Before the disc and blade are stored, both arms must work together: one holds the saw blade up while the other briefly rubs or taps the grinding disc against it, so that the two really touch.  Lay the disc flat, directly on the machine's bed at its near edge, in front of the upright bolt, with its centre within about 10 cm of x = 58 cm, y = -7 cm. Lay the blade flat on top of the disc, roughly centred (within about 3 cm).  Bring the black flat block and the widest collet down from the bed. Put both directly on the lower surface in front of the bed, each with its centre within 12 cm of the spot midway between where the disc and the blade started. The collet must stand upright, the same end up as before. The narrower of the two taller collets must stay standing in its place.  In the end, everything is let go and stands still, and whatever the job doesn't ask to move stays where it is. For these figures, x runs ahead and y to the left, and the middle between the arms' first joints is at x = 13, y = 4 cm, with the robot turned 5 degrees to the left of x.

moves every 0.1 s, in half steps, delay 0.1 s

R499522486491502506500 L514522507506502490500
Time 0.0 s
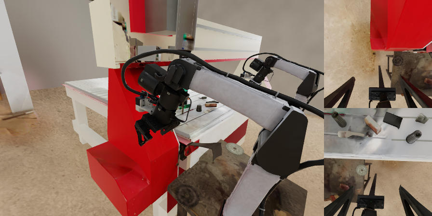C518 R654565531467589532568499573092 L490565366467589532569500572092

R498546472482502512500 L528546515512502481500
R497560460473504518500 L542564524519504473500
R496558452471506525500 L549564530526504470500
R491544457475506526500 L547552529527502472500
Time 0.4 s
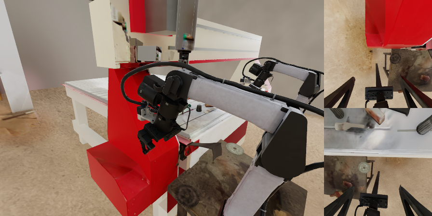C518 R655576527465591521569510571092 L495576367478591535570490571092

R488544455473506528500 L547550529526502470500
R488548453474508530500 L548554531528500469500
R489544457473508528500 L543548528527500472500
R486544456473508528500 L545550527528500469500
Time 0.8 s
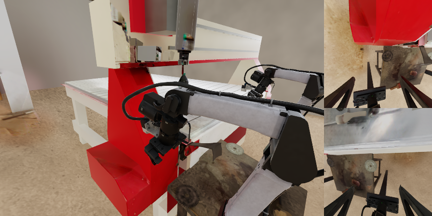C518 R656586520457590510570526566092 L502587371492590544567473569092

R485546458471510529500 L545552529528500467500
R487542460473510526500 L543550528526500470500
R486542462475510528500 L541552528528500469500
R484546465476510530500 L541556528528500469500
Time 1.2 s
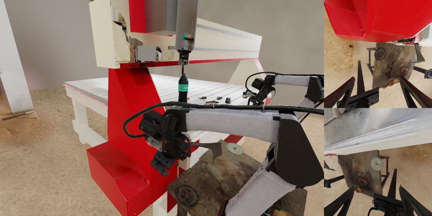C518 R655596515448586501570541559092 L508597374504585552562457565092

R486546464474510530500 L540554524528500469500
R485548466474510530500 L538556525528500469500
R483548471476508532500 L534560525530500469500
R483550469476508532500 L536568523530500467500
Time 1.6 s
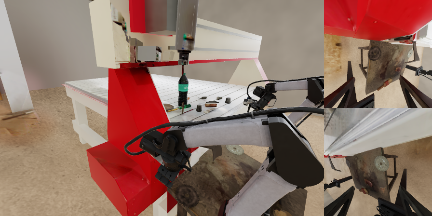C518 R654609510438578493566558548092 L513611377516576563555440559092

R482554473477508534500 L533572521528500467500
R480558476479508535500 L531570520528500469500
R481558478477508534500 L529566518529500471500
R481558478477506534500 L526566515529500471500
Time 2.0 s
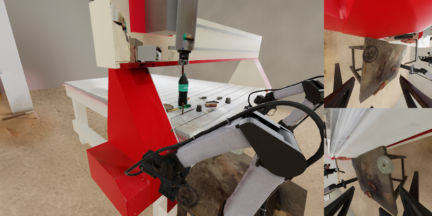C518 R653620507428569491560568541092 L516624380523568570548430552092

R480556484479504533500 L521566514529500473500
R484540485482502529500 L519550510526500478500
R485538487484502528500 L519550510526500480500
R482538494490502529500 L513554512529502483500
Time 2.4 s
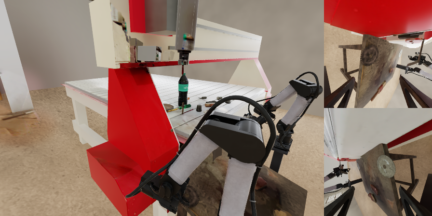C518 R651631507420559488553578534092 L517636381528558576542421545092

R486528491491500522500 L516542507523502483500
R489528488487500523500 L517544504525502482500
R487530497491500524500 L510548510528502488500
R490524492490500521500 L513540505524502487500
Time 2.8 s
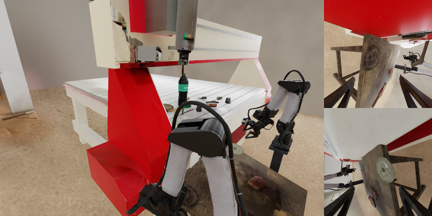C518 R650639507415551487546583532092 L517648383531549581537415537092

R491520488490498521500 L517532504522502487500
R490516494494498520500 L508526507525500493500
R491518496494498520500 L507530505522500489500
R491512496496500519500 L507522505520500488500
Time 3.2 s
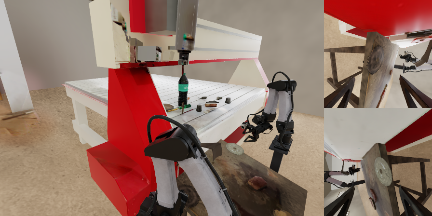C518 R649645506413546485540587529092 L520656383534542584532411532092

R491510498496500517500 L497504507519500494500
R493506495493500516500 L491492508516500499500
R495506495493500516500 L490486508515500501500
R494504499497500515500 L489488506513500503500
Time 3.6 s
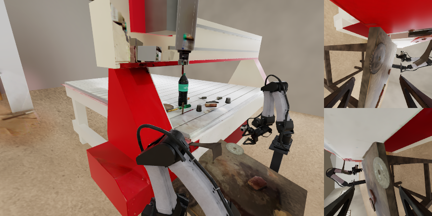C518 R648650505410541484536589527092 L520658383535539585529409529092

R493504504499500515500 L491488506513500501500
R493502506499500515500 L491488506511500502500
R493502504497500513500 L493490506509500502500
R493496508499500513500 L497494503506500501500
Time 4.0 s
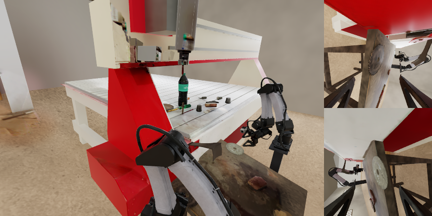C518 R648652505409539483534590526092 L519657384535536587530408526092

R494492510500500510500
R494490510502500510500
R496490509502500510500
R496490509502500510500
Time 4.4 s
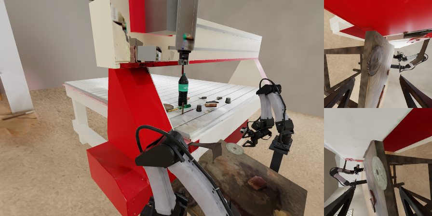C518 R648652505409538483533591526092 L519657384535534587530408524092

R496490509502500508500
R497492505499500506500
R498494502
hold
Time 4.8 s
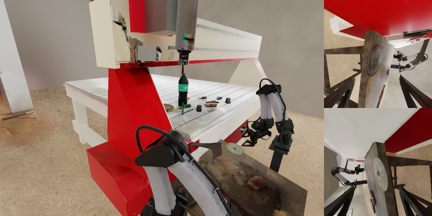C518 R647651506408535483530592527092 L519657384535534587530408524092

hold
hold
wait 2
R498514498499498506492 L505516503505502497491
R493526495497498513492 L510530508513504493491
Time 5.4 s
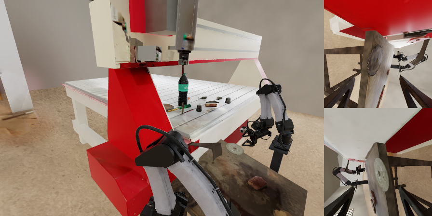C518 R647651506407534483529592526088 L519658384535534587530408524088

R488538492496496521485 L517542515522508487483
R485538489493494526489 L523540522529512483487
R482532481489490527485 L524526528529516483485
R479522478491486524489 L529508529525520482491
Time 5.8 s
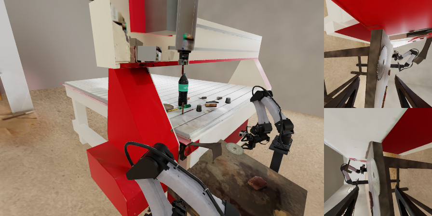C518 R646660506404523481518595525069 L520667386539522589527404512067

R476508472492482520487 L527494529521520485490
R476500474495480515492 L524492528518518490493
R486496481496486511477 L522492516513512493477
R491494488499492506480 L518492506507508492479
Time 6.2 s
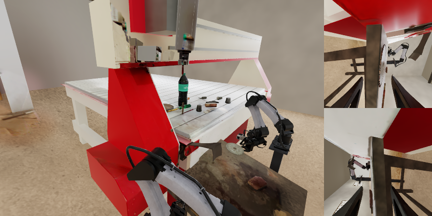C518 R642662503405514473508597523046 L523668391548513587524403501046

R496496489501496504490 L513492501502504491490
R497496488 L511492502501504494500
R499498484494496499500 L511494502
R499498484494496499500 L511494502
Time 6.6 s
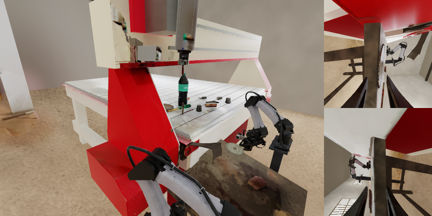C518 R642662503405513472506597525036 L523668391549511587521402501036

R499498488498498500480 L507494503502502500480
R500498492498498500480 L504496501502502500480
R501498494496500499491 L502496500500500498490
hold
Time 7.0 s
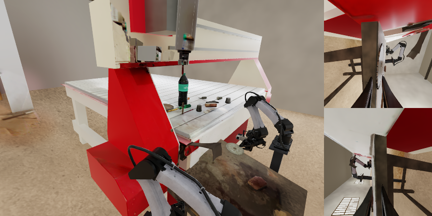C518 R642661502405512471505597524016 L524667391550510586521402499017

hold
hold
R500500500500500500483 L498500500500500500484
R500500500500500500483 L498500500500500500484
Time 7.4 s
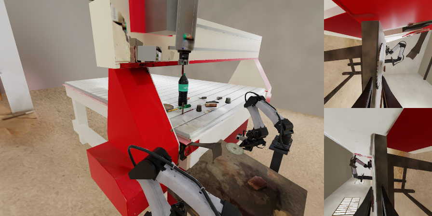C518 R642660502405511471504597523005 L524667391550510586521402499006

R500504502502500498495 L498500500500500502495
R501514504505500493500
R501516504507500492500 L498506500
R500502508510500492496 L498492500495500505496
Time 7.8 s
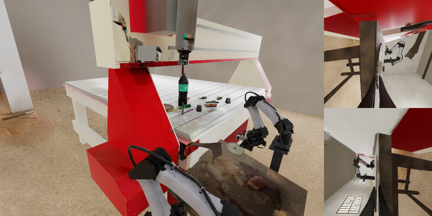C518 R642659501405507470501598520004 L524666391550508586520402498005

R501488506508502490497 L500480498493500506496
R504464501510504488497 L501458496492498510496
R509442494507506486497 L506444490491496514496
R514430491503510485497 L513432483488494513497
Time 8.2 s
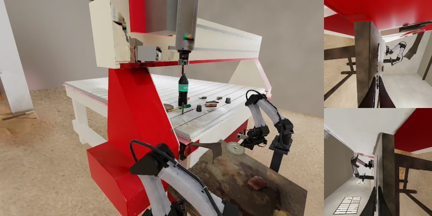C518 R643655500405516472509596525004 L525660390550513586523403502003

R518418488500512492497 L516424478487490507498
R512436489496508499497 L513444483492492502498
R506460499495506505497 L504470491497494497498
R501476504494504510497 L497490497499496494498
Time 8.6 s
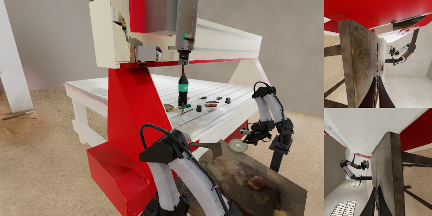C518 R645648498406524476518595528004 L527652388547521586528404508003

R500476502494502511497 L497492497
R500474500494502511497 L497490497
R500474500495502513497 L497488497503498495498
R498474502497500513497 L500488498
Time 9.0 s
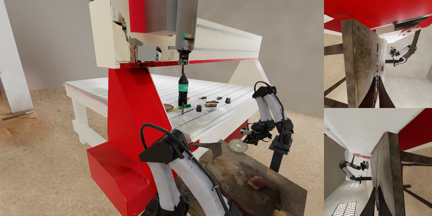C518 R645648498406525476519595526004 L527652388546522586526404510003

R496476501497500513497 L500488500
R497480503500500510497 L500490500
R498488500499500506497 L502492500
R499494496 L502496500
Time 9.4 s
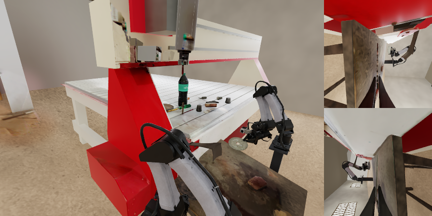C518 R645645498405520477514596526004 L527651388546521587526404509003

hold
hold
hold
hold
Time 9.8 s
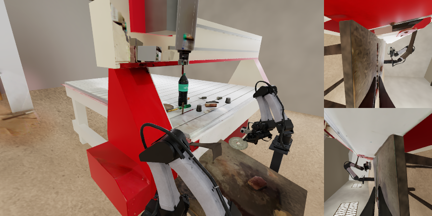C518 R645645498405519477513596524004 L527651388546520587526404508003

hold
hold
hold
R500480498498500498497 L505472503498500498498
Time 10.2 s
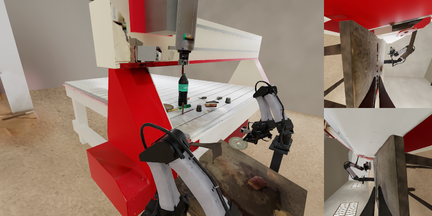C518 R645645498405519477513596525004 L527651388546520587526404508003

R498458498493500497497 L510444506495500495498
R496438499493500497497 L513412512492500491498
R494432499493500495497 L516400515489502486498
R493434495491500496497 L521398514486502483498
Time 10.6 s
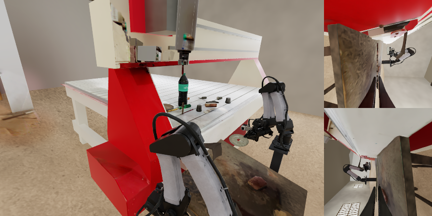C518 R645635497405519476514597520004 L529637388546519587523403509003

R493436495490500494497 L518400517484500485498
R492436493486500493497 L521400522481498488498
R492432493488500492497 L526400525477498487498
R487426499491500488497 L535400540471494490498
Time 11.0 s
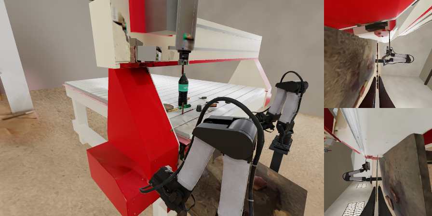C518 R644623495405519475516598514004 L534617390550520585520403511003

R480418504493500485497 L534400554469492497498
R465408510502502481497 L533398577472480504498
R457404507503504475497 L530402592479470507498
R455420508501512475497 L520424594488460501498
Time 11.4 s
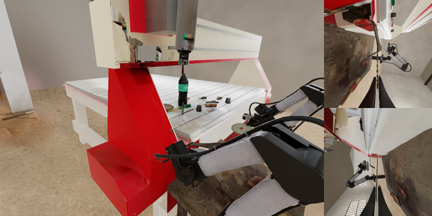C518 R640608491408525470521597515004 L547601398552529580524405519003

R456440516499520478497 L504438593494454493498
R459456519498524482497 L497446591500450490498
R468466523499524486497 L487456572500456492498
R462462524503528493497 L484456579506458490498
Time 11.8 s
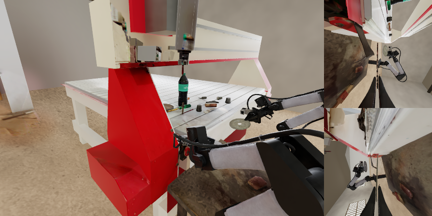C518 R635601489409531473529595514003 L553594409543528586520404521003

R454456522504530501497 L489454590514458489498
R447452520503532505497 L497450601517456486498
R464472524498530500497 L487460574510462488498
R465484528494532501497 L480462578510458488498
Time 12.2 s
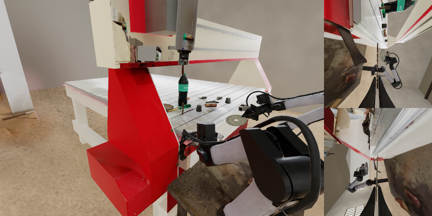C518 R628595488406528479525596515003 L557591419536521591514402517003

R459482527497532507497 L483456592516458490498
R451484521496532509497 L491454608520456490498
R464500524494530501497 L484462585516460490498
R463506528492534500497 L479468584514458491498
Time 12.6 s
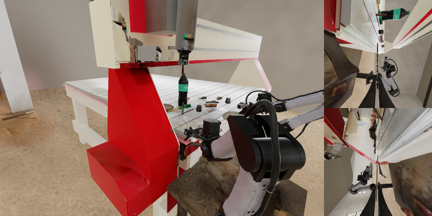C518 R622590487403520485518597513004 L559590431526515595509401513003

R459502529495534505497 L481466592517456492498
R452496525496534509497 L488466605517454492498
R466504530495532503497 L482470579515458493498
R464508530495536503497 L480470580515456493498
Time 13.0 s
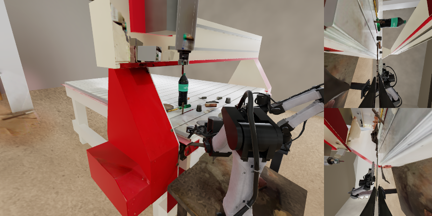C518 R615590486402516491515598509004 L561590443514511598506401510003

R457502530495536507497 L482466588517454492498
R449502527496538509497 L489468601519452492498
R464508532497534503497 L485470573517458492498
R452508533497542505497 L482472567517456492498
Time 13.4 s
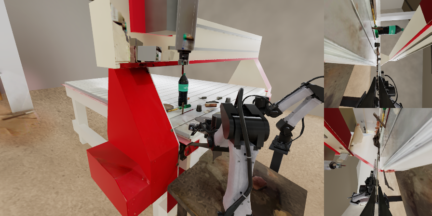C518 R608591486401511500511599506004 L563590455500507600504400507003

R433498529500550510497 L483470571516454490498
R441500529499544506497 L486470560516462490498
R435492539498554509497 L482476532512470491498
R425476541499560516497 L481476514511476494498
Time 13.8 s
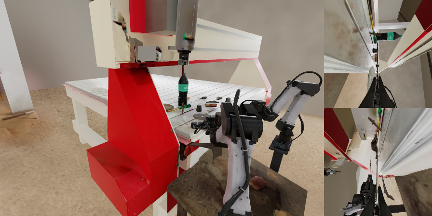C518 R600595485401510513510599504004 L563589463489504599503400504003

R438476534499550515497 L482474512511480494498
R447486538499554513497 L488474513511484494498
R449482538497556515497 L490476512511486494498
R449482529497550513497 L491480508507488494498
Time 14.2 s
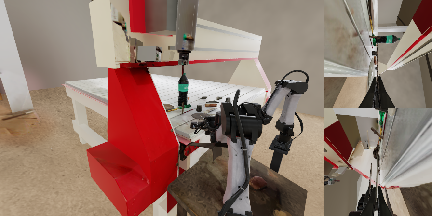C518 R589594485405504530505600502004 L562587464484501599501400501003

R466472530496546509497 L493490504503490497498
R478460529498542511497 L494496501502494498498
R481456525498536511497 L496502501
R486470521499528506497
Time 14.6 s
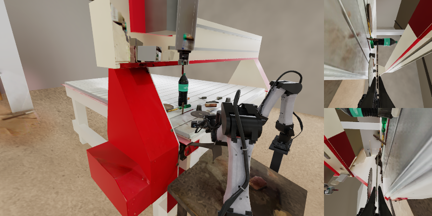C518 R584591486410500543501600500004 L560586465480499598499400499003

R492478520498522502497
R495476515498518502497
R497468513499516504497
R496458511499514506497
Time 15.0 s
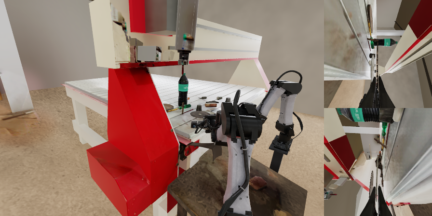C518 R583591487411503546504600500004 L560586465480500598499400499003

R498450511500514508497
R498444511499512513497
R498446511499512513497
R500454510498512511497
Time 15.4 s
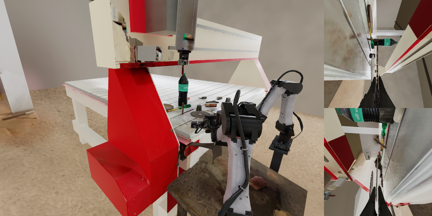C518 R583590487412503547504600501004 L560586465480500598499400499003

R500460510498512511497
R500458510498512511497
R500460510500512510497
R500466508500512510497
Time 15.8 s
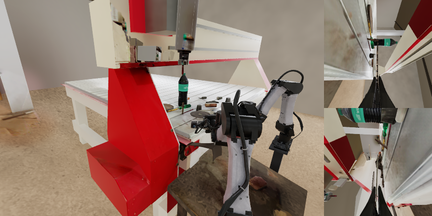C518 R582587488412502548502600500004 L560586465480500598499400499003

R502480508499508506497
R501490506500506502497
R501492506
R501492504 L500504498
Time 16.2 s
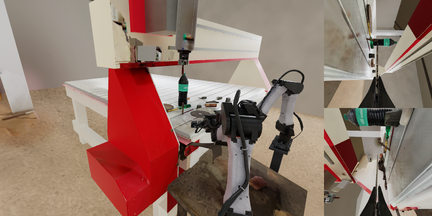C518 R583586488414501551501600500004 L560585465480499598499400498003

R500494502 L500506498
R500494502 L500506498
R498494500 L502506498
R498494500 L502506498
R500496500 L500506498
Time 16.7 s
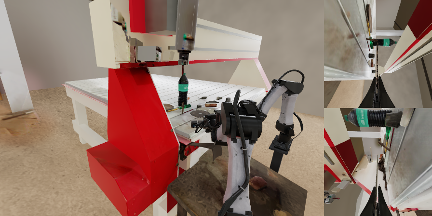C518 R583585489414500552501600500004 L560585465480498598499400498003

R500496500 L500506498
L500506498
L500506498
L500506498
L502506498
L500506498
L500504498
L500504498
L502504498
R500516498498502502497 L500506498
R499534496498506500497 L500504498
R499558494498510498497 L500506498
R499584494497512495497 L502512500
R499598496498512490497 L502510500
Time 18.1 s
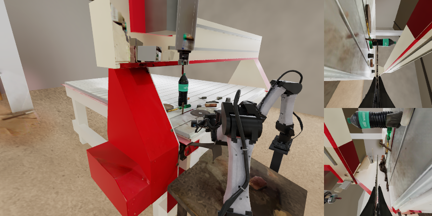C518 R582587488416496555496600500004 L560585464480499598499400499003

R502602498497512486497 L500504502
R502596500499508484497 L500496502
R502588498501504485497 L501490504
R501580496501500485497 L501492504
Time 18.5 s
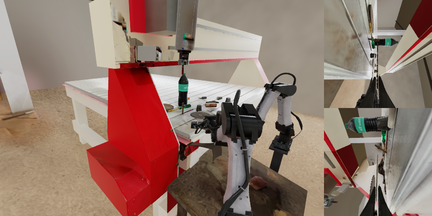C518 R582593488420496559493600498004 L560587464480501598500400501003

R501582494503500483497 L501492504
R503574493503498483497 L498490502
R503568493503498483497 L498488502
R503562493503496483517 L500488502
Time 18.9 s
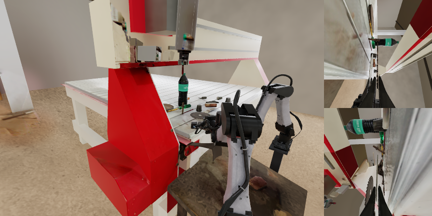C518 R582596488420496560493600498004 L560587464480501598500400501003

R503560493503496483517 L500490502
R503562493504496481512 L500490502
R503562493504496481500 L500490502
R505554493503496483500 L500490502
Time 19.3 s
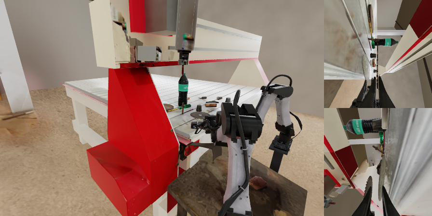C518 R582598488420497560495600498019 L560587464480500598500400500003

R505540495501498487500 L500492502
R525528484502498491500 L498492502
R543518470501498494500 L498492502
R561502489507496486508 L500494502
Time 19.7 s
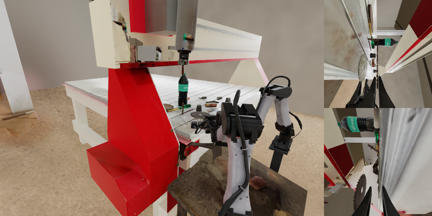C518 R584604484418502557502600499019 L560586464480500598499400500003

R574478519514498481508
R555462527512500489500
R545456537515496486510
R545470556519494473510
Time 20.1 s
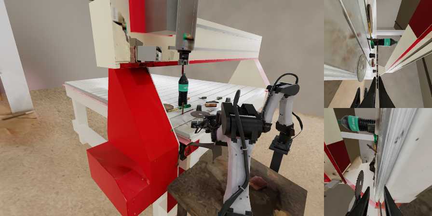C518 R594603486418508556513599505032 L561586465480500598499400499003

R540468553518494478505
R537456549517490482510
R542466550518488471510
R536470543514490479505
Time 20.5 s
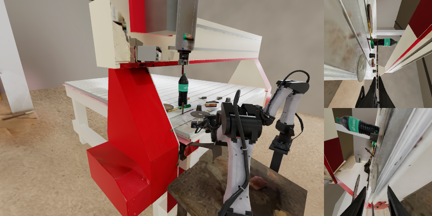C518 R602601496419519556531594513046 L561586465480499598499400499003

R536460541513490483509
R541472546513490475509
R533470538511492483505
R529456539512492487510
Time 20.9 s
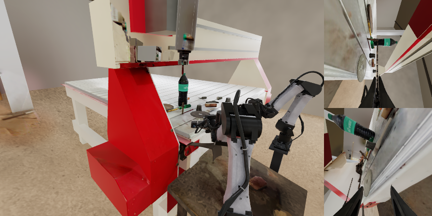C518 R609598504421527556543589518055 L561586465480499598499400499003

R534460546509492478510
R526452544509494486505
R522430544509494492512
R529440551507494484511
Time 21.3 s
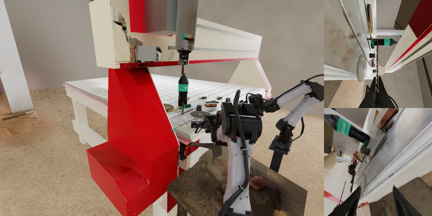C518 R616597511426539555556580519071 L561586465480499598499400499003

R536442556507496484505
R533436556510494488509
R535440560509494484509
R538442563510494481500
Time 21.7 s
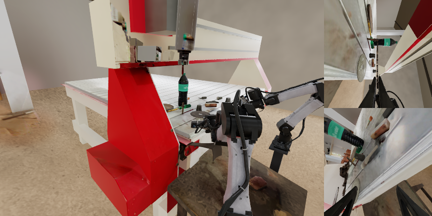C518 R625594521434550557569571517084 L561586465480499598499400499003

R524444546510494490500
R523450548512492489500
R531460557511494483500
R540460571511496477500
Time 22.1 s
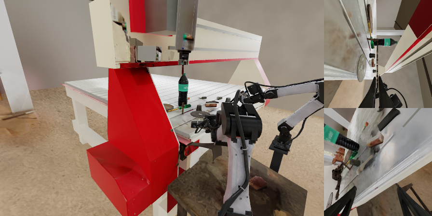C518 R631591530440556558576563517084 L561586465480499598499400499003

R525462552511494483500
R524460554513492485500
R531464561514492481500
R541464575515494476500
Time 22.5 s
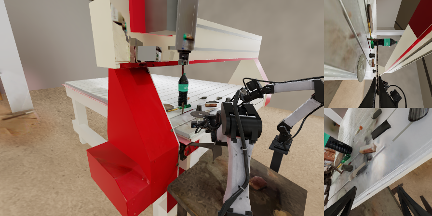C518 R638589542449562560584551518084 L561586465480499598499400499003

R528466555515494483500
R527466558513490483500
R534466562510490479500
R541464577511490477500
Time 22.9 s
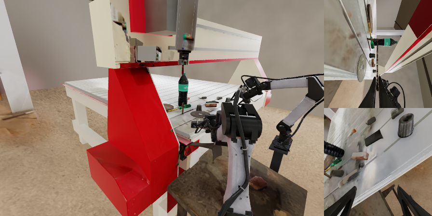C518 R643588550456566560589542519084 L561586465480499598499400499003

R529466557513490483500
R529466557511486483500
R534468562508486482500
R543464579510486479500
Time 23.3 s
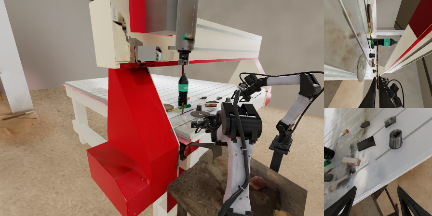C518 R649586560461570560592532522084 L561586465480499598499400499003

R531468557509486486500
R523472560511484483500
R520474565510482479500
R524478573509484478500
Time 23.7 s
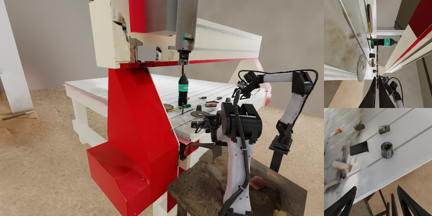C518 R654585570466573558594522528084 L561586465480499598499400499003

R523480560508486482500
R511482551511488483500
R503482544511492483500
R500488539511494483500
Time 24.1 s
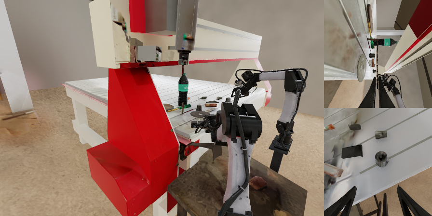C518 R655586578469576557593513534084 L561586465480499598499400499003

R503488534509498486500
R502488530509498486500
R500484527510498488500
R499484525510498488500
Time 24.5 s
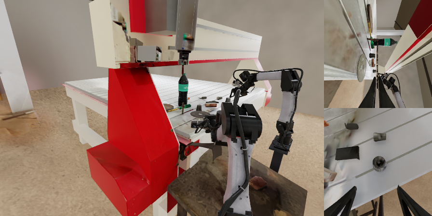C518 R655587582473577558593507535084 L561586465480499598499400499003

R501486524508498488500
R501486524508500490500
R502484518509500492500
R501482514507500494500
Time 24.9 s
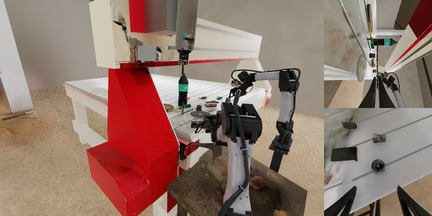C518 R654588585476577559593502536084 L561586465480499598499400499003

R503480512507500496500
R503480512507500496500
R502480510506500499500
R502480510506500499500
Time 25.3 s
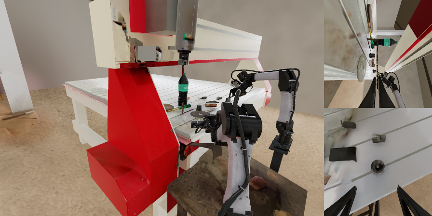C518 R654587585476577560593501536084 L561586465480499598499400499003

R502484508
R501492504
hold
hold
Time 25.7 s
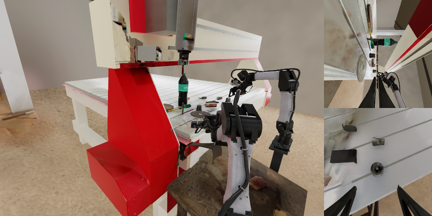C518 R654586586477576561593500536084 L561586465480499598499400499003

hold
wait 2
R496514509 L517506511500488500498
R492524518 L535514521498478498498
R486542532500500500491 L554524531498464498498
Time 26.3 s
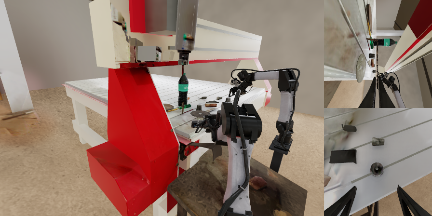C518 R654587587477576561593500536084 L564585467478498597499400498003

R482552539500500500491 L556532531495454497498
R487540527500500500495 L527528519496460499498
R488536521 L517528515497458497498
R489528523 L521530522497454497498
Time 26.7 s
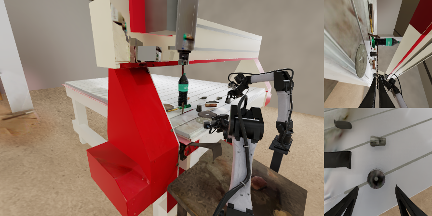C518 R652594593477576561593500536075 L576589472463500593499400500003

R490526519 L516530519497460497498
R493528516 L519552514498470498498
R491520516 L512564518498476498498
R493514516 L505566513498484498498
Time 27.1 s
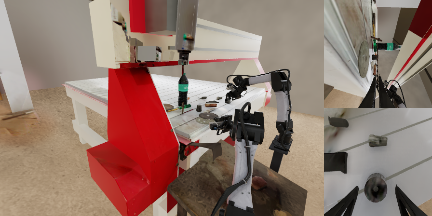C518 R651599596477576560593500536075 L581596478449500586498400499003

R493514514 L497564505496488499498
R494506511 L493538497498492498498
R496498509 L493514497
R495494507 L493504497
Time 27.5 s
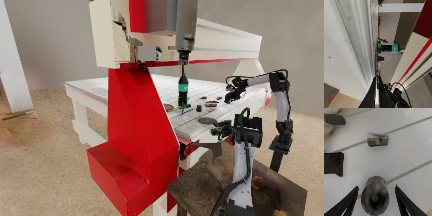C518 R650601597477577560593500536075 L581602479446502584499400501003

R497494505 L495506497
R497496505 L498506498
R497498505 L498506498
R498500502502500502460 L498506498500498500518
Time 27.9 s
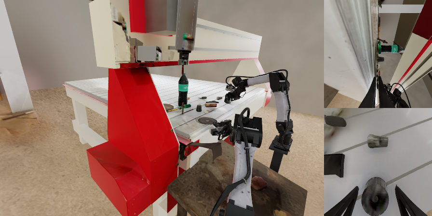C518 R650600597477576561593500536075 L581602478446501584498400500003

R498500500500500500460 L498506498500498500518
R500504498498500500460 L498508498498500500512
R500502498500500500460 L500512500
R500502498500500500460 L500512500
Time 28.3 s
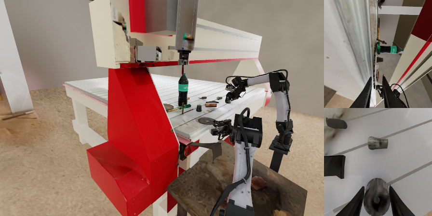C518 R650600598477575561593499536050 L580601478445501583497400499020

R500504498498500500460 L500512500
R501488496 L509512486
R501470496 L520512471
R505440485 L522486452
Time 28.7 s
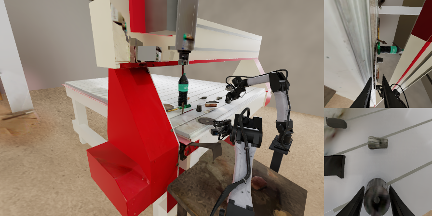C518 R650600597477577560593499536050 L581602478445501584498400500020

R508410478 L521454438
R505414487509500504490 L511420446
R502420498513500505490 L500402461507498496500
R500430500516500507490 L494416471507496496500
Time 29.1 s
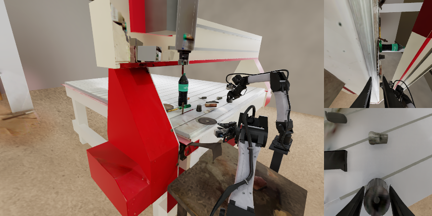C518 R651597594479580556593499536050 L586598471446502584499400502020

R500438498513500505490 L491444475
R502440498513500505490 L491460477
R500440498513500505490 L493462477
R500446498513500505490 L495456478
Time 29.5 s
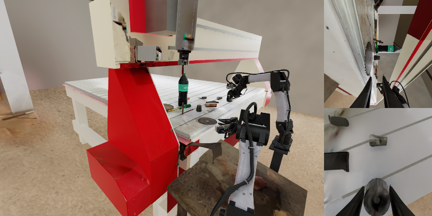C518 R651593594478579558593499536050 L585594469445502583499400502020

R500464500509500504490 L497452478
R500486500 L497454478
R499502504 L495458478
R499506504 L494466483
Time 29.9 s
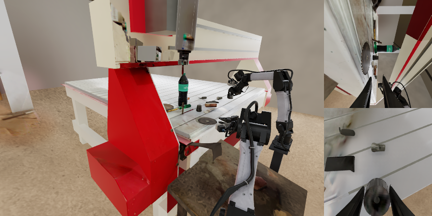C518 R651588594477576561593499536050 L585591468445502583498400501020

R498506502 L495472485
R498506502 L495474485
R500506502 L495474485
R500508502 L495474485
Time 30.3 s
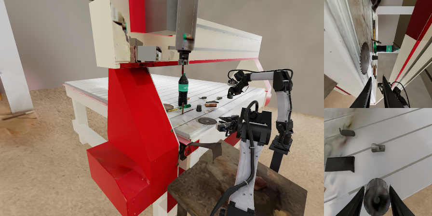C518 R651588594477575561593499536050 L585590468445502583499400501020

R500508502 L496474489
R500508502 L499484494
R500508500 L499496496
R500508500 L500506498
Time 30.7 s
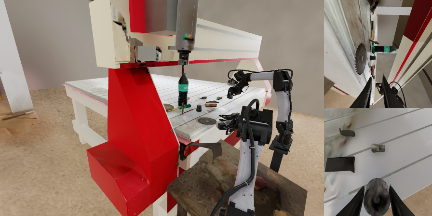C518 R651588594477575561593499536050 L584587466445501583498400500020

R500508500 L500504500
R500508500
R500508500
R500508500
R492508471498496498490 L491494486496512501510
R485510442500492498490 L480488472495522503510
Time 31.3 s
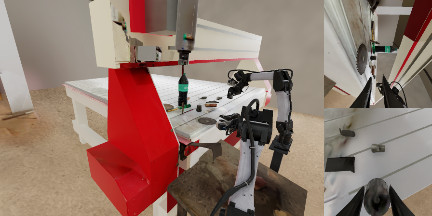C518 R651588594476575562593499536050 L584588465445502583499400502025

R484510434500490498490 L484482475496524501505
R483494420502488498490 L485474479498528498514
R484480417506488501490 L479480478496530499514
R484482405506486499490 L474484473494532501507
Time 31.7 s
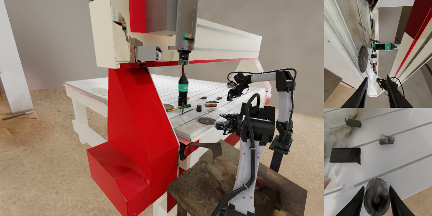C518 R646591581473576559590499543050 L580584457456505590500400506043

R489486429506490499490 L483488485496526501500
R491494430505490497490 L486490483494528499515
R492500424505488497490 L485496477490530502515
R488504406503484495490 L475490469490534500507
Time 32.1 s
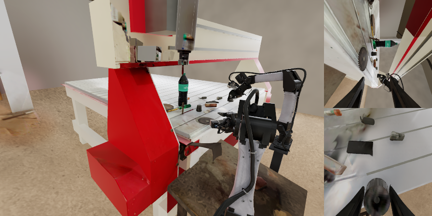C518 R644590572469575558587499548050 L576583453466509594501400510057

R493496430505488497490 L484486481494526499500
R494494432505488497490 L487486476493528497515
R494500426505486497490 L485494468487530499515
R489504410505482495490 L473492459487532499508
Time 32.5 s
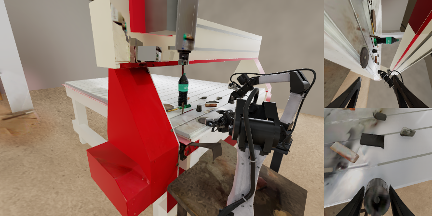C518 R640590560464574556583498555050 L572580446477515596502401515072

R494502432503486495490 L484484473495526495500
R496502433505486495490 L485488468491526496513
R496510425503484495490 L481500459485528499513
R492512408503478493490 L468494448485528497506
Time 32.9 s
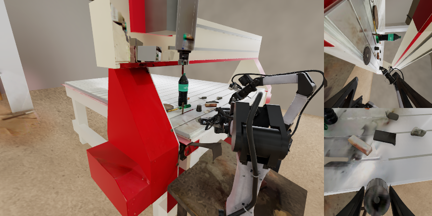C518 R637589549459573554577497563050 L566577439487521597502402522085

R497508431503484495490 L482486465491522496500
R500510433503484495490 L486490464491520498506
R499514427503480493490 L481502457485518499506
R493516411503476493490 L466498446484516499500
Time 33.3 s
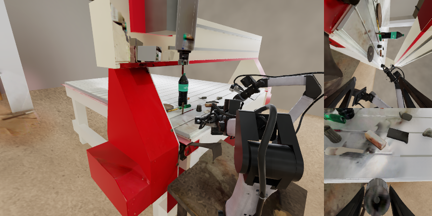C518 R633589537452572550570496572050 L560575430495529596502404529090

R498512433503482495490 L477492462492514500500
R500518434503482493490 L480494463490512500500
R499524429505478493490 L476508454484510501500
R496530415505474493490 L464502446484506501500
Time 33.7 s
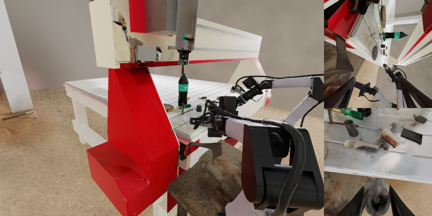C518 R630589525446571545560495580050 L554575421497537593503407537090

R501524436503480493490 L476488464492506502500
R500528441505482493490 L476488466492506500500
R498536435505480493490 L471492459488504501500
R493542422505474495490 L463478451490500500500
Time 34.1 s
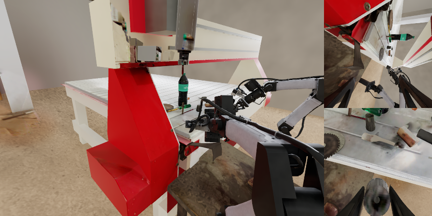C518 R627593513441572537548493588050 L548577411496547588503412547090

R499530447505482497490 L475462471
R500536451505484495490 L475458471500500498500
R496544446505482495490 L469468462493498497500
R494554432505476495490 L461468453493496495500
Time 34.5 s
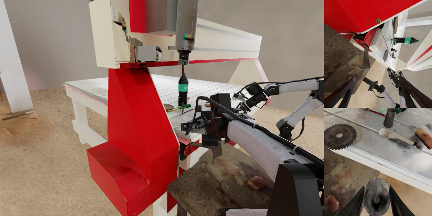C518 R624597502437571530535492593050 L542576401494554584500416554090

R502544453505484495490 L474462473
R502544454505486495490 L481466479502500498500
R497546449505484497490 L483470479499498496500
R495558438505480497490 L476474474497496497500
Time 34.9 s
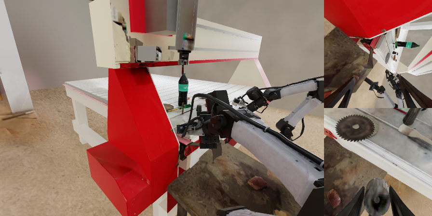C518 R621602492433570523523490597050 L538574394491557582496418557090

R503552456505488493490 L483470485
R503558458504488491490 L492472500
R498558453505488493490 L500476508504504499500
R495566440505482493490 L500478508
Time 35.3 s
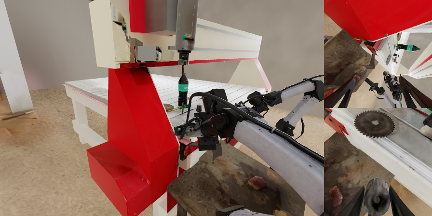C518 R618608482430569516511489599050 L535573391490558581494419558090

R505558458504488491490 L500478510
R506558460507490492490 L498478511
R500558453507490494490 L498486509
R498566441507486492490 L499494506
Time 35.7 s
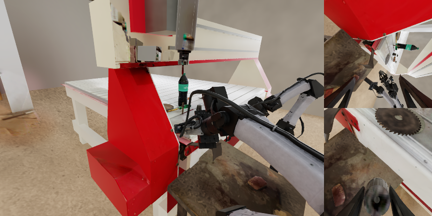C518 R614614472428569509501488599050 L535571391490557582494418557090

R507558464506492490490 L501498504
R505556466507492492490
R499558459507490496490
R498568445507486494490
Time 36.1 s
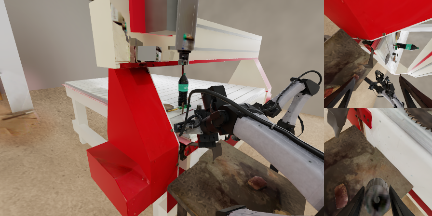C518 R611621462427568503492487599050 L535571392491557582494418557090

R501576449509488492490
R498576451509488492490
R501566465509492492490
R497566468509492494490
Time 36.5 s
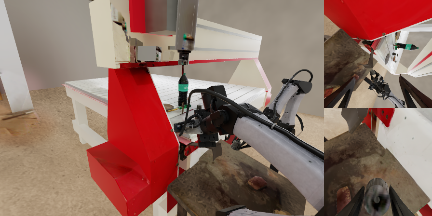C518 R608632452429570497482485597049 L535571392491557582494418557090

R486560462508490498490
R491544475507494496490
R487542478507494496490
R472534475507492503490
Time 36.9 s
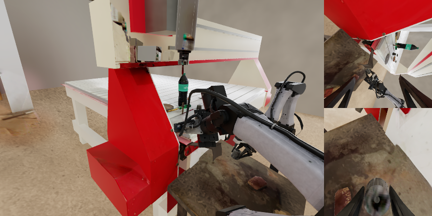C518 R607640446430572495477484596049 L535571392491557582494418557090

R467544470507490503490
R474550475508488498490
R477550476508488498490
R474548473506486501490
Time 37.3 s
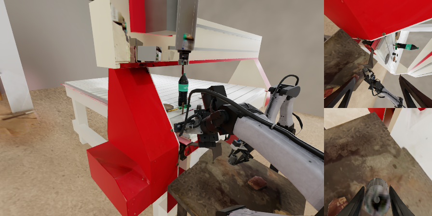C518 R601648442430571493473482595049 L535571392491557582494418557090

R478546472504486499490
R487546476503486497490
R496530482503490497490
R499526486504492499490
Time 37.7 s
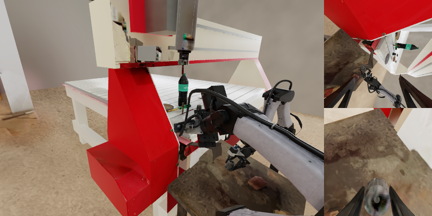C518 R597655439430571491469481593049 L535571392491557582494418557090

R499524486502494500490
R500522490
R505524493
R503520493
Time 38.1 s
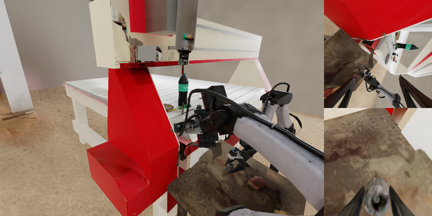C518 R596658438430571490468481593049 L535571392491557582494418557090

R505520493
R505522493
R505522493
R505522495
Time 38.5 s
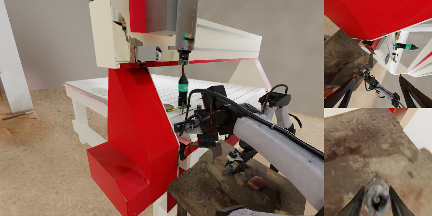C518 R596661438430570490468481593049 L535571392491557582494418557090

R507516494
R507510494
R505506495502496500526
R503504497502496500526
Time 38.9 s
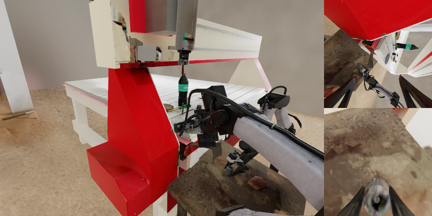C518 R596662437430570490468481593053 L535571392491557582494418557090

R505506497502496498521
R510510500
R510510500
R511510502
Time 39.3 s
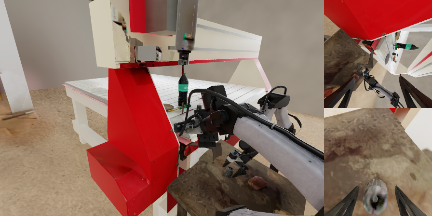C518 R595661437429570489467480592074 L535571392491557582494418557090

R509510502
R509510502
R507506503
R504504501
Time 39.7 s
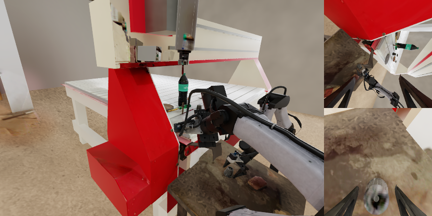C518 R596662437430570489466480592074 L535571392491557582494418557090

R504502501
hold
hold
R502502502
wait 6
R515482503
R527464502
R540426506498504502500
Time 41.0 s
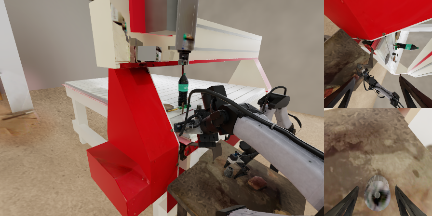C518 R601665438434575491464480591074 L535571392491557582494418557090

R532382505494508511500
R529360522491518514494
R530360543491526514494
R531366559491532514492
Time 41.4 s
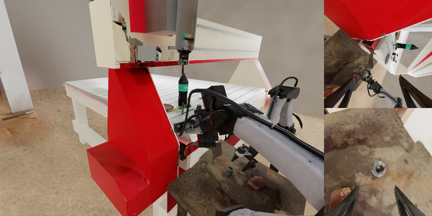C518 R611648441435576492466481592069 L535571392491557582494418557090

R531370567491534514494
R528378582492534512494
R524384593492534512500
R521394606492532512500
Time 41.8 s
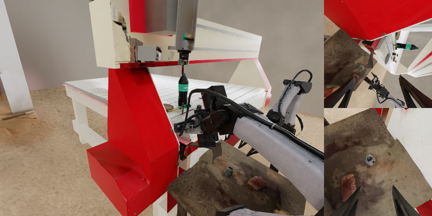C518 R620631452435576499478483596061 L535571392491557582494418557090

R522404610492530510500
R519420598492524510500
R511428579492518510500
R506428568494514510500
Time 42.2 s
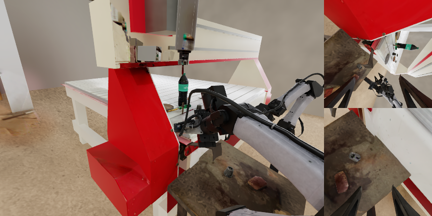C518 R626621470436576509495485599061 L535571392491557582494418557090

R495438544496508511500
R491428543495508515500
R497428554495512513500
R503420569497518515500
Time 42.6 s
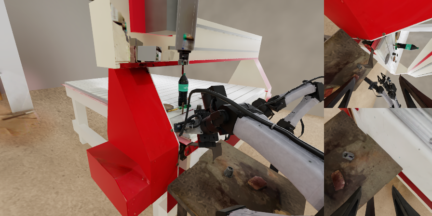C518 R629617480438578512503487599061 L535571392491557582494418557090

R494428546497510517500
R496430548499512516500
R502430559499514515500
R504422575499520515500
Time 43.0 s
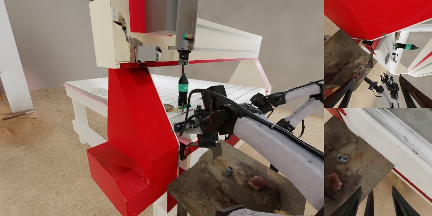C518 R632611489439577517513489599061 L535571392491557582494418557090

R497430552501512516500
R495434552501512516500
R499438564501518514500
R501430582503524514500
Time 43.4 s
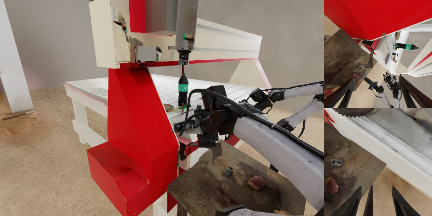C518 R633605499439576523523490597061 L535571392491557582494418557090

R498442558503516512500
R496448558502514510500
R494450569502518510500
R494444587502522510500
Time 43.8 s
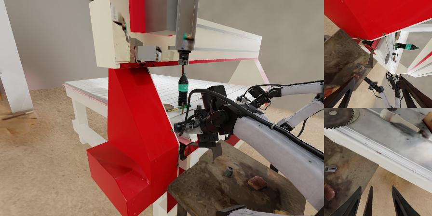C518 R634601509441576529534491593061 L535571392491557582494418557090

R493450563504516511500
R492452565504514511500
R487452574504516511500
R485448593504522511500
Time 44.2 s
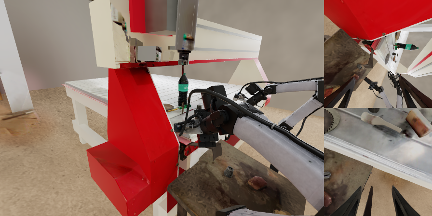C518 R634599520445576534544492589061 L535571392491557582494418557090

R486452568506514511500
R486454570506514511500
R485452581506516511500
R484452598506520511500
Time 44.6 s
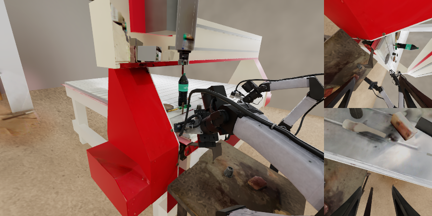C518 R633597531448577538552493585061 L535571392491557582494418557090

R486456570506514509500
R489456572506512509500
R487452583506514511500
R487454599506518509500
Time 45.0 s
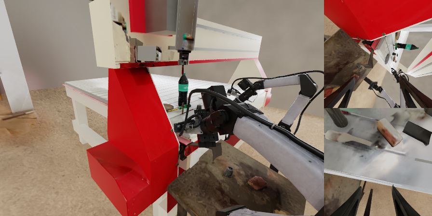C518 R631596542451577541558494581061 L535571392491557582494418557090

R489458572506512509500
R489456574506512509500
R489454584506514511500
R488454599506516509500
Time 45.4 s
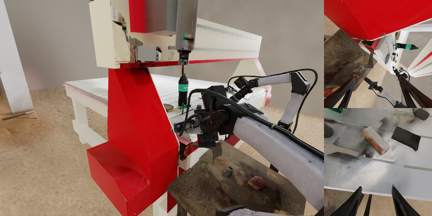C518 R629594554453576544562494578061 L535571392491557582494418557090

R495462571504512509500
R495460571504512509500
R493458579504512509500
R490456598504514507500
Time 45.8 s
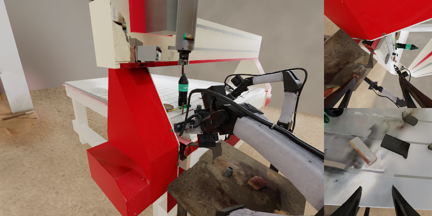C518 R627592565454576546566495575061 L535571392491557582494418557090

R497466570502512508500
R497464572504512507500
R494458579504512507500
R493456600504514509500
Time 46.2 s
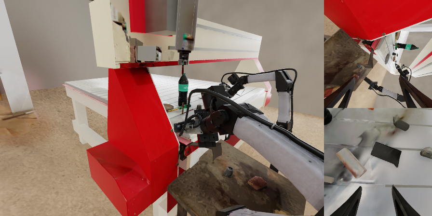C518 R626591576457577547569495572061 L535571392491557582494418557090

R499464572504512509500
R499468572504512507500
R494462577504512507500
R491462584504512509500
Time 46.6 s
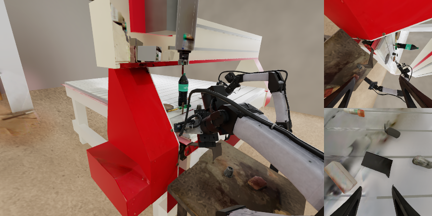C518 R623589587458577548572496569061 L535571392491557582494418557090

R494470577502516508500
R492472565502516508500
R490472559504516507500
R494472550505516505500
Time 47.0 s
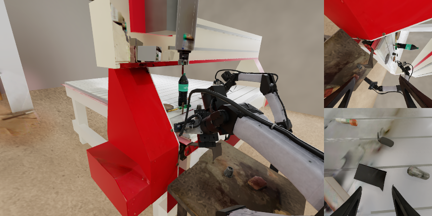C518 R620589597459577548575499566061 L535571392491557582494418557090

R497474544505516505500
R500476539507516505500
R501478535507514503500
R503478532505514503500
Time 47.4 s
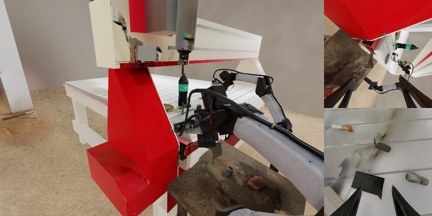C518 R619589601460577550578500563061 L535571392491557582494418557090

R501480533505514503500
R498480531507514503500
R500480527507512503500
R502480518507510503500
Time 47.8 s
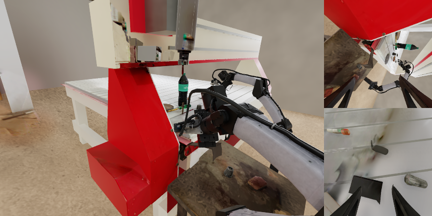C518 R618589604462577551580500560061 L535571392491557582494418557090

R503478514507508503500
R504478511507506503500
R503478512507506503500
R502478510507506503500
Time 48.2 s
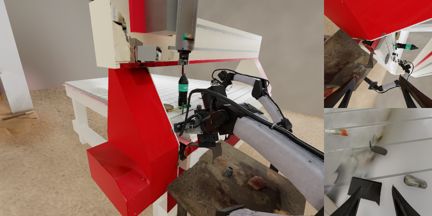C518 R618589605462577552581500559061 L535571392491557582494418557090

R502480510505506503500
R501488506
R501492504
hold
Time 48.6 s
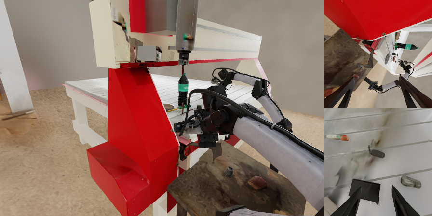C518 R618586606463575555582500557061 L535571392491557582494418557090

R502506500
R500504500
R500504498
hold
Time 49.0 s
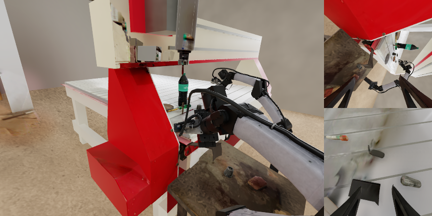C518 R618586606463575554582500557061 L535571392491557582494418557090

hold
hold
R498512502500498500482
R495524505500498500482
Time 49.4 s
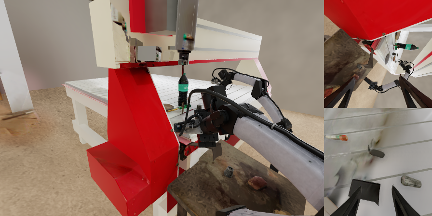C518 R618586606463575555582500557051 L535571392491557582494418557090

R493536506500498498473
R495536503498498498481
R493534504500498498475
R489538506500498498483
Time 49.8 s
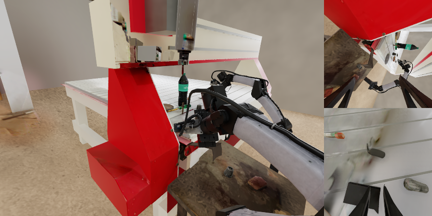C518 R617592608463575555582500557015 L535571392491557582494418557090

R488550509498498498485
R485562516498498498493
R488568511
R493564504495498495500
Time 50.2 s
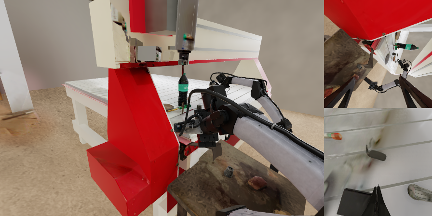C518 R615599611462574555582500557000 L535571392491557582494418557090

R498548498
R498534498
R499524496
R499516496
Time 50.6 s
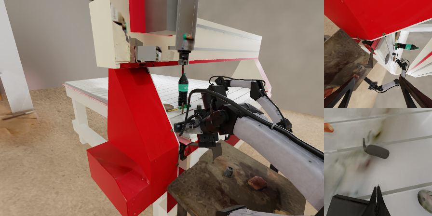C518 R614603611463575554582500557000 L535571392491557582494418557090

R501510496
R501510496
R509512484
R516512472
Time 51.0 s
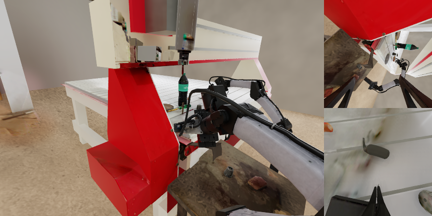C518 R614603612462574556582499557000 L535571392491557582494418557090

R526514458
R530514451493498495500
R530516449493500495500
R529518447493500495500
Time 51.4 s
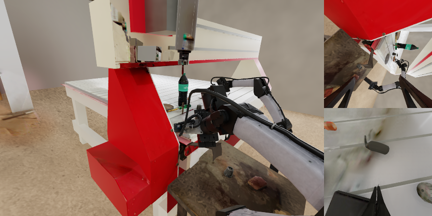C518 R617602607461573557582499557000 L535571392491557582494418557090

R529520447493500495500
R529522445490500494500
R526524441490498494500
R524526442490498494500
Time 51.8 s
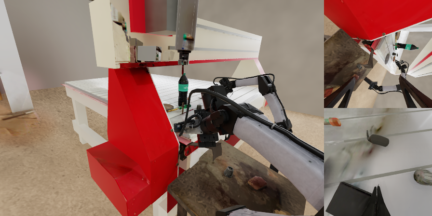C518 R620601601461572557582499557000 L535571392491557582494418557090

R522530440490498494500
R520532440489500494500
R514532452489500494500
R510534463489500494500
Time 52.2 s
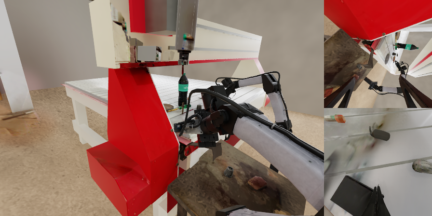C518 R622600595461571558582499557000 L535571392491557582494418557090

R508516478489498494500
R507496484489498494500
R505474487491494496514
R500456492496490499507
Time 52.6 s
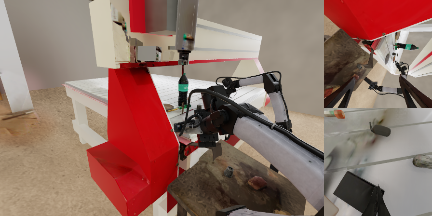C518 R624600592464576554582499557004 L535571392491557582494418557090

R497454497503474503512
R495456497506460509507
R497468488506448509518
R503464487506444511513
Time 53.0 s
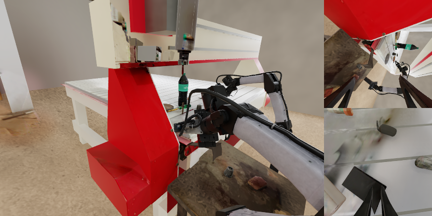C518 R624598591457577548574500567022 L535571392491557582494418557090

R501460484509440512519
R496456482511436514513
R494452483511436514519
R494456483511436514513
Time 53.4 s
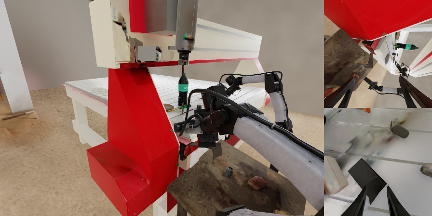C518 R626595588444575535554501584047 L535571392491557582494418557090

R495466485512436516519
R495470485512436516513
R497468484512436518519
R495464487514436519513
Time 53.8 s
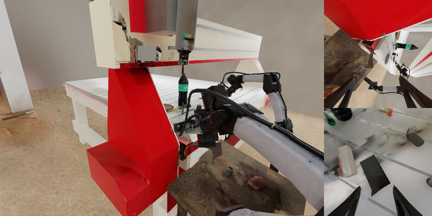C518 R626594585435574516528504596072 L535571392491557582494418557090

R496462489517436521519
R498462490517438521513
R497468497517454521506
R495472505518472519500
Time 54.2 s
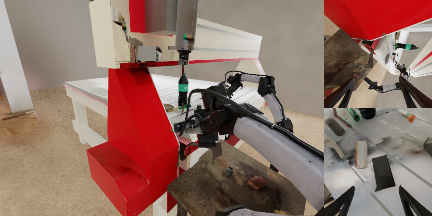C518 R627592582430571498500503600091 L535571392491557582494418557090

R497474503514484515500
R498476500507492513500
R500478500504494511500
R500480502502496510500
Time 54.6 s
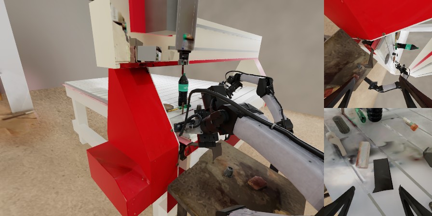C518 R626591582428569497495499600091 L535571392491557582494418557090

R502482502502498508500
R500490502501500506500
hold
hold
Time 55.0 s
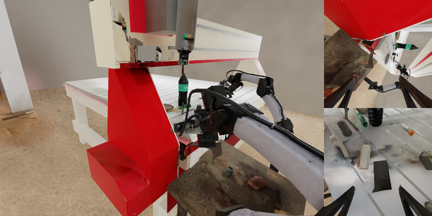C518 R626589583425567497494497600091 L535571392491557582494418557090

hold
R502504498
hold
hold
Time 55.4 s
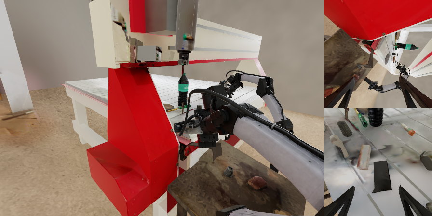C518 R626590583426567497494498600091 L535571392491557582494418557090

R502494500
R502492500
R502492500
R502492500
R495504505500498508500
R488514509499494516500
R478530511496490528495
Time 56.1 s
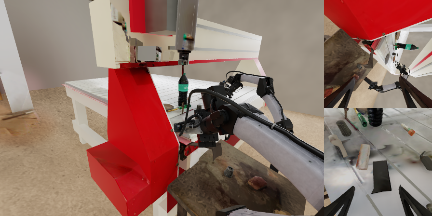C518 R626591584424565497494497600091 L535571392491557582494418557090

R470544511493486536495
R462556502492488530500
R458566495488490521500
R467566489486492509500
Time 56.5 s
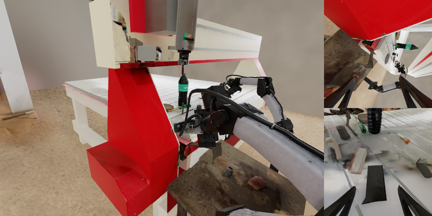C518 R622596587414552496490492599086 L535571392491557582494418557090

R475556489485496505500
R479554488486496503500
R481554486486496501500
R481542488488496501500
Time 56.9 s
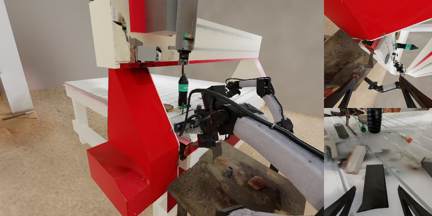C518 R621599587413550495490493599086 L535571392491557582494418557090

R483536489489496498500
R483532489491496498500
R483532489492496500500
R483532489492496500500
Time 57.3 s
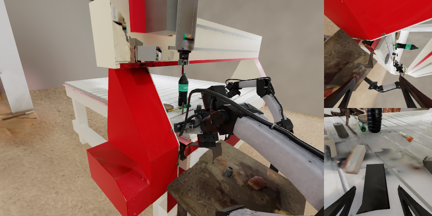C518 R621600587413550495490494599086 L535571392491557582494418557090

R483532489489496498500
R486528493492496500460
R491520496494498499460
R498514502499500496460
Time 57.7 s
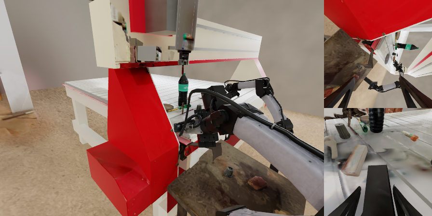C518 R619602585413548491488498599058 L535571392491557582494418557090

R501512504501500496460
R501512504501500496460
R501512504501500496460
R501492504
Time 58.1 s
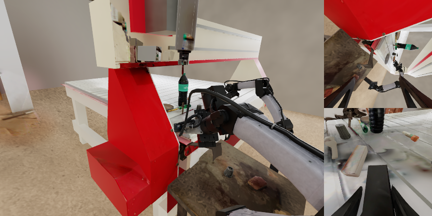C518 R619602585413548491488498599058 L535571392491557582494418557090

R501470506
R516440507
R528410508
R525416511511500504490
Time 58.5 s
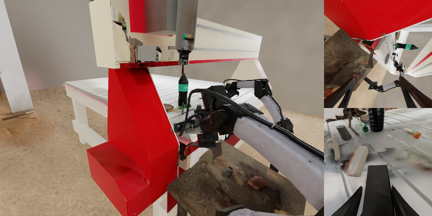C518 R620600584416553487488506599059 L535571392491557582494418557090

R513428514517500511490
R513450512513502512490
R512460508508502510490
R511460506508502509490
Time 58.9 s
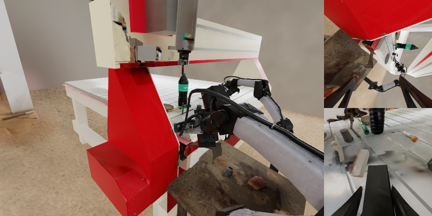C518 R620596585416553489487501599059 L535571392491557582494418557090

R513460503506502509490
R511462502506500509490
R505462497506500509490
R499464494506498507490
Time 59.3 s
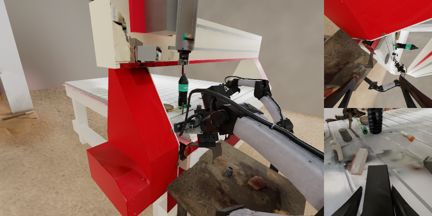C518 R622595587415552490489500599059 L535571392491557582494418557090

R496466491505498505490
R498472492503498505490
R499480494
R499490496
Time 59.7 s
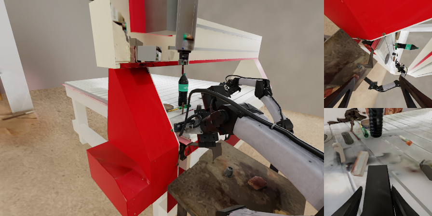C518 R621591586414550491488498599059 L535571392491557582494418557090

hold
hold
hold
hold
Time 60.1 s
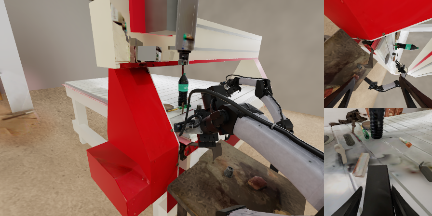C518 R621591586414549490488498599059 L535571392491557582494418557090

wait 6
R505482495
R510460488
R513454466
R514456450506500501490
R515474425
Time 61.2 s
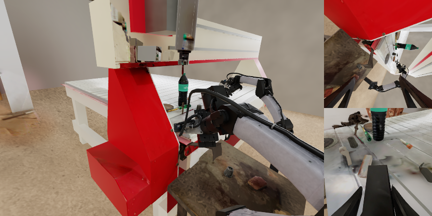C518 R623585581414549490487499599059 L535571392491557582494418557090

R511490416504500499490
R507506437
R504516434495500495490
R500524424495500495490
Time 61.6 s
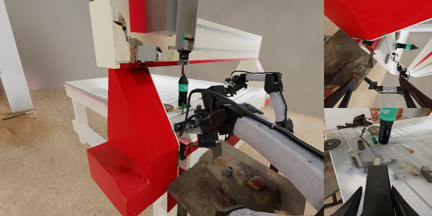C518 R626581571413548492488493599059 L535571392491557582494418557090

R501524418495500495490
R500514414
R503516411497500497490
R504522405495500495490
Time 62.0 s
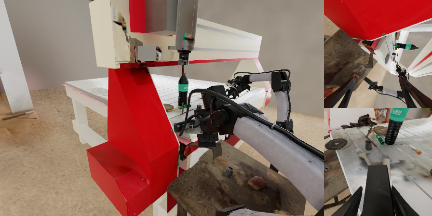C518 R626582557413548492486491599059 L535571392491557582494418557090

R502522432495500495490
R502524432495500495490
R503528428495498495490
R505530409492498493490
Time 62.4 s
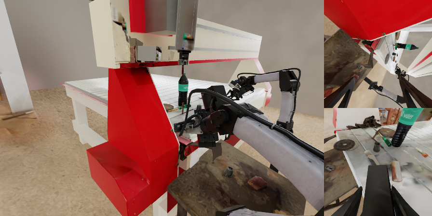C518 R627583545413548491485491598059 L535571392491557582494418557090

R502522434495498495490
R504522434495498495490
R505530427495498495490
R505532411495496495490
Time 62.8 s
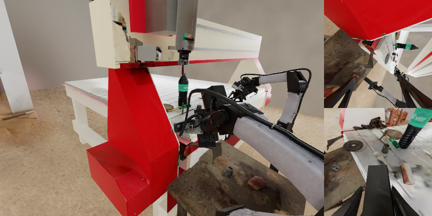C518 R628583533413547489482490598059 L535571392491557582494418557090

R504526434495498495490
R503528436494496493490
R501538430494494493490
R500544416496492493490
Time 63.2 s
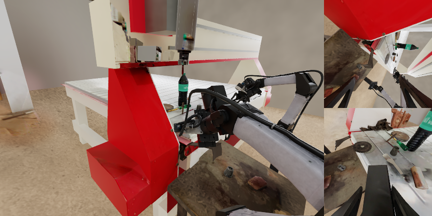C518 R628583521413547485477488597059 L535571392491557582494418557090

R501536438496496493490
R496546442496496491490
R491560439496494491490
R490570424496492489490
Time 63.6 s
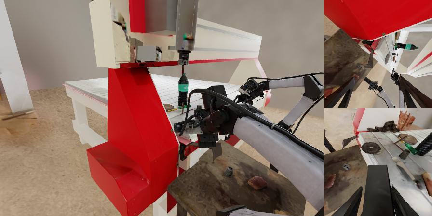C518 R626587508414546480470485594059 L535571392491557582494418557090

R495558448494496489490
R488564455496498489490
R481576457497496488490
R478590443497494484490
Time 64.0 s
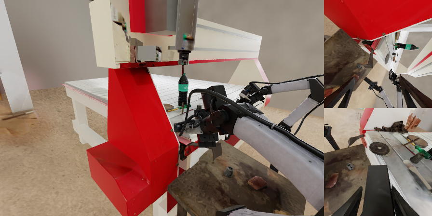C518 R624591500415546476464482592059 L535571392491557582494418557090

R488576462495500485490
R487580466495502487490
R480586465497502488490
R476600454497500486490
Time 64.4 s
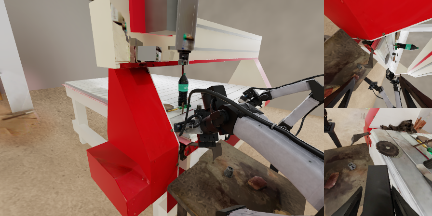C518 R619599493416546472459479589059 L535571392491557582494418557090

R487588470492504481490
R490590473492506481490
R483588469497506488490
R484592463497504486490
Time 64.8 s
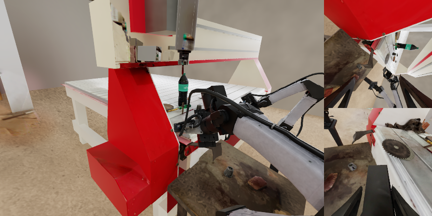C518 R614607487416545469456477587059 L535571392491557582494418557090

R488604462494506483490
R482602465495506487490
R490592472495508485490
R491596469494508483490
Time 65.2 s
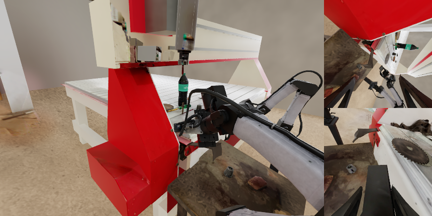C518 R608618479417544466453477585059 L535571392491557582494418557090

R485594468495508487490
R492588473495508485490
R496596474494508483490
R486592472497508488490
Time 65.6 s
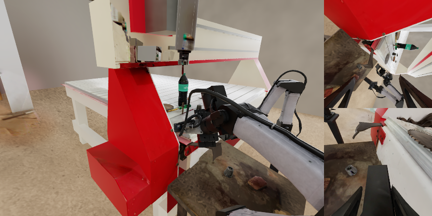C518 R604625474417543465452477585059 L535571392491557582494418557090

R495582478497508486490
R494582481499510484490
R482570483500510492490
R475578481500508492490
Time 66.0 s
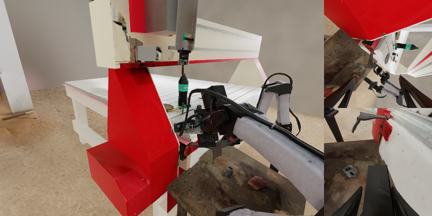C518 R600635469418543463451478584059 L535571392491557582494418557090

R472576484500508490490
R470570486500508492490
R470566486501508494490
R477568489503510493490
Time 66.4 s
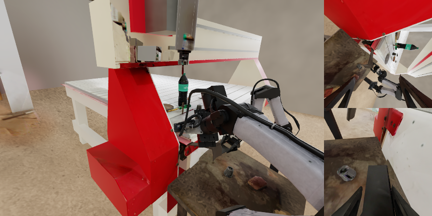C518 R594644465419544462449479584059 L535571392491557582494418557090

R482568492503510493490
R487564499503510493490
R493560504501510494490
R500554508501510494490
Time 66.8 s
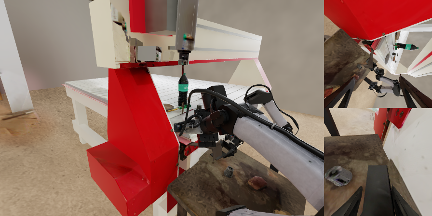C518 R590651463418544462450478584059 L535571392491557582494418557090

R504550507501508494490
R506548509501508494490
R506546509501508494490
R508540509501508494490
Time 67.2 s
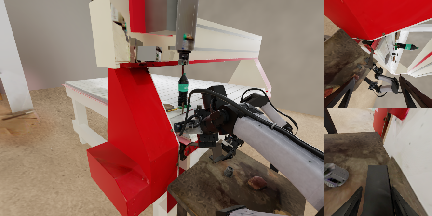C518 R589656464418544463450478584059 L535571392491557582494418557090

R510532508501508494490
R510524508501508494515
R510522508501508494515
R510522508501508494513
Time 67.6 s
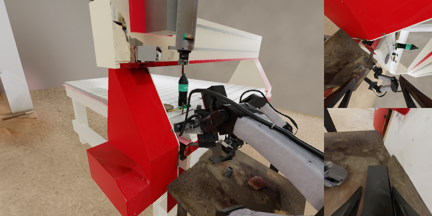C518 R589657464418544463450478584072 L535571392491557582494418557090

R510524508501508494500
R510520506501506494500
R507512505501504496500
R517494504
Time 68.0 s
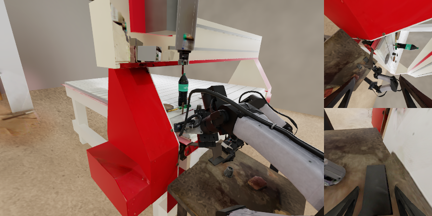C518 R590659465418545466453479585072 L535571392491557582494418557090

R530480508
R548454512
R551422518
R546400523501496506508
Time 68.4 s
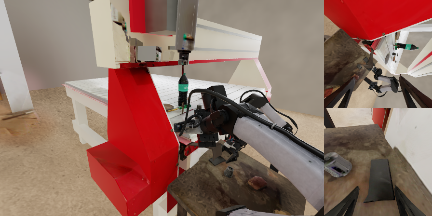C518 R599655467420550467453482587074 L535571392491557582494418557090

R545394521502494508508
R540390514502492510510
R539394510502492510506
R539400508500492510508
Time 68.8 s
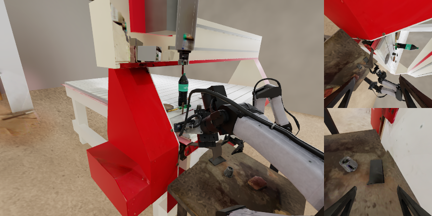C518 R605642470420550468454482587086 L535571392491557582494418557090

R539404508500492510506
R525434503500492510500
R514458497502490510500
R511488494501492504500
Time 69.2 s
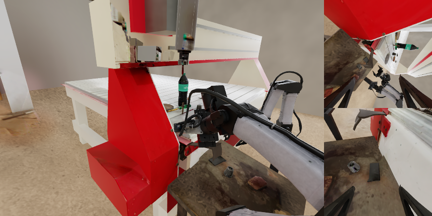C518 R608631472418548468454480587091 L535571392491557582494418557090

R509492494501492504500
R507488496501494506500
R507488496501494506500
R505490497501494504500
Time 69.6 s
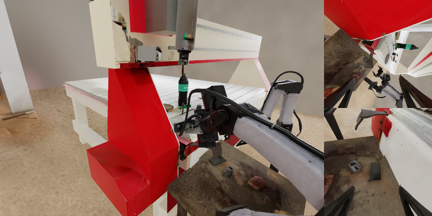C518 R609630472419548467453480586091 L535571392491557582494418557090

R503492497
R503498497
hold
hold
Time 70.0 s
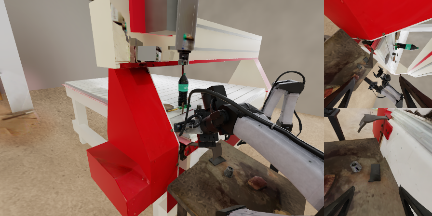C518 R610629471419547465452479585091 L535571392491557582494418557090

hold
hold
hold
hold
hold
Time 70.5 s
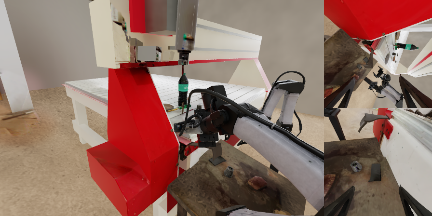C518 R610629471419547465451479585091 L535571392491557582494418557090

hold
hold
hold
hold
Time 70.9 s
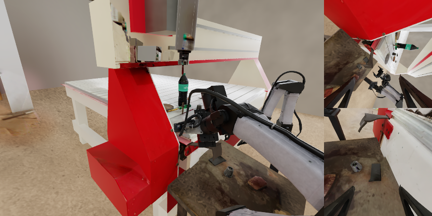C518 R610629471419547465451479585091 L535571392491557582494418557090

hold
hold
hold
hold
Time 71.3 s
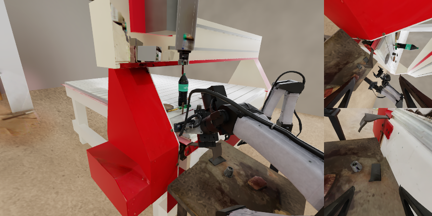C518 R610629471419547465451479585091 L535571392491557582494418557090

hold
hold
hold
hold
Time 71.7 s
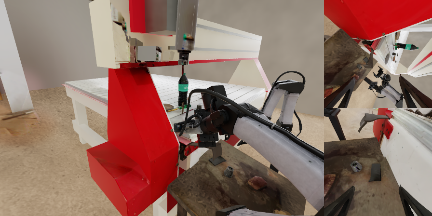C518 R610629471419547465451479585091 L535571392491557582494418557090

done
